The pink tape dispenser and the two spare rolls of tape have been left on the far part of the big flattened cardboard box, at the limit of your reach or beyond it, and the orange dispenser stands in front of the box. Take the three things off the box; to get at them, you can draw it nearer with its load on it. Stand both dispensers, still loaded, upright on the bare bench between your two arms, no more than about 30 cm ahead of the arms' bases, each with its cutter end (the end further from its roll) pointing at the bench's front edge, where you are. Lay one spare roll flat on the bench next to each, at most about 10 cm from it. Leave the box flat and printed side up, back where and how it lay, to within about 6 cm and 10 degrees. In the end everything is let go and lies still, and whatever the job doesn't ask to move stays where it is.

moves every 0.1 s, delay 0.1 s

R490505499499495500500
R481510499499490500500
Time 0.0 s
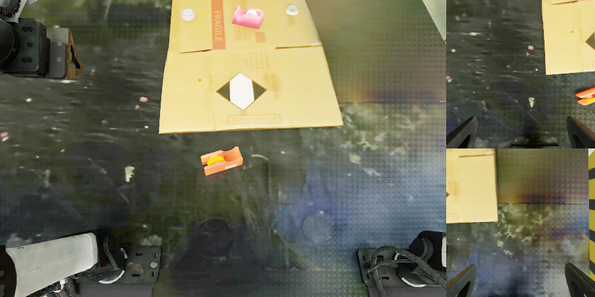C563 R607573328500588547600500501094 L430573324498588548600503498094

R460520497497480500500
R444524496498471499500
R430526495500463499495
R425526496501460499495
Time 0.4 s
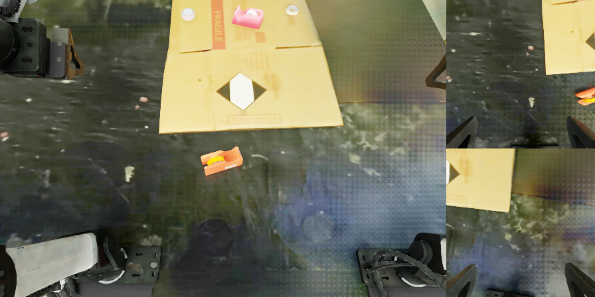C563 R594581326491592539598501521093 L430573324498588548600503498094

R423528497501459500493
R422528499501459500495
R422531500500458499493
R421535501499458499495
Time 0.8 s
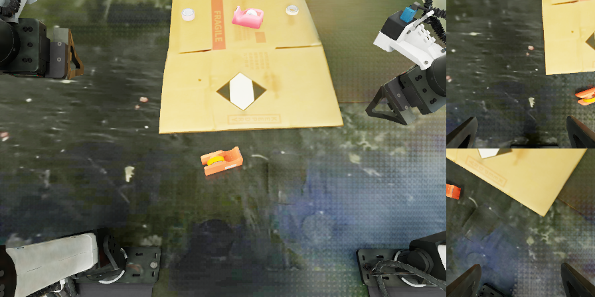C563 R572590322479593530583500556086 L430573324498588548600503498094

R420537500499458498493
R420537498499457499495
R419536497500457499495
R419533498501456499500
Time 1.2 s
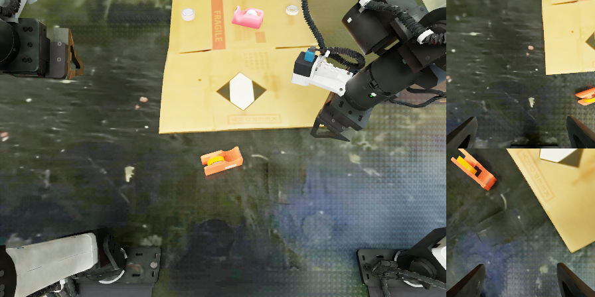C563 R547603320474595514551501586077 L430573324498588548600503498094

R420526500502458500500
R422522501503459502500
R432519499502463502500
R440519497501466501500
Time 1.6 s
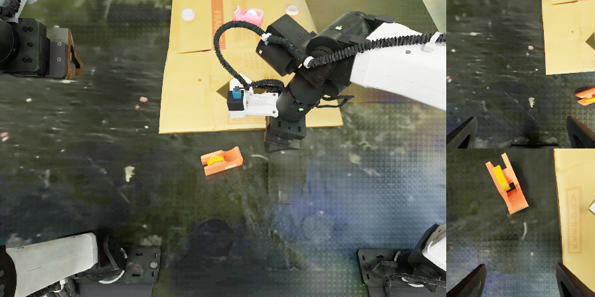C563 R521618318476597499507502600075 L430573324498588548600503498094

R451515495501471501500
R461512493500475500500
R473508492499481499500
R481506492498485499500
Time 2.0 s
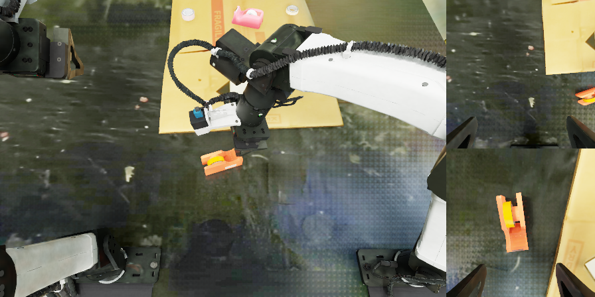C563 R506624319476597497482499598075 L430573324498588548600503498094

R492504490496490498500
R499503489496493498500
R501502489495495498500
R501502489495495498500
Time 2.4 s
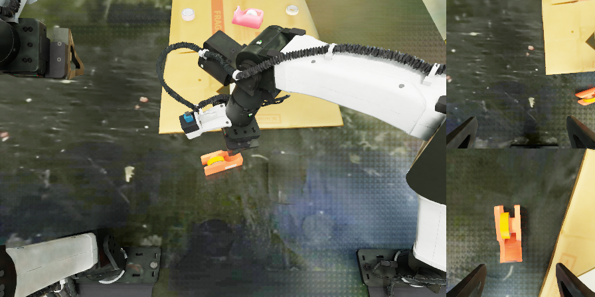C563 R501625319476597497473497596075 L430573324498588548600503498094

R501502489495496498500
R501501489495496498500
R501502490496497498500
R500501492497498499500
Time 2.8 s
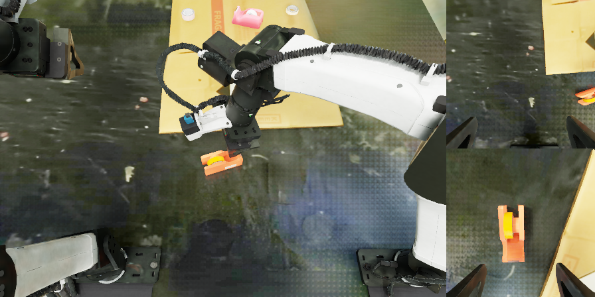C563 R502625318477597495471498596075 L430573324498588548600503498094

R500501495
hold
hold
hold
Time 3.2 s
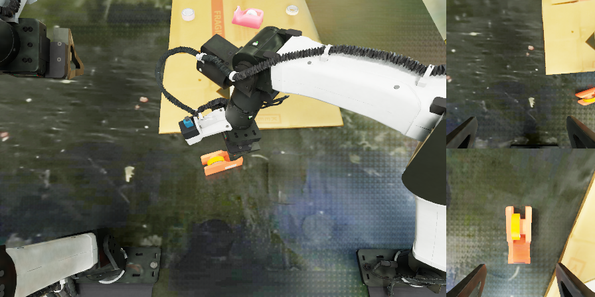C563 R502625316478597491469501595075 L430573324498588548600503498094

hold
R497507498
R495513495
R491525493
R490537493
R489541496
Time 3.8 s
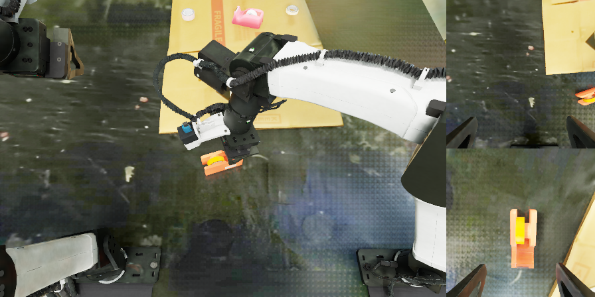C563 R501628314479597490467502594075 L430573324498588548600503498094

R489541500501503501500
R489533503502504502495
R490527504503504502495
R491521504503504502490
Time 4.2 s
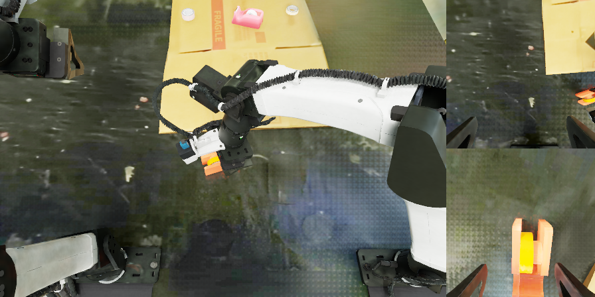C563 R499638312481597489466504594073 L430573324498588548600503498094

R494518504502504502491
R497514504502504501495
R499512503501504501500
R500510503501503500495
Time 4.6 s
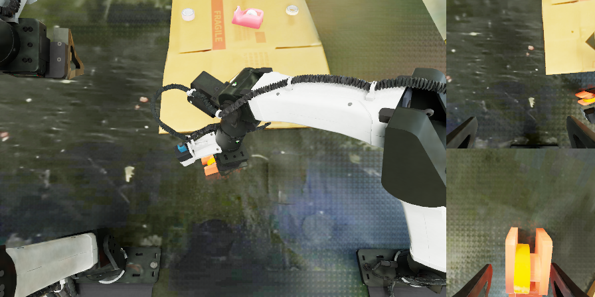C563 R497642312479597490466502594062 L430573324498588548600503498094

R500509502501503500495
R501509502501503500490
R500508502501503500490
R501507502501503500490
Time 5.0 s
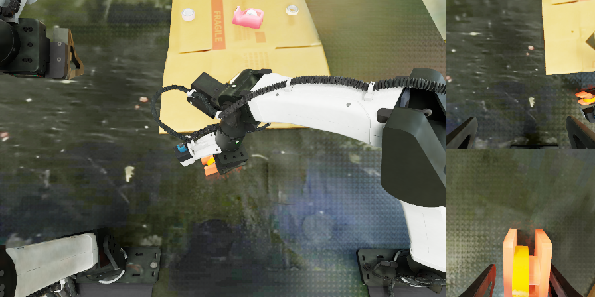C563 R497643312479597490467502594052 L430573324498588548600503498094

R500503503501502500490
R500502502501501500490
R501501501501501499490
R502501501501501499490
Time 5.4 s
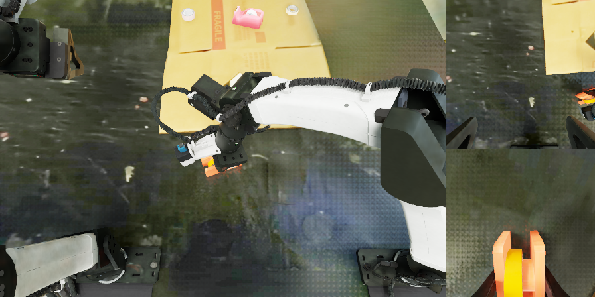C563 R496644312478597491469502595038 L430573324498588548600503498094

R502501500501500499490
R502501500501500499490
R502501500501500499495
R502501500500500499495
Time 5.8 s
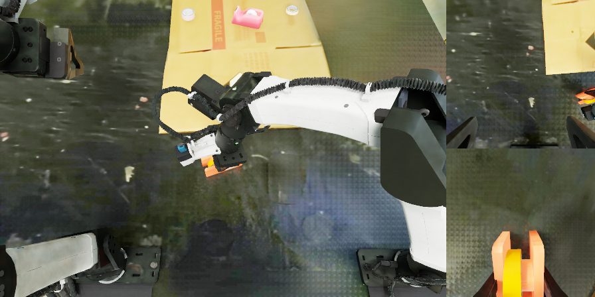C563 R496644312477597491469502595036 L430573324498588548600503498094

R502501499500500499495
R502501499500500499505
R502501499
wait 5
R502491499
R502481499
R510472492500511499500
R519463484500522500500
R529461476500533500500
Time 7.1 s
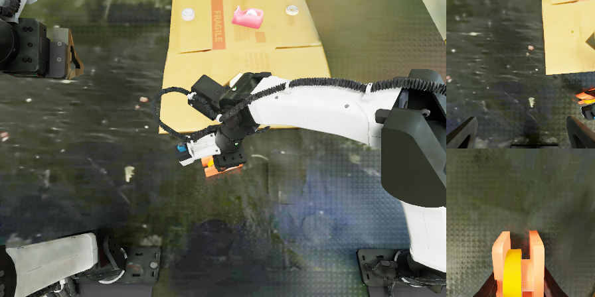C563 R498644311479597492474502596036 L430573324498588548600503498094

R529460475502540503500
R524464478504544505500
R520470481505546507500
R520475482505548507500
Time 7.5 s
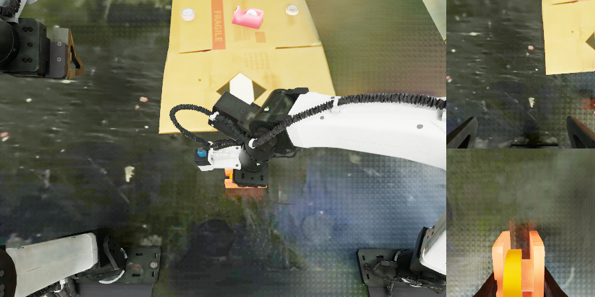C563 R510639301484599497504504600036 L430573324498588548600503498094

R520477483506549507500
R521478483506550507500
R522479483506551508500
R523481483506551507500
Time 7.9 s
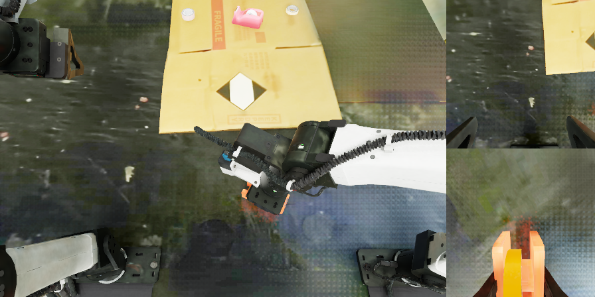C563 R522637291487599508551499586037 L430573324498588548600503498094

R524482484505551507500
R526484483505551506500
R531487481504551505500
R533491481504548503500
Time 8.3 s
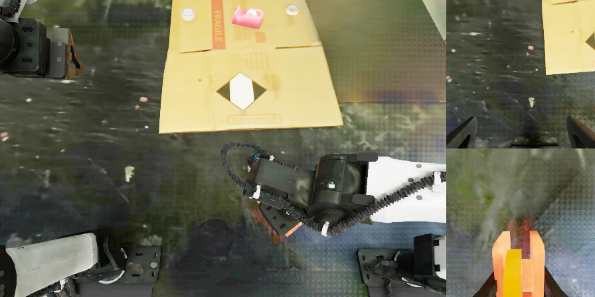C563 R529636283490598518584499554037 L430573324498588548600503498094

R534493482503546502500
R531499485503541501500
R529503488503536501500
R521508494503525501500
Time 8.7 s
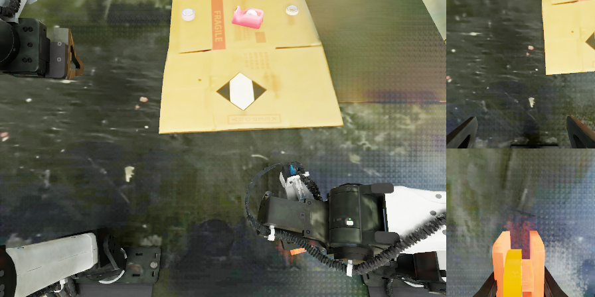C563 R538638276497598521599499517037 L430573324498588548600503498094

R513511500503516501500
R504508504503509502500
R497506505503505504500
R494501505503502503500
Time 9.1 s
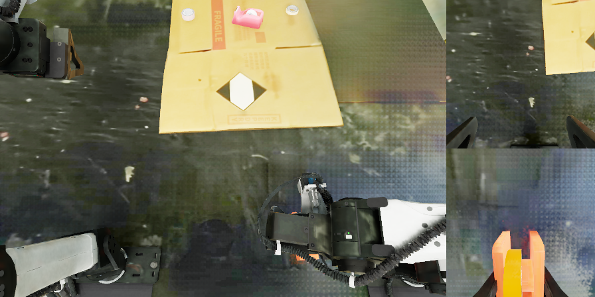C563 R544643274503598522600497501037 L430573324498588548600503498094

R495499505503501502500
R497499504
R497499504
R498499504
R497499504
R497499504
R497499504
R497498504502501501524
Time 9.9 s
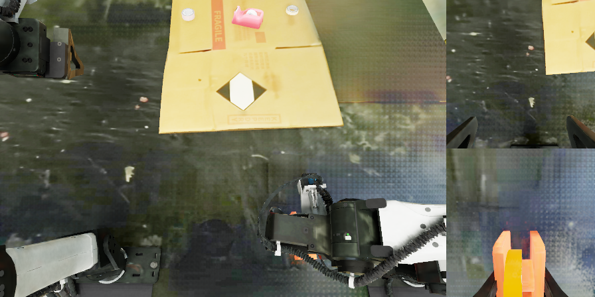C563 R543644275502597522600498500037 L430573324498588548600503498094

R497496504502501501524
R498486504502500501514
R500475503
R502457508
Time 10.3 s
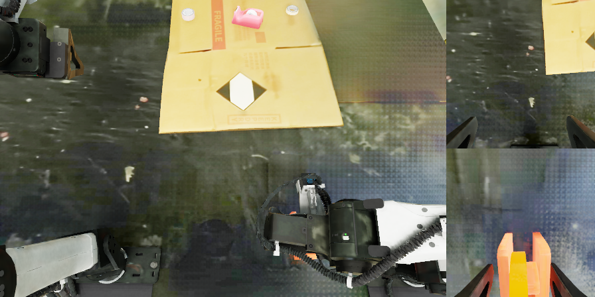C563 R542644275501597523600499499059 L430573324498588548600503498094

R503440512
R512443533502498502500
R526457552503497500500
R538476566503494497500 L503507505
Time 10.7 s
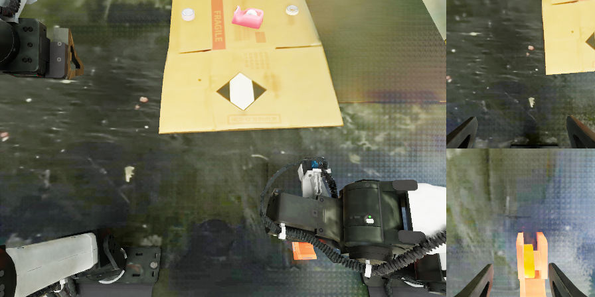C563 R541632281496597525600505496059 L430573324498588548600503498094

R537485568503490498500 L506513510499500499500
R532490569503486500500 L512528522499500498500
R524492570503484503500 L516538532499500497500
R518494572504483505500 L520549542499499496488
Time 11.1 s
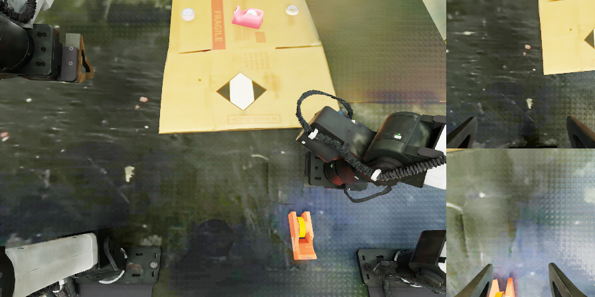C563 R555629305501596527600501491059 L433578327500589546600501496094

R514495575504482506500 L521553550500498496488
R510491581506482508500 L522553554501497495484
R507485587509483510500 L522552555503496495490
R508484589510483510500 L523551555503496495485
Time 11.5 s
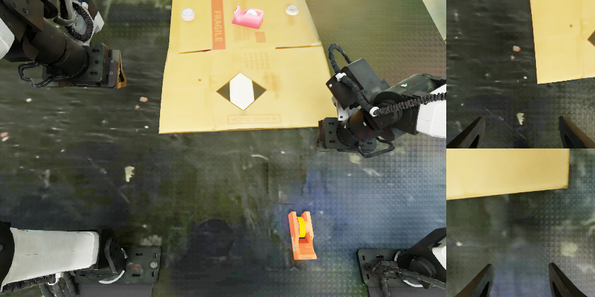C563 R565634326499597524600502496059 L441597339505592539600497494076

R509484588510484510500 L524552554503497495490
R510485584510485509500 L523548552503497495494
R510484579510486509500 L522546548503497495500
R509484569510487508500 L520540541503497495500
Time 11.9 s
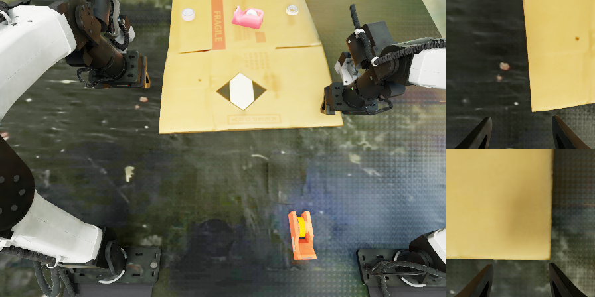C563 R571635348493596527600506502059 L447613352508592538600493495064

R508484562509489507500 L519535536503498495500
R506484552508490506500 L517528530502498495500
R505484545507491506500 L515523527502499495500
R503484533506492506500 L514514522502499496500
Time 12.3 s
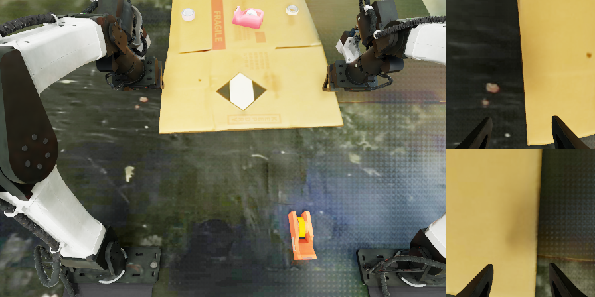C563 R576635369488594531599510508059 L452628362510592537600491497063

R502485524504493505500 L513506520503500496500
R500486515503494504500 L511498517504500496500
R498486510503494504500 L509495514504500496500
R499487506502495504500 L508496511503500496500
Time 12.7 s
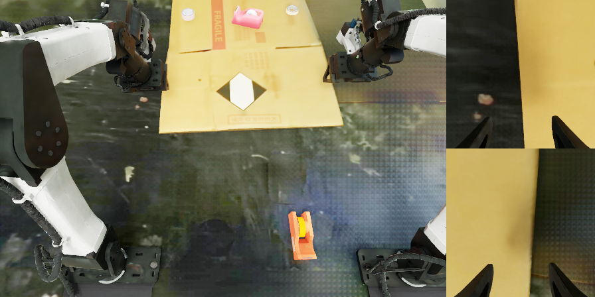C563 R577635375485593534599512511059 L453632365510592537599490498063

R499487505502496504500 L508496509502500497500
R500487505502496503500 L508497508502500497500
R500487505502496503500 L508497508501500497500
R500488505502497503500 L507498506501500497500
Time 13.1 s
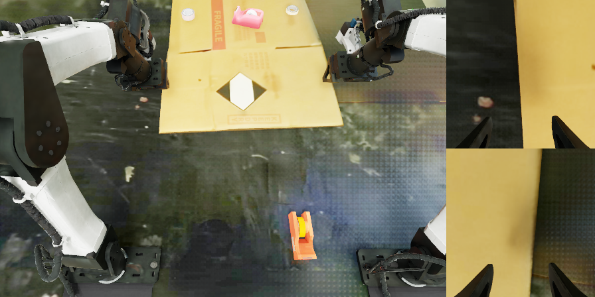C563 R576634375484593533598513513059 L454632366510592538599490498063

R499491504501498502500 L505498504
R498495501 L502500501
R498498499
hold
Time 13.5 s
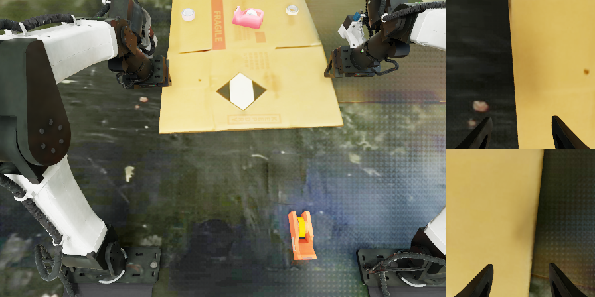C563 R576631377481592535598515515059 L455631368512591539599487498063

hold
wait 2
R499507503 L502506503
R498513507 L504512506
R497521510 L505519509
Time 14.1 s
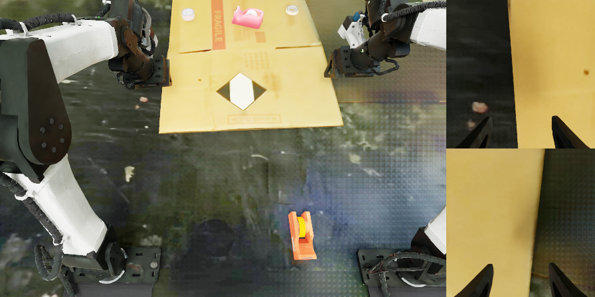C563 R576632376481592534598515515059 L455632368513591539599487498063

R496526514 L506523511
R497525518504500500500 L503524511
R497522520505500500500 L501523511
R497517519506500500500 L499519510
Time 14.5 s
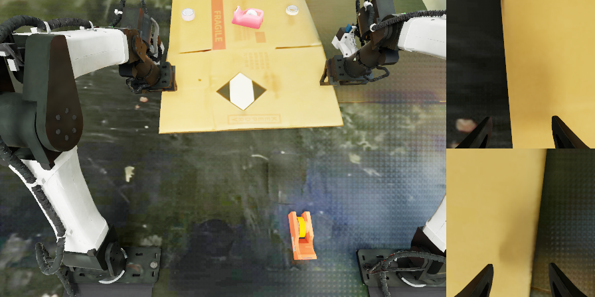C563 R576641377481594529598515514059 L457640371513592537599487498063

R497516516506500500500 L499517507
R494510514506500500500 L502514504
R491511511505500500500 L506514500
R486511507503501500500 L511513497
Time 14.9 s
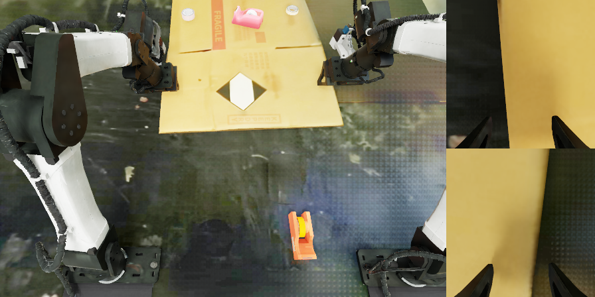C563 R576643379480593532598516515059 L458642373514591540599486497063

R480511504 L516513494
R478510498500499501500 L516513488496501501500
R478511492497498502500 L512512483493503500500
R480513489495498503500 L512513480491504498500
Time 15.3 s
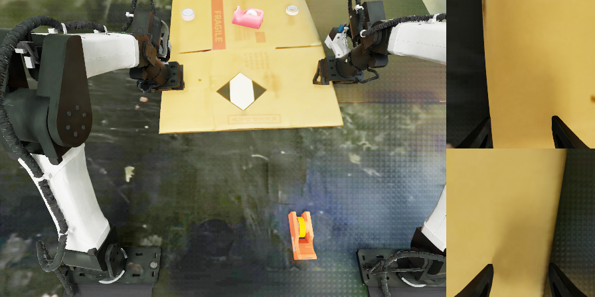C563 R572643380480592533597516517059 L462642375514589542599486497063

R478515486493497505500 L517515478490505496500
R474516483492496506500 L520516476490506495500
R471516481491495507500 L523516474489507494500
R471516481492495507500 L523516474489507494500
R472516482492496507500 L522516474489507494500
R472516483492496507500 L522516474489507495500
R472516482492496507500 L522516474489507495500
R473516482492496507500 L521516474489507495500
R473515482492496507500 L521516475489507495500
R474515483492496507500 L521515476490506495500
R474515483493496507500 L521515477490506494500
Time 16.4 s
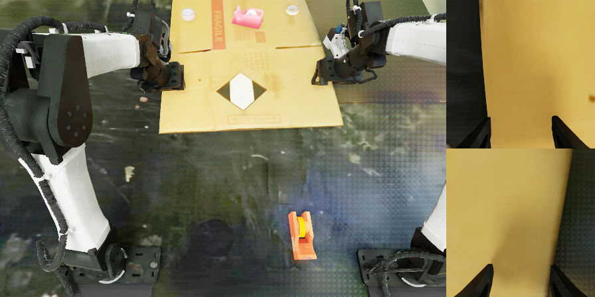C563 R572643380480592533597516517059 L463642375515589542599485496063

R474517474491496506500 L525515469489507495500
R473518464489496506500 L529515461487507495500
R476520449488497506500 L529517449486508495500
R479520436486497506500 L530519438484509495500
R481520424484497505500 L530518430484509494500
R482519421483497505500 L530516428484510494500
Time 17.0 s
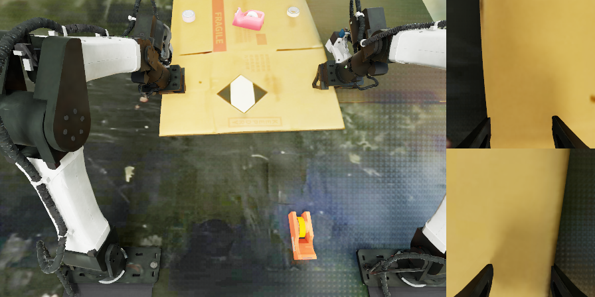C563 R572643376480591536598516515060 L463642371514590542599486496063

R483519420484497505500 L530516428485511494500
R483519421484497505500 L529515429486511494500
R484518421485497505500 L528514431487511494500
R485518422485498505500 L527513432487511494500
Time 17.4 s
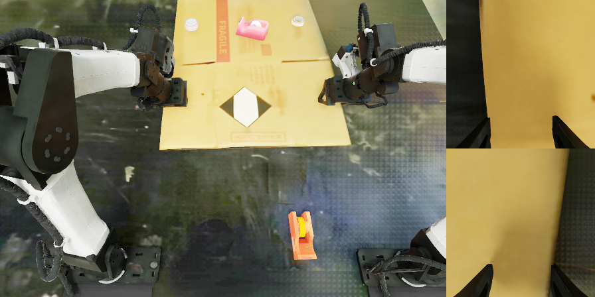C563 R574643363481591536598516512060 L465642360514590540599487495063

R485517421485498506500 L527513433487511494500
R486517422485498506500 L526512434488510493500
R487517423485498506500 L525512434488510493500
R487517423485498506500 L524511434489510494500
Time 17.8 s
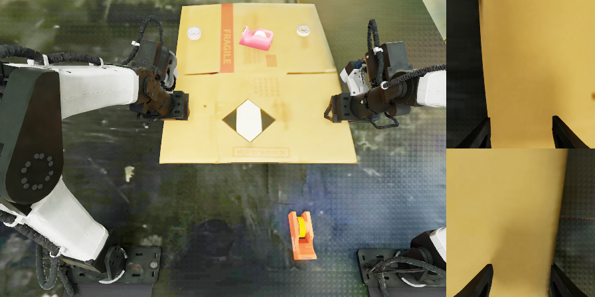C563 R576643350483592536598515509060 L467642350515591539599487492063

R488516423486498506500 L524511436489510494500
R489516423486498506500 L523510437489510494500
R489516424486498506500 L522510438490510494500
R489516425485498506500 L521509439490510494500
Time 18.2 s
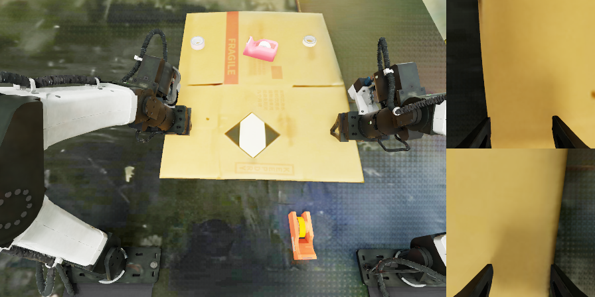C563 R579643336484592537599514507060 L470643340516591539599488489063

R489516429485498506500 L520509442490510493500
R489516431485498507500 L520509445490509493500
R488515439486498507500 L519508451490509493500
R488515445486497507500 L518508456490508493500
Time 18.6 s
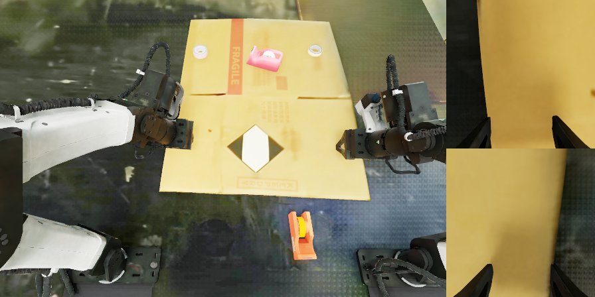C563 R580643325486592538599514504060 L471643331517591538598488487063

R487515454486496507500 L516508462490508493500
R486515460486496507500 L515508466490507493500
R486515462486496507500 L515508468490507493500
R486515463486496507500 L515508468490507493500
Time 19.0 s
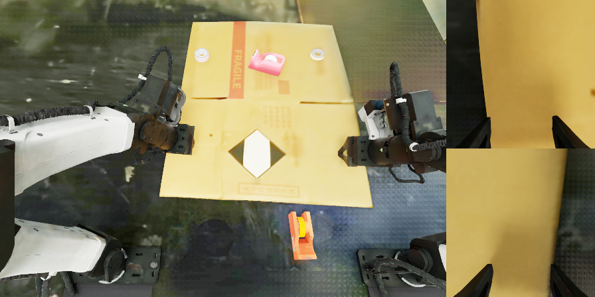C563 R580643322486592537599513503060 L472643328517591538598488486063

R486515463486496507500 L514508469490507493500
R486515463486496507500 L514508469490507493500
R486515463486496507500 L515508469490507493500
R486515463486496507500 L515508469491507493500
R489511472490497506500 L511506477493505495500
R493507481493498504500 L507504484495504496500
R497501491497499502500 L502500491497502498500
R502495499500500500500 L497496498499500500500
R505490499 L494491498
R508486498 L491486497
R507477501 L492478499
R505468504 L494470501
R501463527504498499500 L498464520503502500500
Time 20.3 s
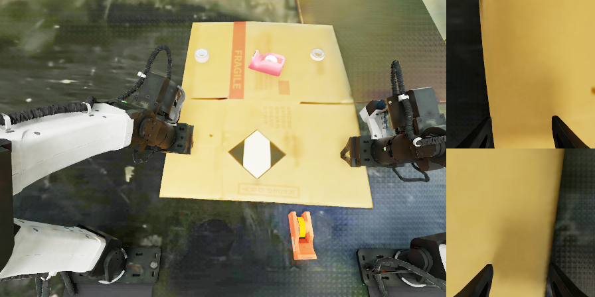C563 R581642320486593533599514503060 L471641327516592535598488487063

R498461548507498498500 L501460538506503501500
R498470568508498496507 L501468558507503503505
R499482574506498494507 L497485564504503507505
R499489579506498493510 L495497566502503508509
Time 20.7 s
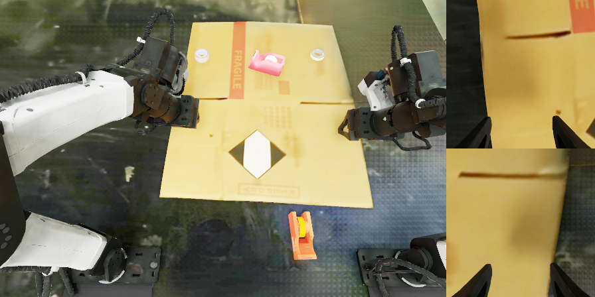C563 R578633332484592535599515506063 L476630339520590540598486483065

R499489584508497493507 L494499568503503509506
R500488587510497493509 L493496571505503509509
R501488587510498492506 L492494573506503509506
R503489582509498491505 L490495568506502509505
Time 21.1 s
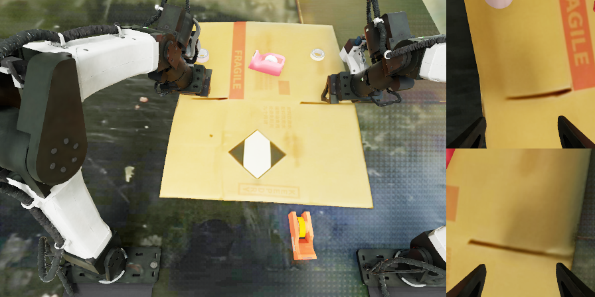C563 R573632361484592537599512512076 L481630366519589541597489478077

R505490576508499491500 L487497562505501509500
R507491565507500491500 L484499552504500510500
R508493556505500491500 L483500546503500510500
R510494545504501492500 L481500537502499510500
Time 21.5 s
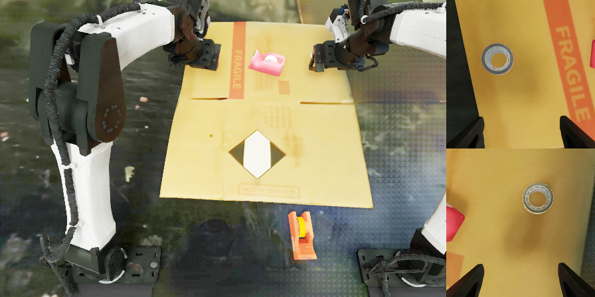C563 R569631386485589543598509516080 L485630387520586546596492474080

R511495537503501492500 L479501531501499510500
R513496526502501492500 L476501522500498509500
R513496520502501493500 L474502516500497509500
R514497511502502493500 L472502508499497509500
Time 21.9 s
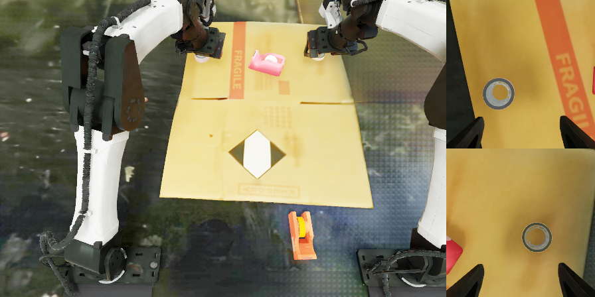C563 R568631398486588545598507518080 L487629397520586548596494472080

R515497507502503494500 L473502505500497508500
R515496505502503494500 L474501504500497508500
R514496506503503494500 L474501505500496508500
R514495507503503494500 L474501505501496508500
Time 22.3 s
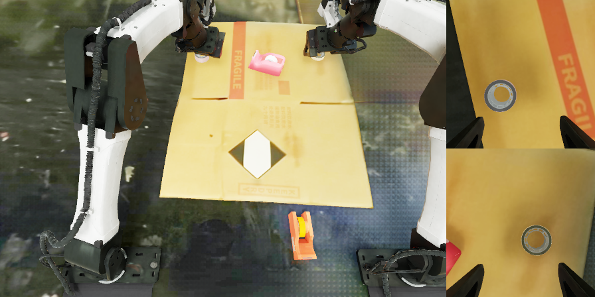C563 R568631398486589544598506518080 L487630397519586547596494471080

R514495508503503495500 L474500506501496507500
R512495507503502496500 L477501504501497506500
R508497505502501497500 L484501502500498505500
R505499503 L493500500500499503500
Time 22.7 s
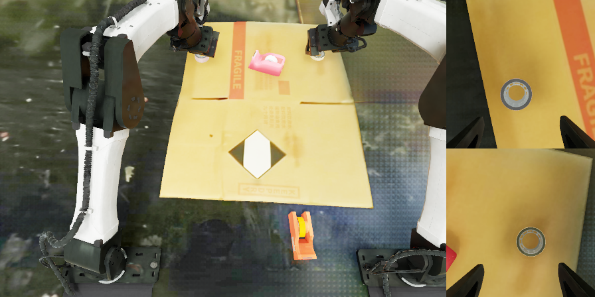C563 R569630399490589545598503517080 L482630398514587547596498474080

R504499503
R503499502 L503499499
R502500501 L504499499
L504499500
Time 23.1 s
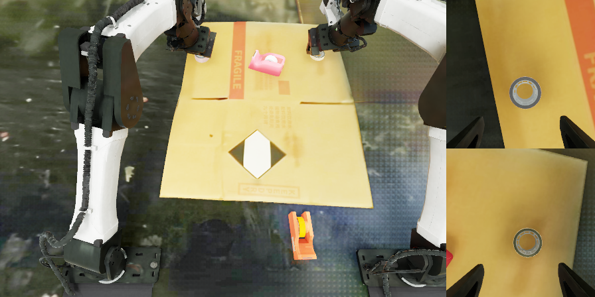C563 R570630400492589546599500517080 L479630399511587547597501475080

L503499500
L502499500
L502499500
L502499500
L502499500
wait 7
L504505504
L506511508
L507519511
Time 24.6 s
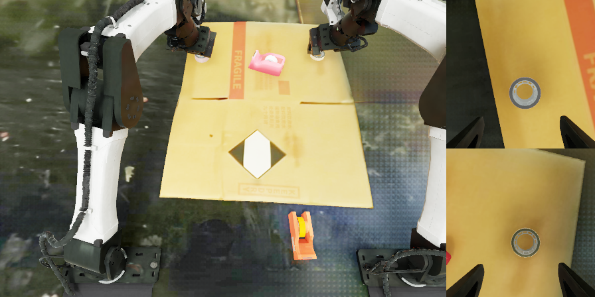C563 R571630400492589546599500517080 L480630399511587548597501475080

L507527512499501500500
L505527511499501500495
L504522512500500500495
L503514510502500500493
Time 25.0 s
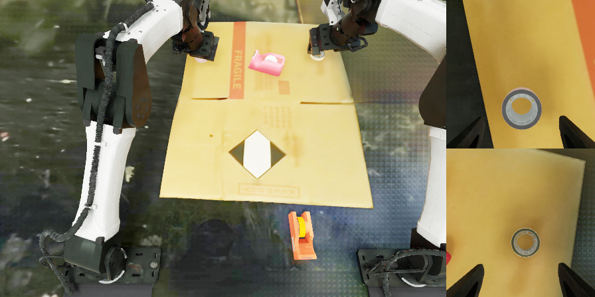C563 R571630400492589546599500517080 L481636402511588546597501474079

L503509510502500499493
L502505508502500499495
L502504508
L501504506502500499493
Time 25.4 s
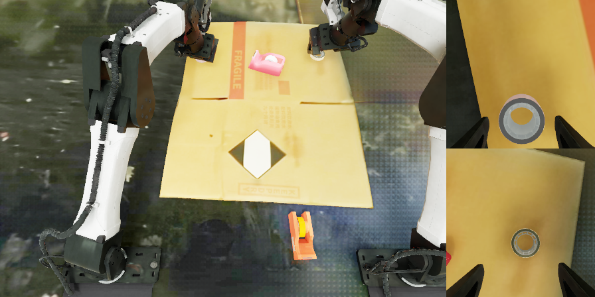C563 R571630400492588546599500517080 L482640403511588546597501474070

L501503505502500499495
L501503505502500499493
L501503505502500500493
L501503505502500500493
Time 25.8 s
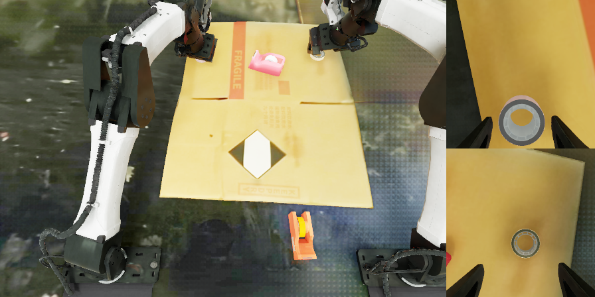C563 R571630400492588546599500517080 L482640404511588547597501474061

L501504503501500500493
L501503502501500500493
L500501501500500500493
L500501500500500500493
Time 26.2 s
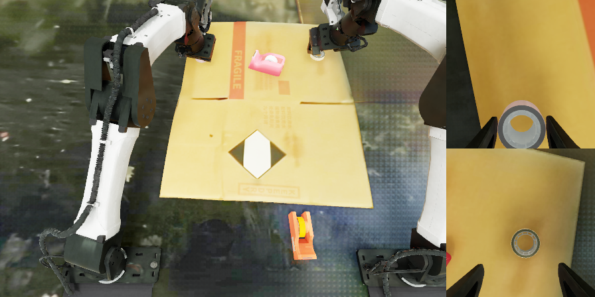C563 R571630400492588546599500517080 L482640405512587548597501474050

L500501499500500500493
L500501499500500500493
L499501499499500500493
L499502498499500500495
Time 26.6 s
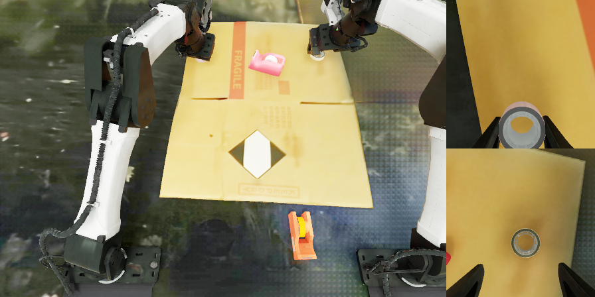C563 R571630400492588546599500517080 L482640405512587549597501474043

L499501498499500500495
L499501498499500500506
L499502498
L499501498
L499502498
L499502498
L499502498
L499501498
L500501498
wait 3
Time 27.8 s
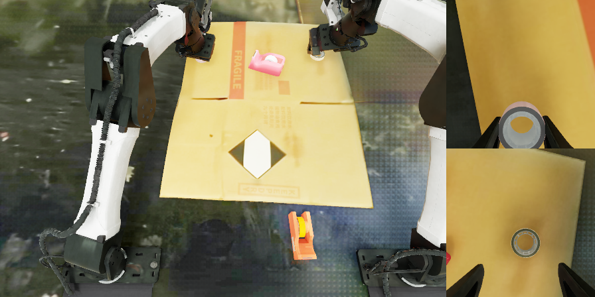C563 R571630400492588546599500517080 L482641405512587548597501474043

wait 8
L500489498
L500479498
L506469480500505500500
L512459464501509500500
L521461443502514499500
L531461437505519498500
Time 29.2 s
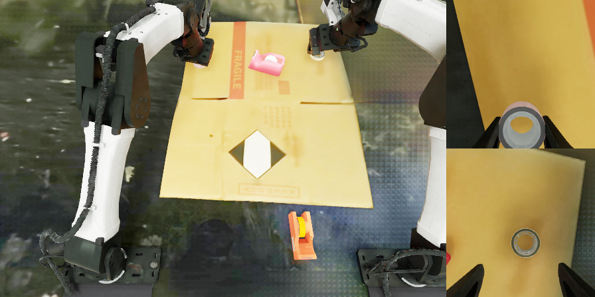C563 R571630400492588546599500517080 L482639395511590541596501472043

L538464439510522496500
L539466445513523494500
L538470446513522493500
L538471447513522493500
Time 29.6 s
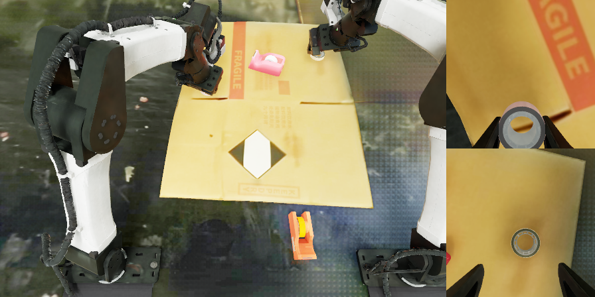C563 R571630400492588546599500517080 L490637367518593533588500453043

L539473446513522493500
L540474444512522492500
L539476443511522492500
L539477442510522492500
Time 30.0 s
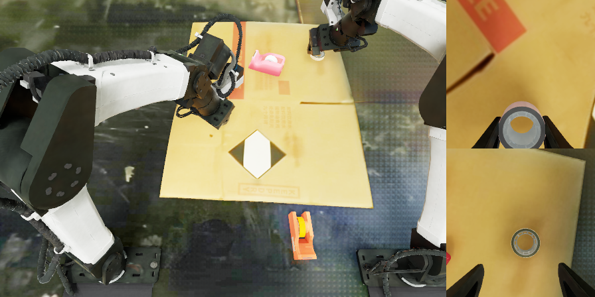C563 R571630400492588546599500517080 L497636345525592530577500437043

L539479441509521492500
L539480438509521492500
L538481437508520492500
L537482436507519492500
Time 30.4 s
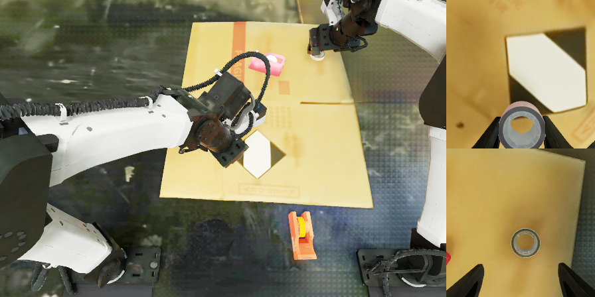C563 R571630400492588546599500517080 L508636317534591523557500418043

L537483438506517491500
L536485439506515492500
L533489445505513492500
L532491449505511492500
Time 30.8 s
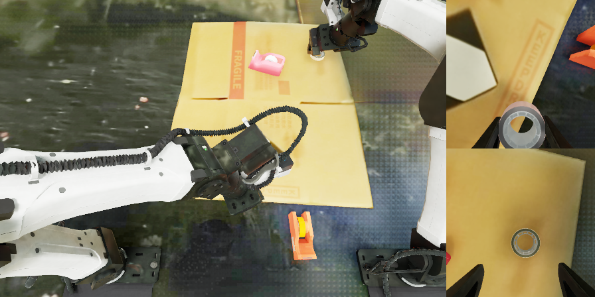C563 R571630400492588546599500517080 L517636291540591513534499406043

L528497462505507492500
L527501470505504491500
L523507489505500491500
L520513501504497492500
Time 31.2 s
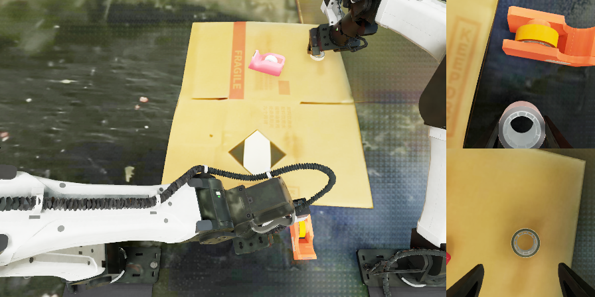C563 R571630400492588546599500517080 L522639274542590507519499402043

L518512509504496492500
L518507510504496492500
L519497511504496491500
L515497510504496494500
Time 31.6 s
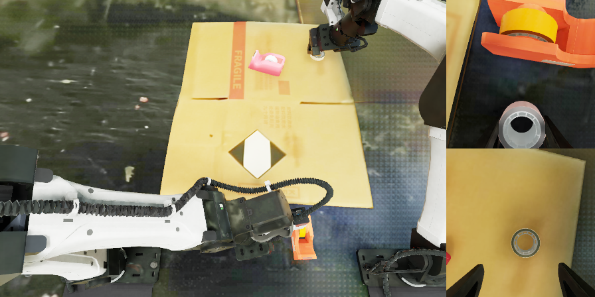C563 R571630400492588546599500517080 L523644273544590508519499402043

L511497509503496495500
L510497508503496496500
L509497508503496496500
L508497508503497497500
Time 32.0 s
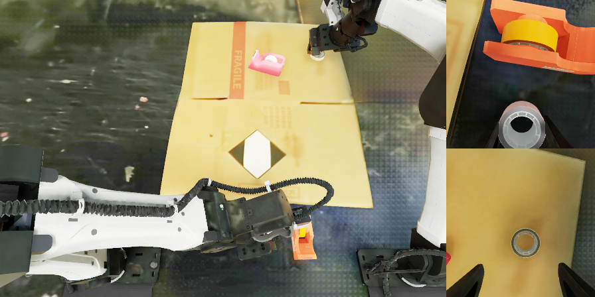C563 R571630400492588546599500517080 L524645273546588508520499402043

L507497507502497497500
L506497505502498498500
L505497503
L504497502
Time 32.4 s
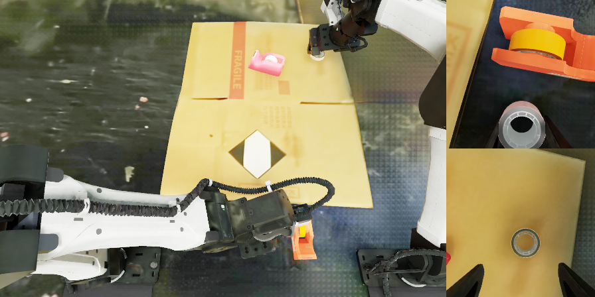C563 R571630400492588546599500517080 L525645275547587511522501402043

L503497501
L503497500
L503497500
L503497500
L503497500
L503497500
L503497500
L502497501
L502497500
L501498500
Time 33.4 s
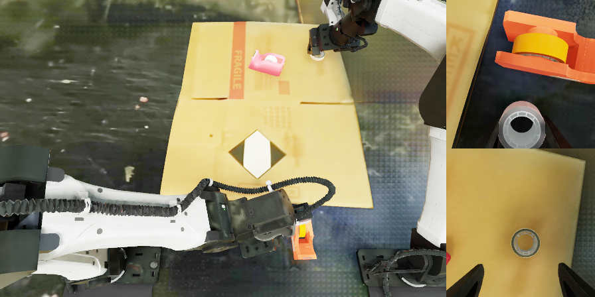C563 R571630400492588546599500517080 L526644275548587512523501403043

hold
hold
hold
L500499500500500500524
L500499500500500500524
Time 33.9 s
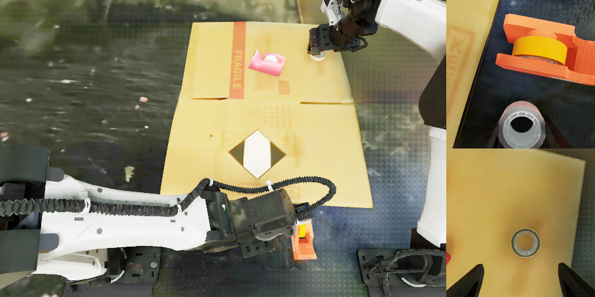C563 R571630400492588546599500517080 L526644275548587512523501403048

L500500500500500500514
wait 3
L499491500
L499481500
L486466506500495500500
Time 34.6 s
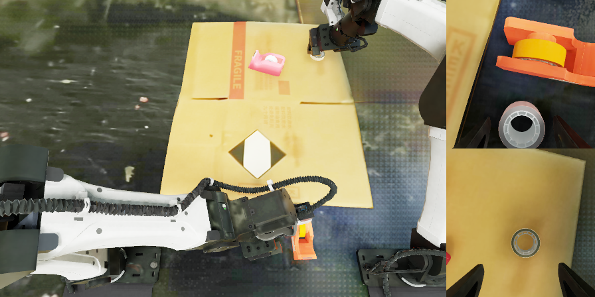C563 R571630400492588546599500517080 L526643275548587512523501403066

L473454512500490500500
L454453521499482501500
L441459528499476503500
L429469531498472506500
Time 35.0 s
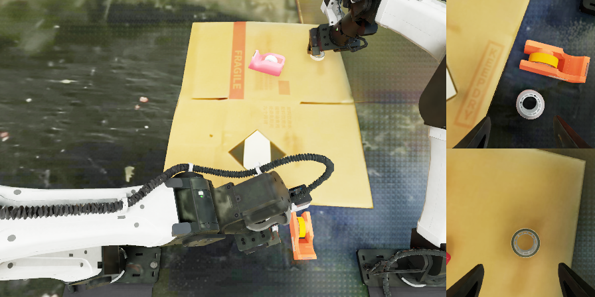C563 R571630400492588546599500517080 L521628280551584518532501405066

L423474531497471507500
L421475531497470507500
L421475530497470506500
L423473528497471506500
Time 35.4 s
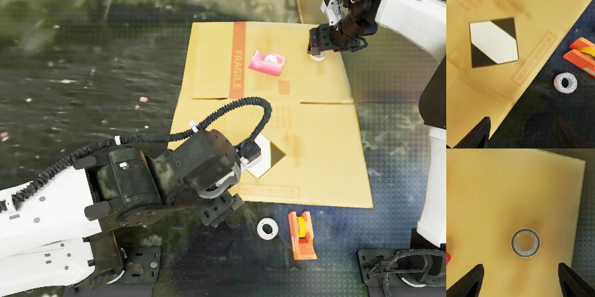C563 R571630400492588546599500517080 L500616292543584533560500420066

L424474526496472506500
L425474524496473505500
L427474521495475505500
R501505504 L431474518495478504500
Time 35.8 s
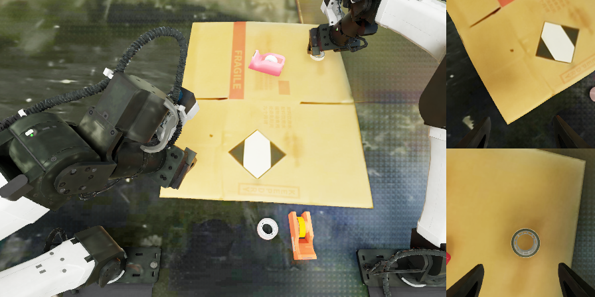C563 R571630400492588546599500517080 L479606303529584546583501445066

R501511508 L437473516495480502500
R501519513500501500500 L444477515494483501500
R501524518 L450480514494485500500
R501520520502501500495 L460483512494489499500
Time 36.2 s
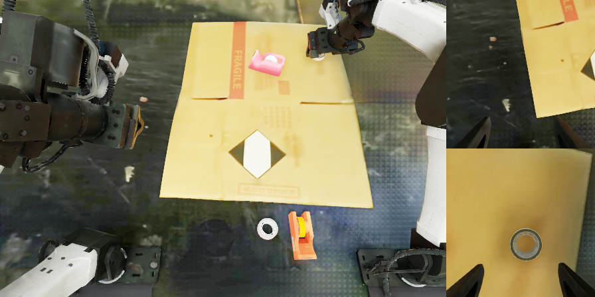C563 R571635400492590544599500517080 L452594314508584553598503481066

R501511519504501501495 L467485510495491499500
R501503518505501501493 L475487507496494498500
R501498518505501501493 L480490506497495498500
R501497516505501501495 L487495503497497498500
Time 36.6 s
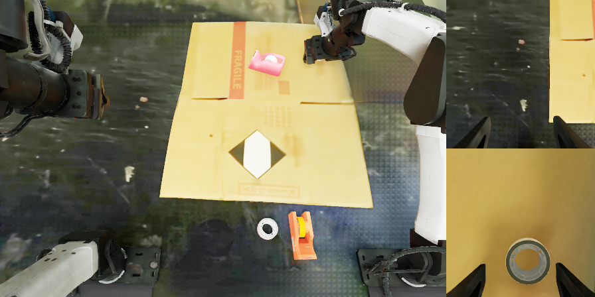C563 R570642403492590543599500517072 L438587320498585552600504498066

R502496513504501500500 L493497501497499497500
R502496510503501500493 L499499498497501497500
R502496509503501500495 L502501497498502497500
R502497509503501501493 L505502496498503498500
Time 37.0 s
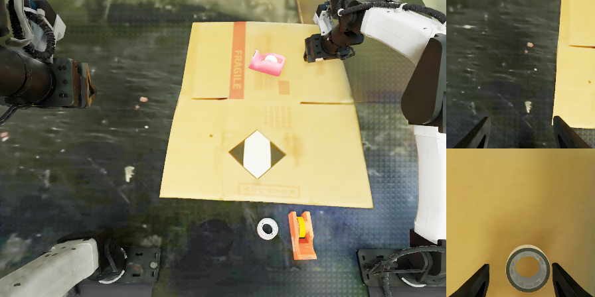C563 R570642404492589544599500517065 L434585322495586551600503503066

R502497508503501501493 L505503495498504498500
R502497508502501501493 L505503495498504498500
R501497506502501500493 L505503496498503498500
R501498503501500500493 L504502496498503498500
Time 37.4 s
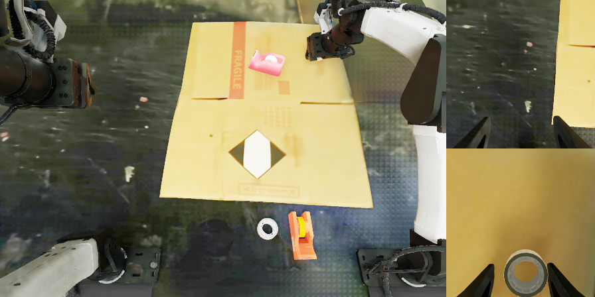C563 R570641405492589545599500516056 L434585322496586551600503503066

R500500499500500500493 L503502497499502498500
R500501499500500500493 L501501498
R500501499500500500493
R500501498499500500493
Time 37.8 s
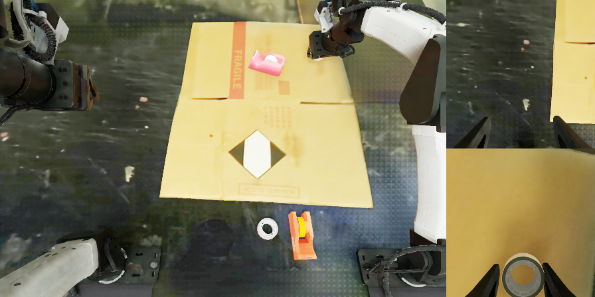C563 R570640407492588547599500516045 L435586321499587550600501501066

R500501498499500500493
R500501498499500500493
R500501498499500500495
R500501498499500500495
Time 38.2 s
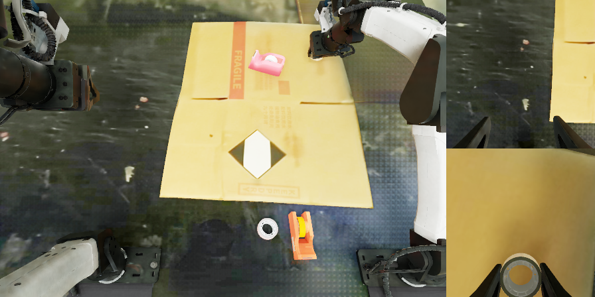C563 R570640407492588547599500516041 L436586321499587550600501500066

R500501498499500500506
R500501498
R500501498
R500501498
R500501498
R500501498
R500501498
R500501498
R500501498
R500501498
R500501498
R500501498
R500501498
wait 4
R500491499
R500481499
R492471483500496500500
R483462469501492500500
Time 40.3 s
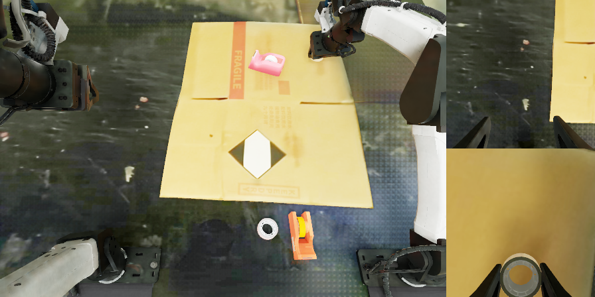C563 R571640405492589545599500516041 L435586321499587550600501500066

R472461451503486500500
R462460443505481501500
R451464443509476502500
R446468448512475504500
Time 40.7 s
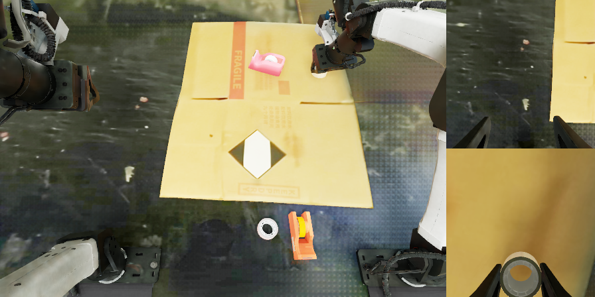C563 R567638385491593535597501524041 L435586321499587550600501500066

R448473449513475504500
R449475449513475504500
R450475449513475505500
R449474448513475505500
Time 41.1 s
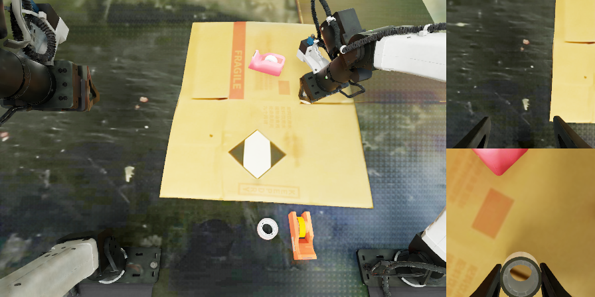C563 R555637361482593531589502545041 L435586321499587550600501500066

R449476447512475506500
R449478446511475506500
R450480444510476506500
R450482442510476506500
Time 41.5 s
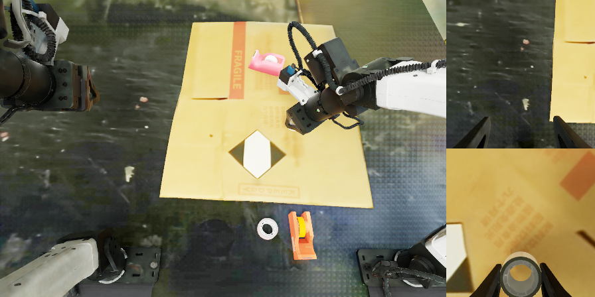C563 R542635338474592528577502564041 L435586321499587550600501500066

R451482440509477507500
R452483440508478507500
R452484440508479507500
R453485440507480507500
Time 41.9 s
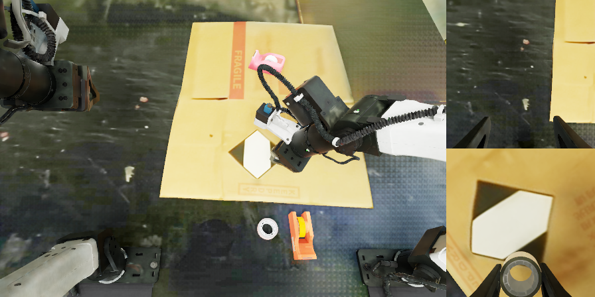C563 R530635314466592521557502582041 L435586321499587550600501500066

R454486440506482507500
R456487442506484507500
R459490447506486507500
R461493451505487508500
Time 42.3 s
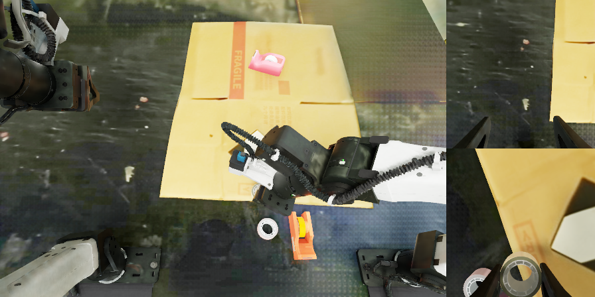C563 R518636290462592512536503593041 L435586321499587550600501500066

R466500463505491508500
R470508471504493507500
R478517486504497506500
R483520497504499506500
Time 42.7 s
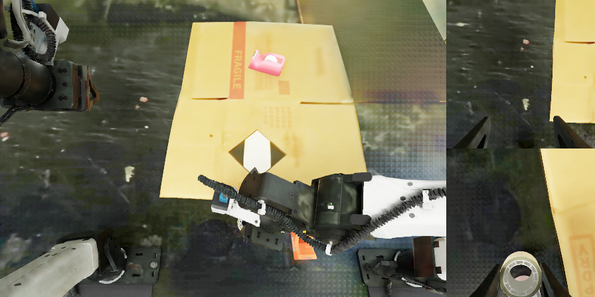C563 R511638275459591507523503597041 L435586321499587550600501500066

R485513503504501507500
R484507504504500508500
R483499504504500508500
R487498503504500506500
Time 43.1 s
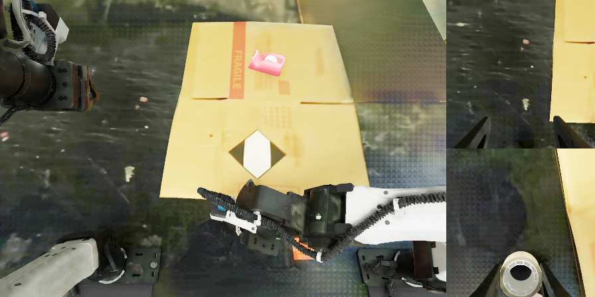C563 R510644275458590508523502597041 L435586321499587550600501500066

R490498503503500504500
R491498502503500504500
R491498502503500504500
R491498502503500504500
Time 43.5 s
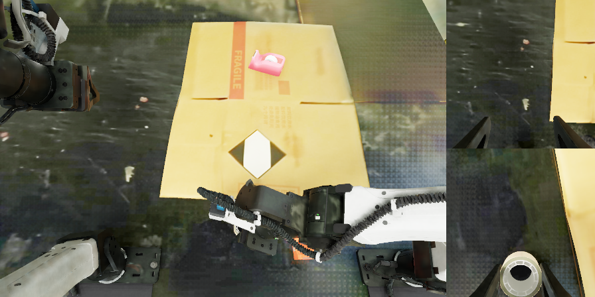C563 R509644275457590508523502597041 L435586320499587550600501500066

R493498501503500503500
R495498500
R496498500
R496498500
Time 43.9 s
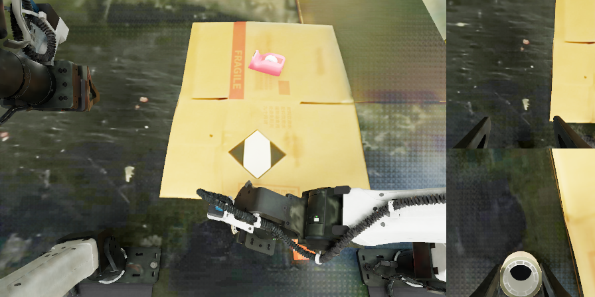C563 R508644275455589510523501597041 L435586320499587550600501500066

R497499500
R498499500
hold
hold
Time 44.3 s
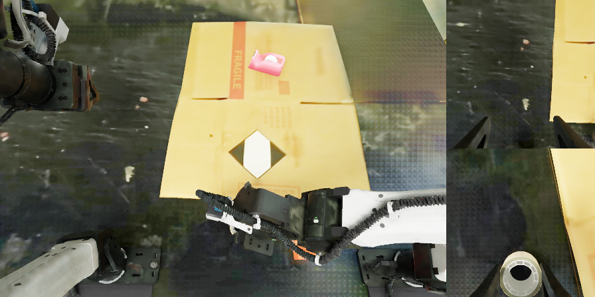C563 R507644275454588511523500597041 L435586320499587550600501500066

hold
R500500500500500500526
R500500500499500500526
R500500500500500500515
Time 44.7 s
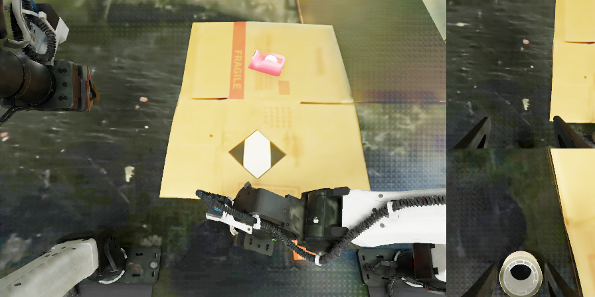C563 R507644275454588511523500597058 L435586320499587550600501500066

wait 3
R500489500
R500478500
R501457504
R501435508
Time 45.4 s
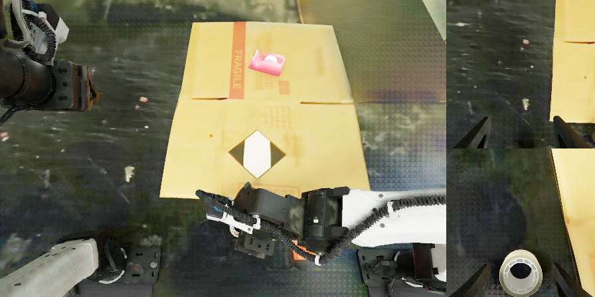C563 R507644275455589511523500597066 L435586320499587550600501500066

R504422522500500503500
R513424533500500502500
R528446550499500499500
R534463557499498497500
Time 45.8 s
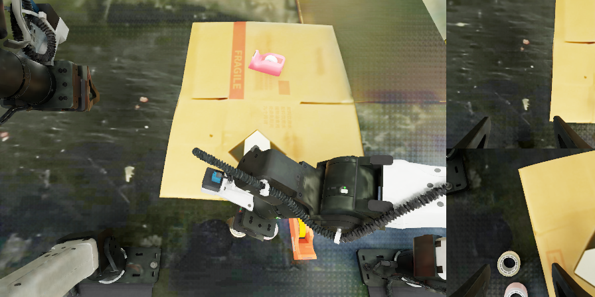C563 R504624282450585514527500596066 L435586320499587550600501500066

R536479563498496498506
R532484565499494500506
R527490566499493502509
R524494566499492503506
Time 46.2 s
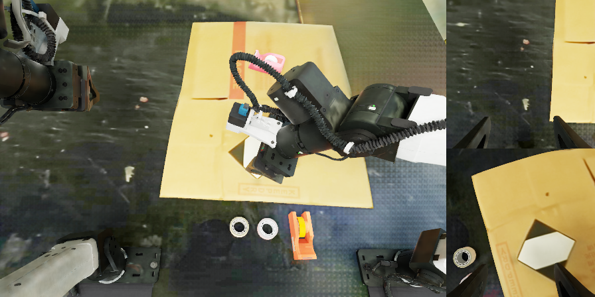C563 R515616307451585519535499594071 L435586320499587550600501500066

R522494566499492504508
R521491568500492505505
R521489569501492506508
R521490568500492506505
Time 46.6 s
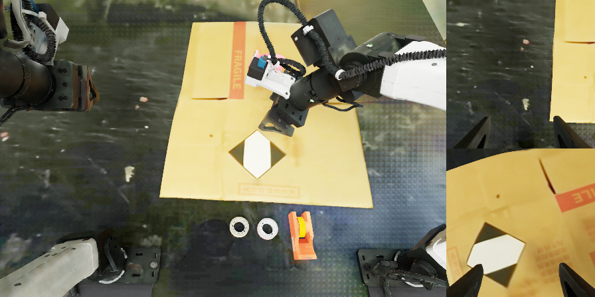C563 R524617337451584520537500593083 L435586320499587550600501500066

R522492567500493506500
R522493567499494506500
R521499561498494506500
R520503557498494505500
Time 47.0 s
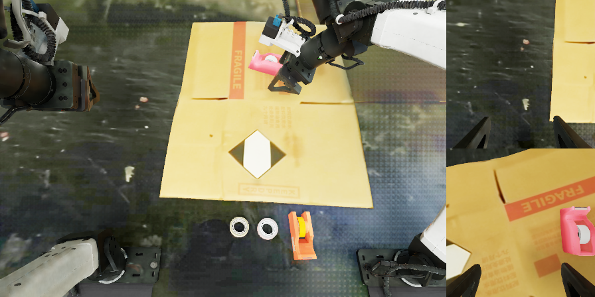C563 R532616364447582524539498592086 L435586320499587550600501500066

R518511545497494505500
R516516537496495505500
R513517524496495504500
R510516518496495504500
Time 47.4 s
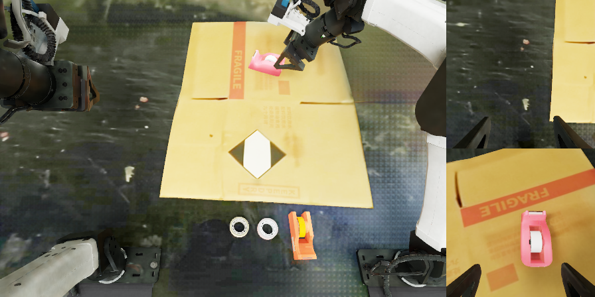C563 R537622384445580525539498592086 L435586320499587550600501500066

R507511509496495504500
R505507505497496504500
R504502498497496504500
R502498496497496504500
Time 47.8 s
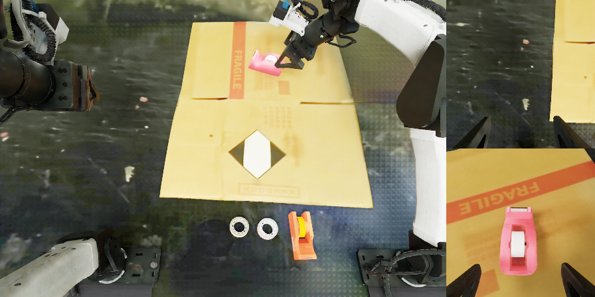C563 R539627390445580524538499592086 L435586320499587550600501500066

R502496496498496504500
R502496496497497503500
R503497495497497503500
R503497495497497503500
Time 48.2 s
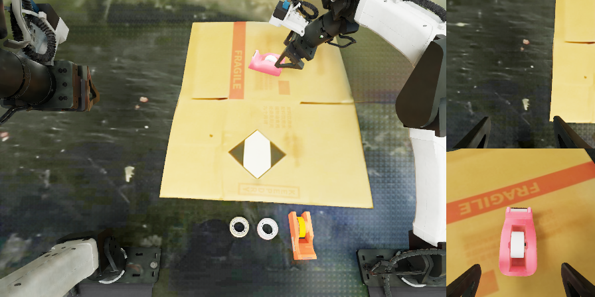C563 R539627390444579524538499593086 L435586320499587550600501500066

R503499495497497503500
R502500496498498502500
R500500497
R499500497
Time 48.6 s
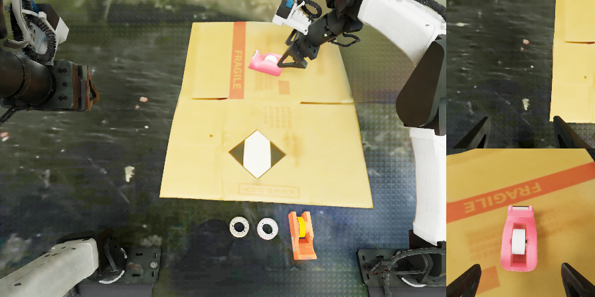C563 R540626389442578521536502593086 L435586320499587550600501500066

hold
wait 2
R494507501499502498500
R489514503499503497500
R484523506499504496500
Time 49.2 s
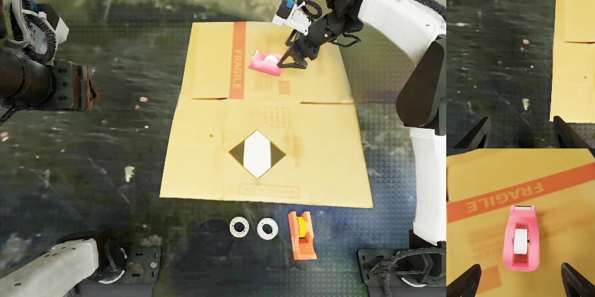C563 R540626389441578520535503594086 L435586320499587550600501500066

R480530509499505495500
R478527512501505496495
R480520515503504497495
R486510517505504498492
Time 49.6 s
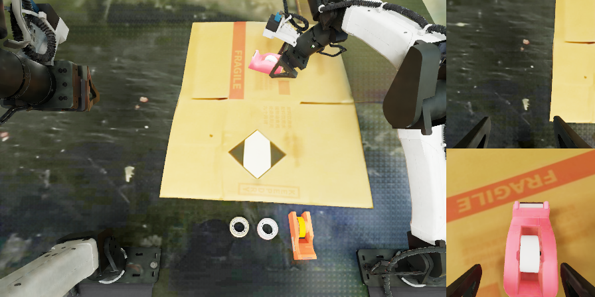C563 R535637388444581516536507593083 L435586320499587550600501500066

R490503518506504499495
R493500515506504499500
R494498512505504499500
R494498511504503499495
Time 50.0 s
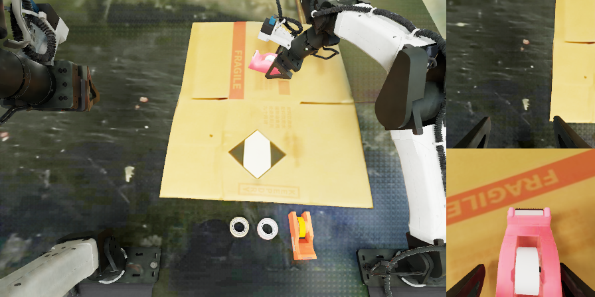C563 R533639390444581517537506593077 L435586320499587550600501500066

R494499509504503499495
R494499509504503499489
R495499507503503499489
R495500506503502499489
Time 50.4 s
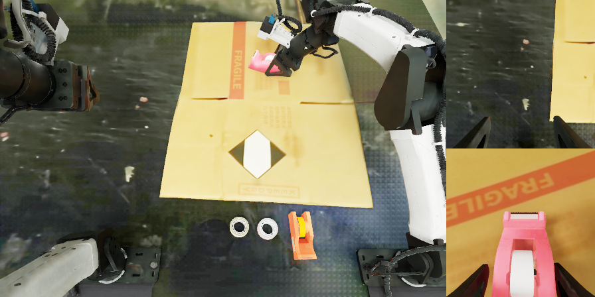C563 R533639391445581518538505593069 L435586320499587550600501500066

R497500504502502499489
R500500503501501499489
R501501502501501500489
R501501500500500500489
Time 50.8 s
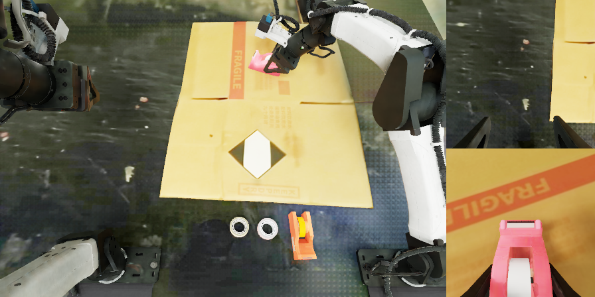C563 R532638392446581522539502592051 L435586320499587550600501500066

R501501500500500500489
R501501500500500500495
R501501500500500500495
R501501500500500500495
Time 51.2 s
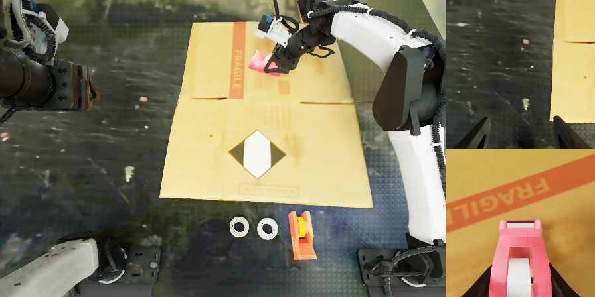C563 R532638392446581522539502592051 L435586320499587550600501500066

R501501500500500500505
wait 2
R501491500
R501481500
R495467486500494500500
R490453472500487500500
R480451450500477501500
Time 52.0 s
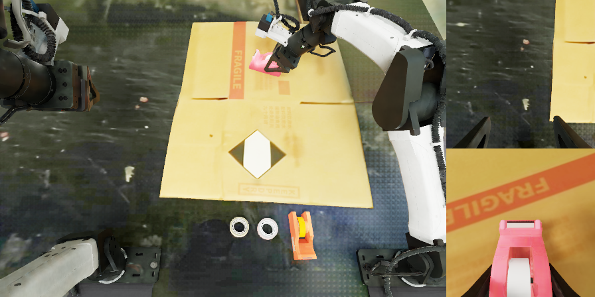C563 R532638391447582520539502592051 L435586320499587550600501500066

R471447431501468502500
R463448414502461504500
R460450408502457506500
R461455408503455507500
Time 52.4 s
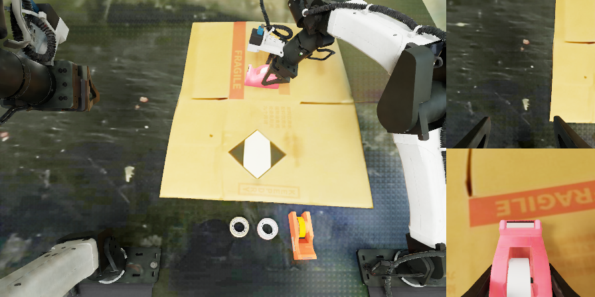C563 R526635373447585503514505599051 L435586320499587550600501500066

R465461410502456508500
R468465408501456507500
R470466406500457507500
R471464406499457507500
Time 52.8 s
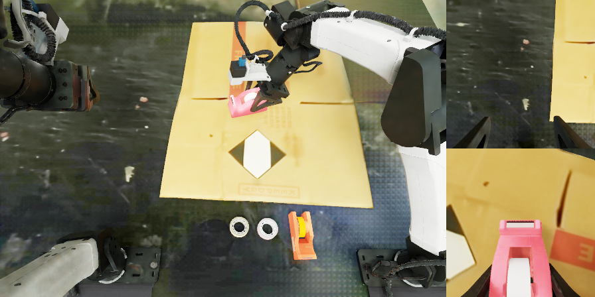C563 R515633348449584482473504596051 L435586320499587550600501500066

R472463405498457507500
R474463405497458507500
R478465403496458506500
R480466402494459505500
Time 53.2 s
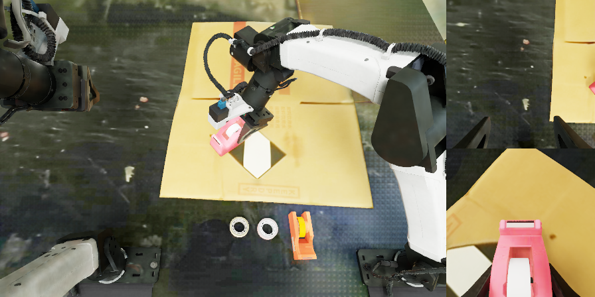C563 R504632323460584464435501576051 L435586320499587550600501500066

R482466403494459504500
R484469407493461503500
R485472413493463502500
R488485423493466500500
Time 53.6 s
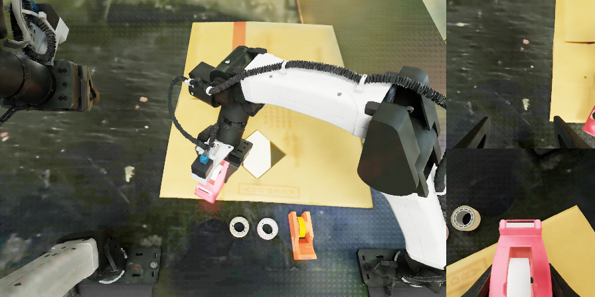C563 R495630296476584451410499543051 L435586320499587550600501500066

R494501430492470497500
R502516446492477495500
R508521461493484494500
R510518477494491495500
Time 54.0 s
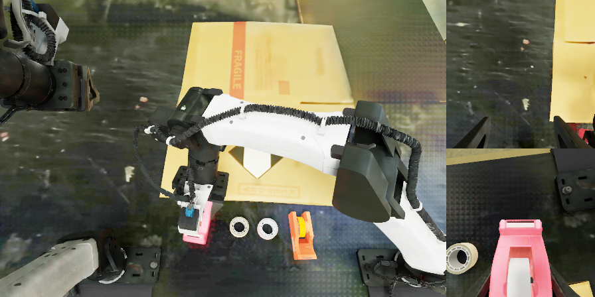C563 R488635276491583445401498514051 L435586320499587550600501500066

R511517488495495497500
R511514493495497497500
R509510493495497498500
R508502493495498498500
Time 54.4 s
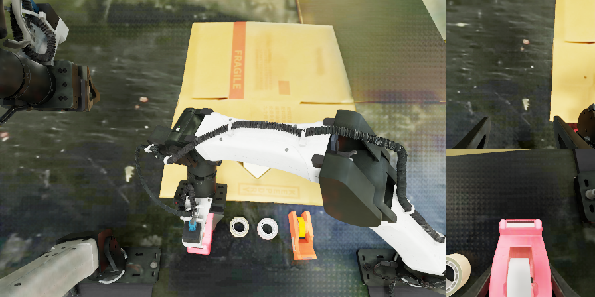C563 R489642273494583444400499509051 L435586320499587550600501500066

R508499493495498498500
R508499494495498497500
R508499494495498497500
R508499494495498497500
R508499494495498497500
R508498494495498497500
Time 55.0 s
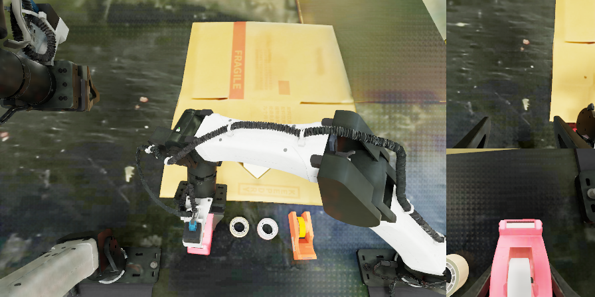C563 R489642273494582444400499509051 L435586320499587550600501500066

R508499494496499497500
R507499494496500496500
R507499495496500496500
R507499495497501496500
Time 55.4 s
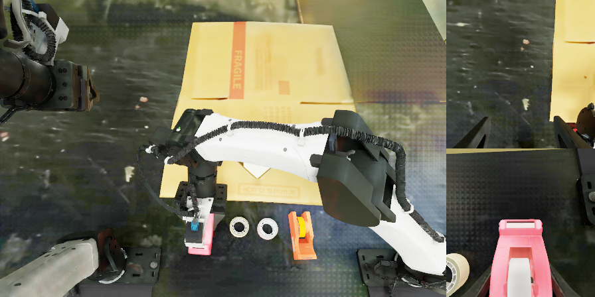C563 R490642273495582443400498507051 L435586320499587550600501500066

R506499496498501496500
R505499497499501497500
R504499498
R503499499
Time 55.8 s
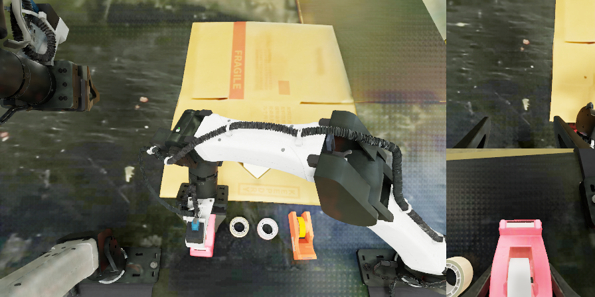C563 R490642272496580441400500507051 L435586320499587550600501500066

R502499499
R502499499
R499499502500500499528
R496498505500500499528
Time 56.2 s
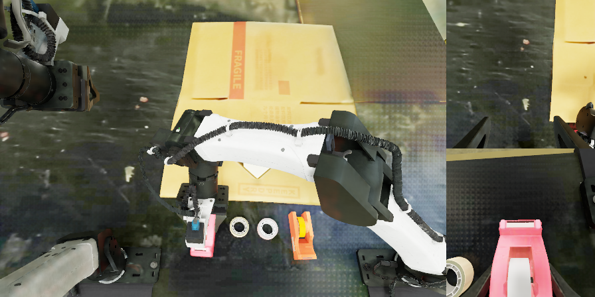C563 R491642272497580440400501507056 L435586321499587550600501500066

R494488505501500500516
R490475506502500503500
R494454507504503505500
R499441508505506505500
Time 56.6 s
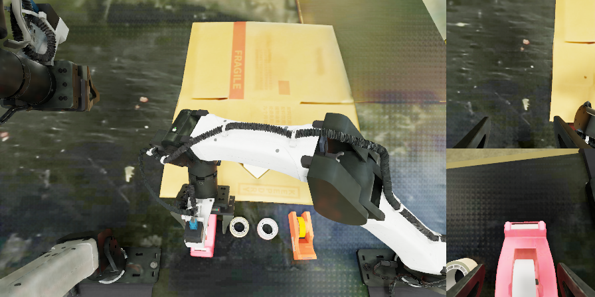C563 R492641271501579438400506507078 L435586321499587550600501500066

R518440511511517504500
R532437516517528506500
R543448522522536506495
R536464532528540507495
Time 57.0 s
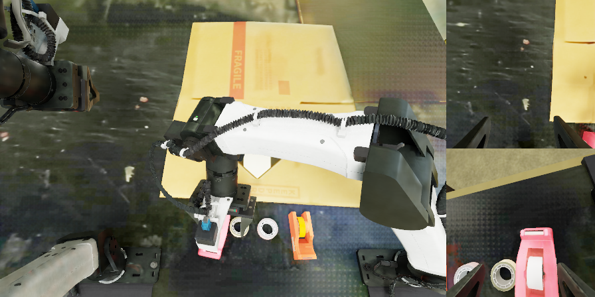C563 R504628269498580441403514522077 L435586321499587550600501500066

R529483538529542505491
R528493540530544502493
R529493542530545501490
R532490543530546500494
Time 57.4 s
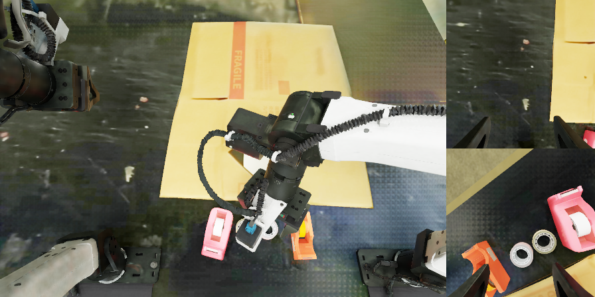C563 R521624271488590457417515554067 L435586321499587550600501500066

R533490544529546498492
R536492544527546496495
R536498543525543495500
R536501541524541494500
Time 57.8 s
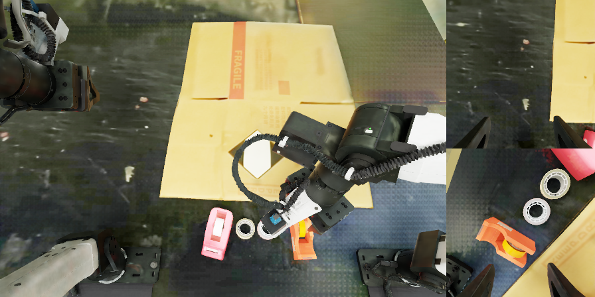C563 R540626277490598483451510587057 L435586321499587550600501500066

R532504538522537495500
R528506535520533496500
R521507533518528498500
R515507532518523499500
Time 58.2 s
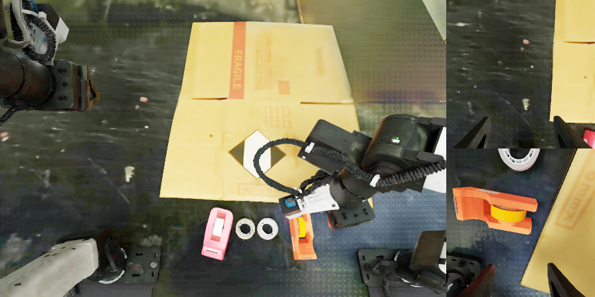C563 R553630281500600493481507598057 L435586321499587550600501500066

R505504532518517502500
R498501532518513505500
R491496531517509507500
R487493530517506508500
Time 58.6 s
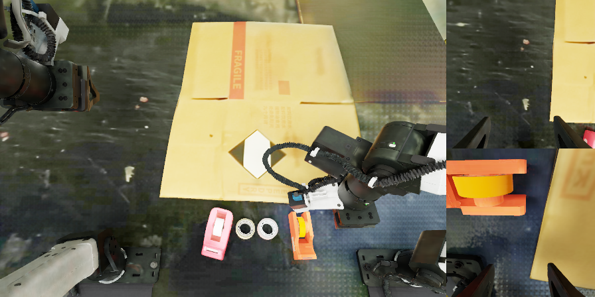C563 R562636282510599495499505600057 L435586321499587550600501500066

R485491529516504509500
R485491528516503509500
R486491527515502509500
R486491527515502508500
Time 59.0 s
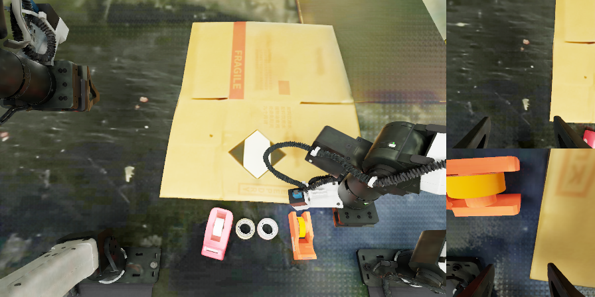C563 R562636282510599496502504600057 L435586321499587550600501500066

R487491524513502508500
R488494519510501506500
R490496514507501505500
R492497509505500503500
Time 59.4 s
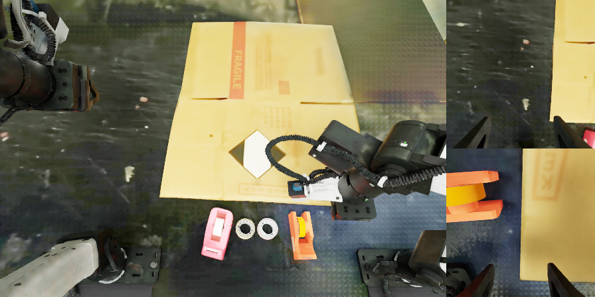C563 R560634287505600505503494600057 L435586321499587550600501500066

R494497505503500502500
R496498502
R497498500
R497498500
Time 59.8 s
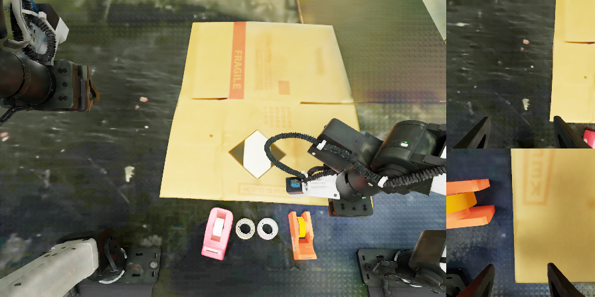C563 R559634289503600509504491600057 L435586321499587550600501500066

R498498499
R498498500
R498498500
R498498500
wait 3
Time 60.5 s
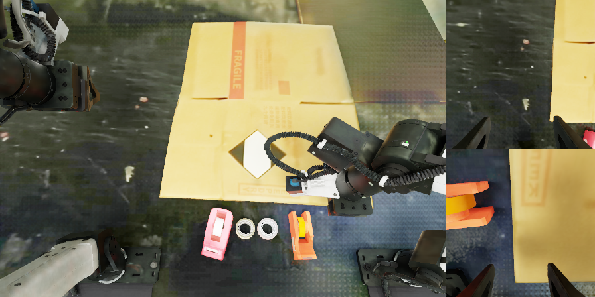C563 R559634290503600509505491599057 L435586321499587550600501500066

hold
R500508499
R500515499
R501527499
R504539498
R507538503497499497500
R506531511497499498500
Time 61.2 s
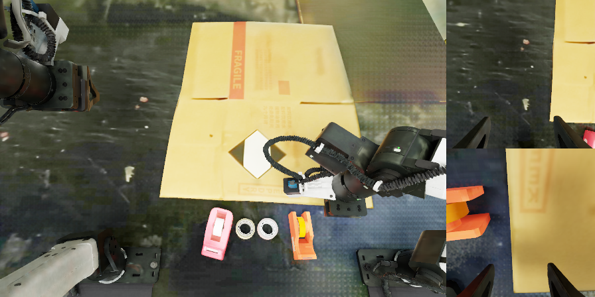C563 R558639290502600510505490599057 L435586321499587550600501500066

R503521519
R504517522499497499500
R501513532500495499500
R496508543502495500500
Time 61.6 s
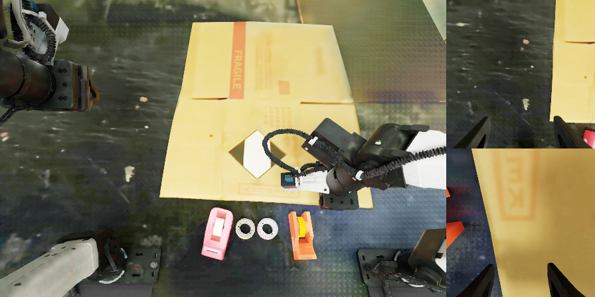C563 R559644295503600509507491599057 L435586321499587550600501500066

R494507557505495500500
R492506564507495501500
R491507565508494501500
R492508564507494500500
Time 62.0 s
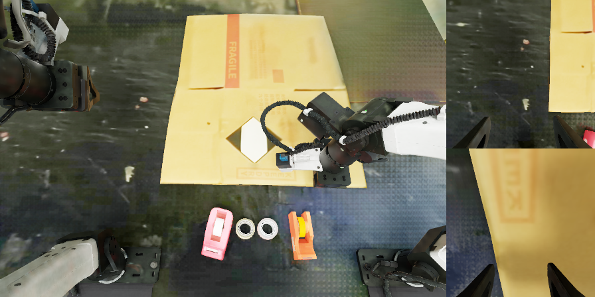C563 R557644308503600508505492600057 L435586321499587550600501500066

R493508562506493500500
R494509561505494500500
R496509559505494500500
R496509557504494499500
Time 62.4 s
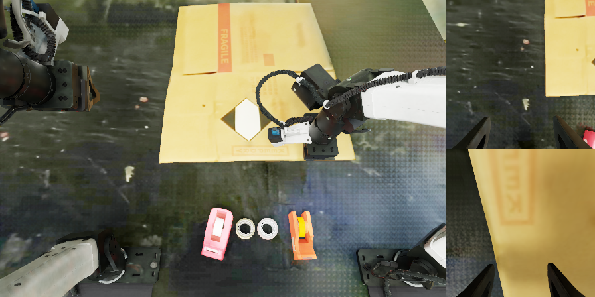C563 R554644326501599512502488599057 L435586321499587550600501500066

R497509555503494499500
R498509553502494499500
R501509545501495498500
R503510536499495498500
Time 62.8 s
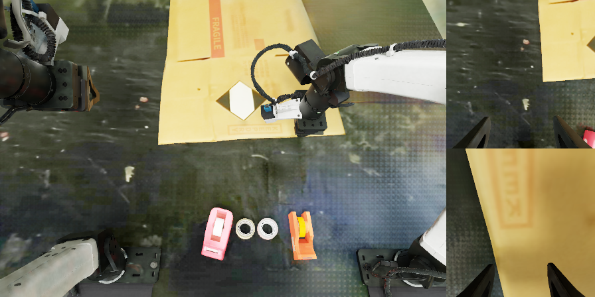C563 R550644341500599516499484599057 L435586321499587550600501500066

R505511524498496497500
R507512516497496497500
R508513507497497497500
R509513503497498498500
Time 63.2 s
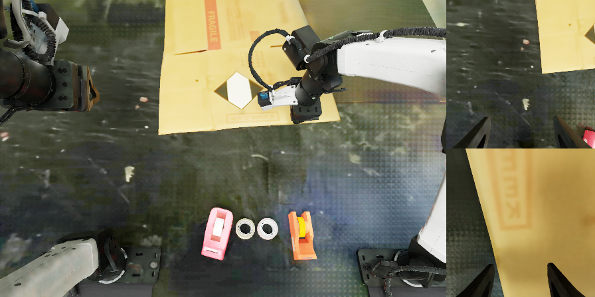C563 R549643351499598518496482598057 L435586321499587550600501500066

R509513502497499498500
R509513502497499498500
R509513502497499498500
R509513502497499498500
R508512501497499498500
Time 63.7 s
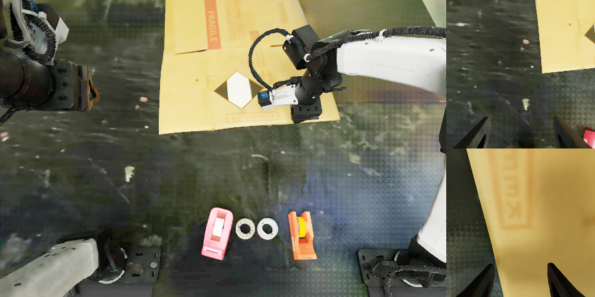C563 R549644352499598518496482598057 L435586321499587550600501500066

R505509501
R504508500
R504508500
R504507500
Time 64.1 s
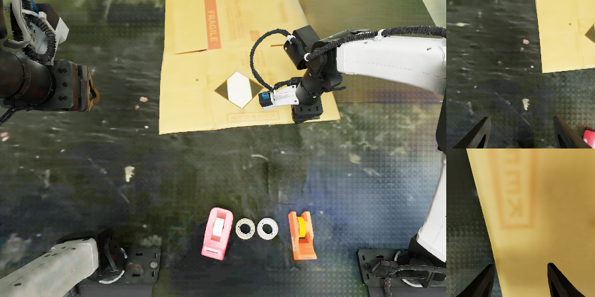C563 R550645352500599516494484599057 L435586321499587550600501500066

R504507500
R502492498500501500500 L509505496498501500500
R499477495500502501500 L518510493497502500500
R504462489499505501500 L537521484494503500500
R508448484499508503500 L551529477492503501500
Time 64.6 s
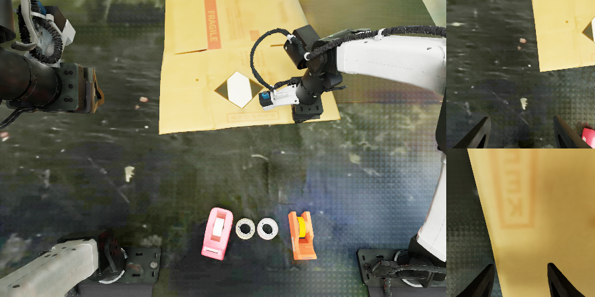C563 R550644352500599516494484599057 L439588320501587549600501497067

R519440472497514504500 L558535470491502501507
R529435461496518506500 L557538467491499501507
R538438451494523508500 L554540464491496502509
R543446441491525509500 L552539462492494502506
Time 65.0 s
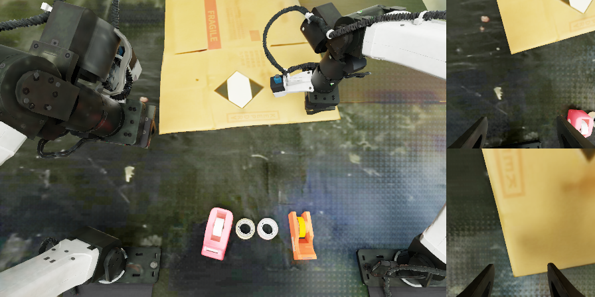C563 R556628350499598518506482598057 L461599309506592538598501482074

R543458435487525510500 L550539460492493502508
R540464435486524510500 L548541457492493503505
R532470439487521510500 L543541456492493503500
R527473442488518510500 L539539455493494503500
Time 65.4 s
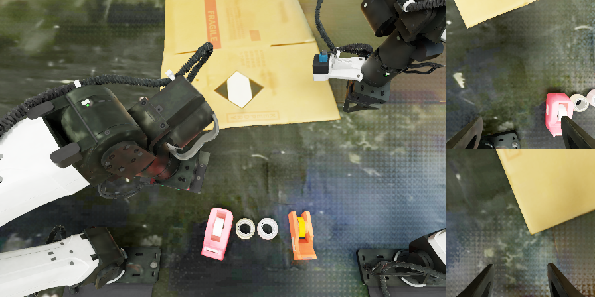C563 R572613339495599516531487594057 L481611294506596528597501475083

R519478448490515509500 L532534459494494503500
R515482453490513508500 L527530461495494503500
R508488460491509507500 L520525467496494503500
R503492465492507507500 L515523470496495503500
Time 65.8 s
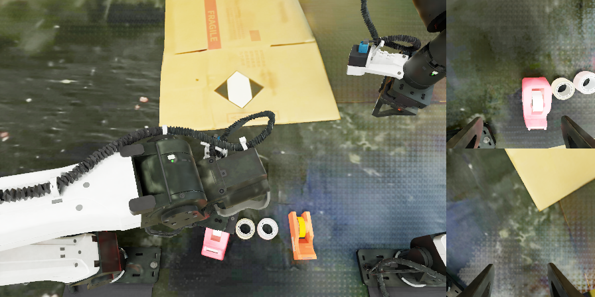C563 R581605330491599513545493589057 L493621280505597522596501473083

R498495471493505506500 L508519478496495503500
R495497475495503505500 L503516482496496504500
R494498478495503504500 L498512488497497504500
R494498479496502504500 L495509491497498504500
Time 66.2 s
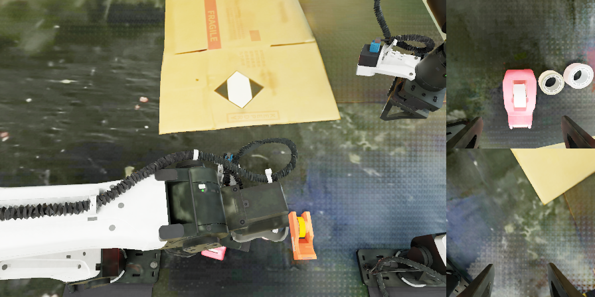C563 R582604328490599511548496587057 L498625274506598521597499475083

R494498479496502504500 L493508493497498505500
R494498480496502504500 L491508493497499505500
R495498483496502503500 L491508494498499505500
R496499489497501502500 L491508494498499506500
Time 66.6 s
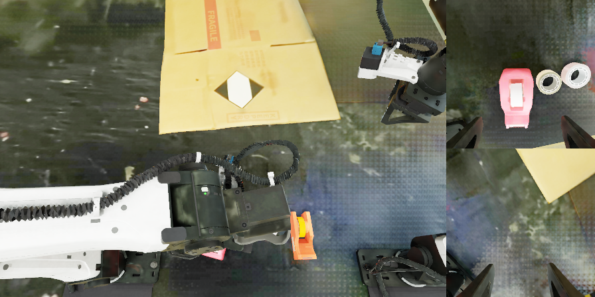C563 R582603324488599509550498587057 L499625274506598520597498477083

R497502494 L493506495498500505500
R498502497 L494504496498500504500
L494502497
L494501498
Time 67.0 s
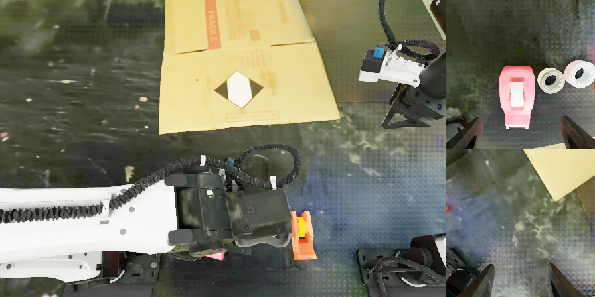C563 R581603322487599507551501586057 L499626273505598519597500477083

L495501499
L495501499
L496500500
L497500500
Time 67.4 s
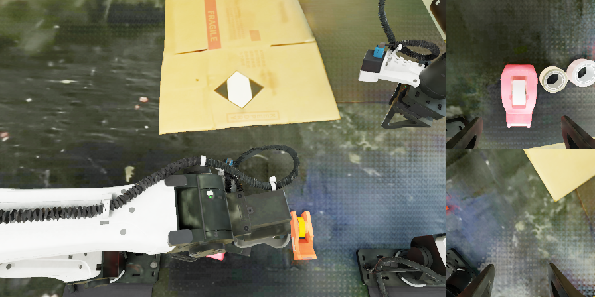C563 R581603322486599507551501586057 L498627273504598518597501477083

hold
hold
hold
hold
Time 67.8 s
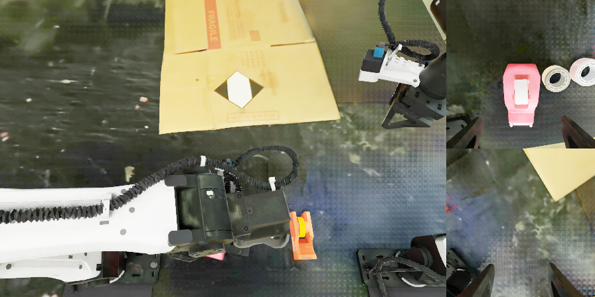C563 R581603322486599507551501586057 L497627272502598518597502477083

L500508502
L500516504
L501524505501501499495
L508527507501502496495
L513524509501502494490
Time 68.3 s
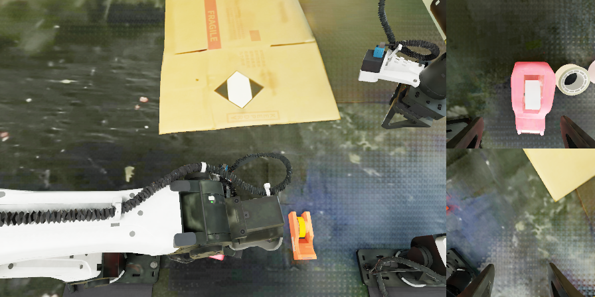C563 R581603322486599507551501586057 L494631272498598517597506477081

L516519510501502493492
L514517510502501494500
L509518510503501497500
L504516510
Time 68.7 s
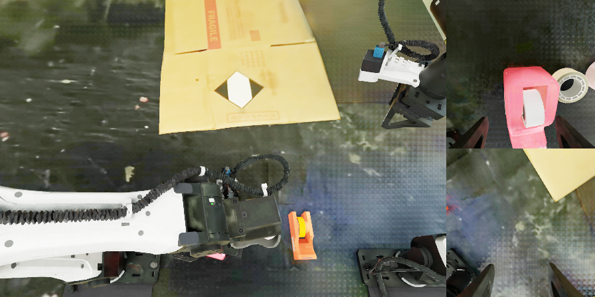C563 R581603322486599507551501586057 L496637272503599516597501476071

L503509510503500499500
L509500511504501496495
L509498510504501496495
L509498509504501496489
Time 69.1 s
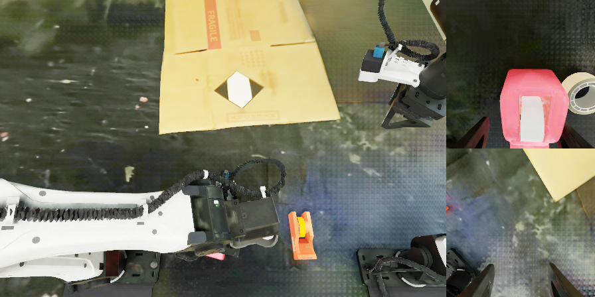C563 R581603322486599507551501586057 L495640272500599515597504476068

L508499509504501497489
L506499508503500497489
L503499507503500498489
L502499505502500499489
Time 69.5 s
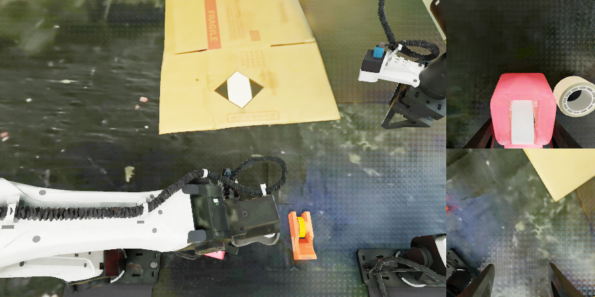C563 R581603322486599507551501586057 L497640273502599516597502476053

L500499503502500500489
L500499503502500500495
L500499503502500500495
L500499503502500500495
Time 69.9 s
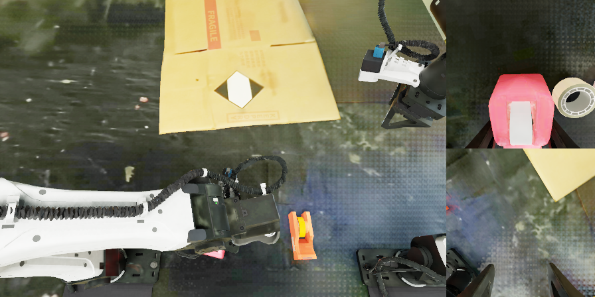C563 R581603322486599507551501586057 L497640274503599516597501475051

L500499503502500500505
L500499503
L500499503
L500499503
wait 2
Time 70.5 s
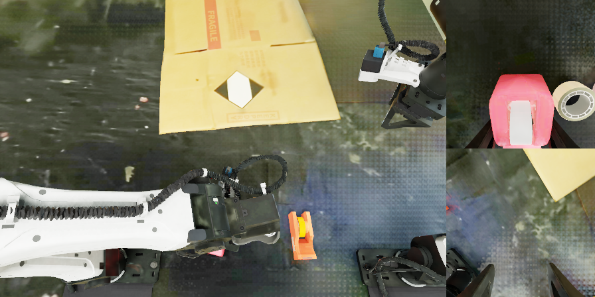C563 R581603322486599507551501586057 L497640275503598519597502475051

L500500497
L500500496
L500500497
L500500497
L500500497
L500500497
L500500497
L500500497
L500500497
L500500497
L500500497
L500500497
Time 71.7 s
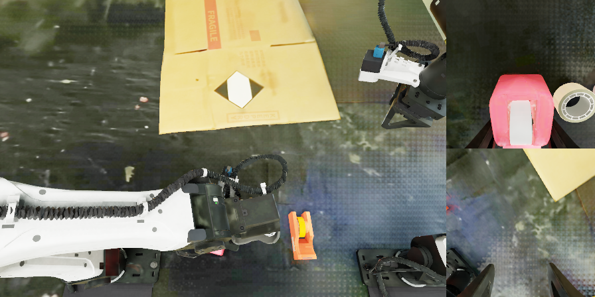C563 R581603322487599507551501586057 L497640275503598520597502475051

L500500498
hold
hold
hold
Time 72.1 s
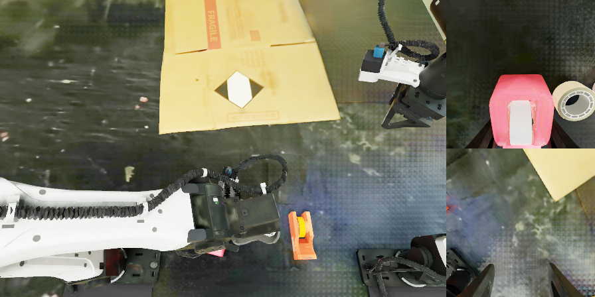C563 R581603322487599507551501586057 L497640275503598519597502475051

hold
L499496500500498500500
L498492500499495500500
L497491501499490500500
L495490501499485500500
L495491501499481500500
L497493502499480499500
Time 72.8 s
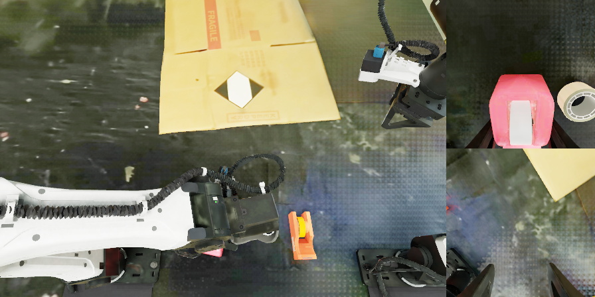C563 R581603322487599507551501586057 L496640275501598518598503480051

L500496502499483498500
L502499502500487498500
L503501501500491498500
L503503501500494499500
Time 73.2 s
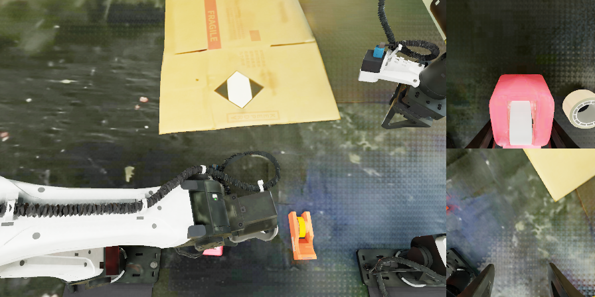C563 R581603322487599507551501586057 L494640275498599517600503494051

L503503501500495499500
L503503501500496499500
L503503501500497499500
L503503501
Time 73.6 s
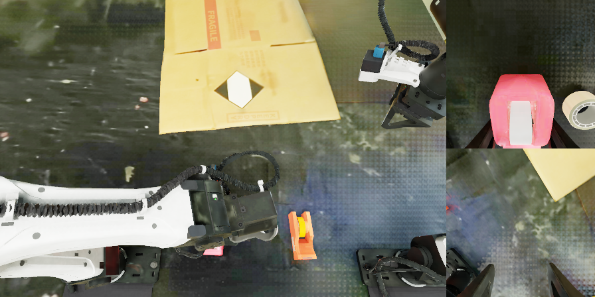C563 R581603322487599507551501586057 L494640275498599517600503497051

L503503501
L503503501
L503503501
L502502501
L501501501500499500528
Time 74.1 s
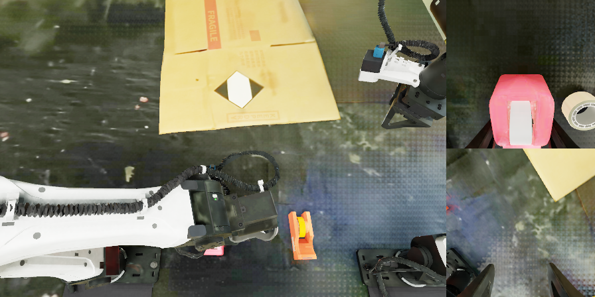C563 R581603322487599507551501586057 L494640275498599517600502499051

L500499500500499500528
L500487499500500500516
L500475499
L499455500
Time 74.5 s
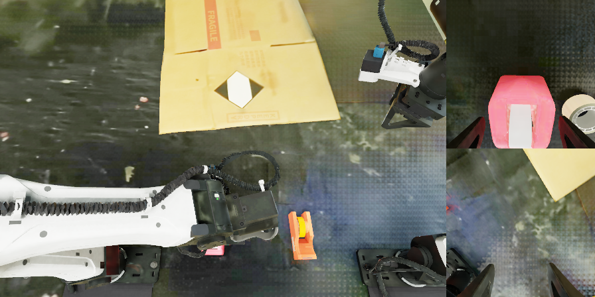C563 R581603322487599507551501586057 L494641275498599516600503500078

L497438500
L481431508502501500500
L463434515503501503500
L440446526505502506500
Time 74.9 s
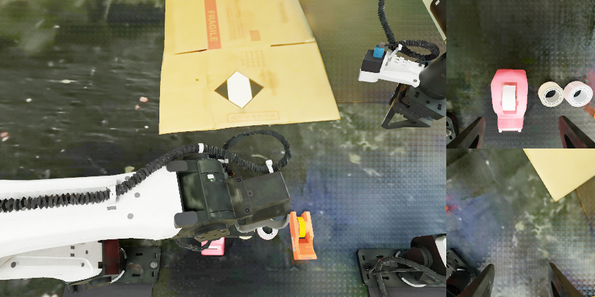C563 R581603322487599507551501586057 L497624277503598518600496503078

L430454532507504507500
L426461536509507507500
L428464537511509508500
L437468534510511508500
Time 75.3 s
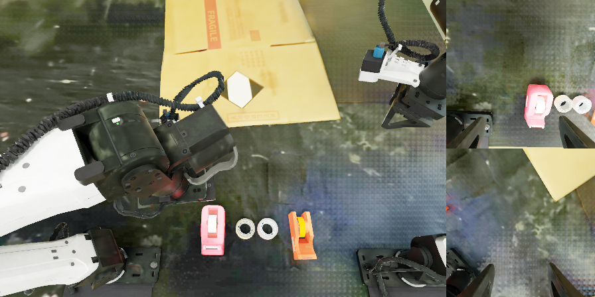C563 R581603322487599507551501586057 L479612289502597523599495511078

L445471530510513508500
L457474524509514506500
L466476518508514505500
L478479512506514503500
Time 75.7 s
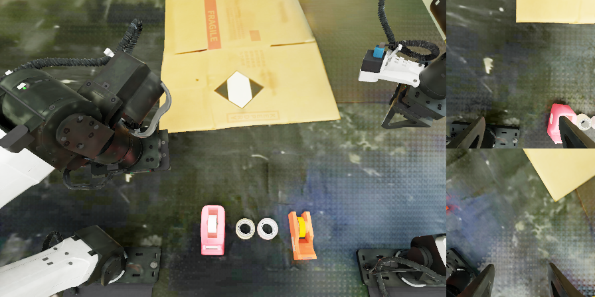C563 R581603322487599507551501586057 L461606300497595530599500512078

L487481508505513502500
L495485503504511501500
L500486500504510500500
L502488498503508499500
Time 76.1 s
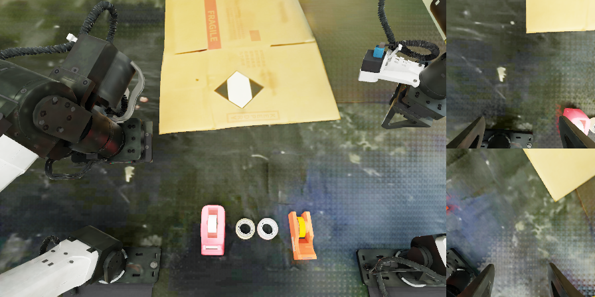C563 R581603322487599507551501586057 L455604303495595532600503506078

L502488498503506499500
L501488498503505499500
L501488498503505499500
L501489498503504499500
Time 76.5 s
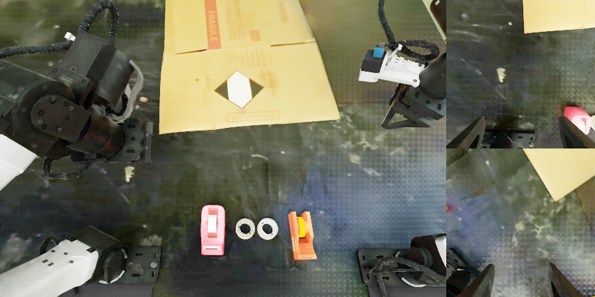C563 R581603322487599507551501586057 L455603303497595533600503503078

L500493498502503499500
L500498498
hold
hold
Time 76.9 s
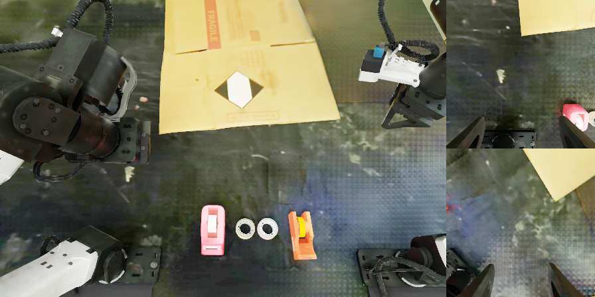C563 R581603322487599507551501586057 L456601303498594535600502500078

hold
hold
hold
hold
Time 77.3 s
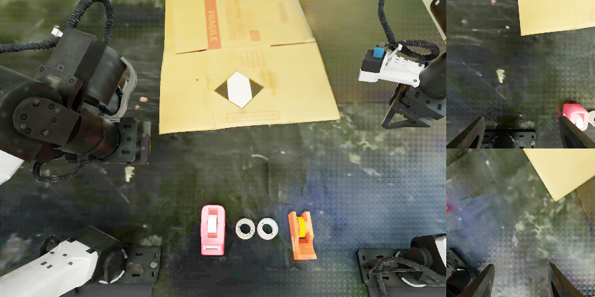C563 R581603322487599507551501586057 L456601302499594534600502499078

hold
hold
hold
hold
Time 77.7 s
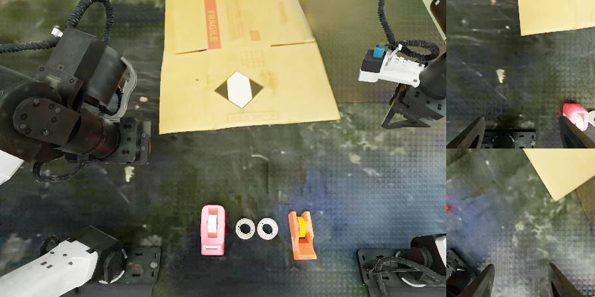C563 R581603322487599507551501586057 L456601302499594534600502499078

hold
hold
hold
hold
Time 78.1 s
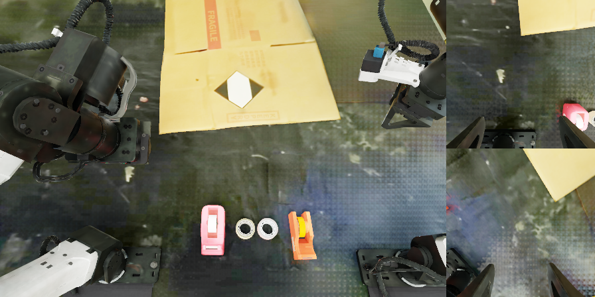C563 R581603322487599507551501586057 L456601302499594534600502499078

done
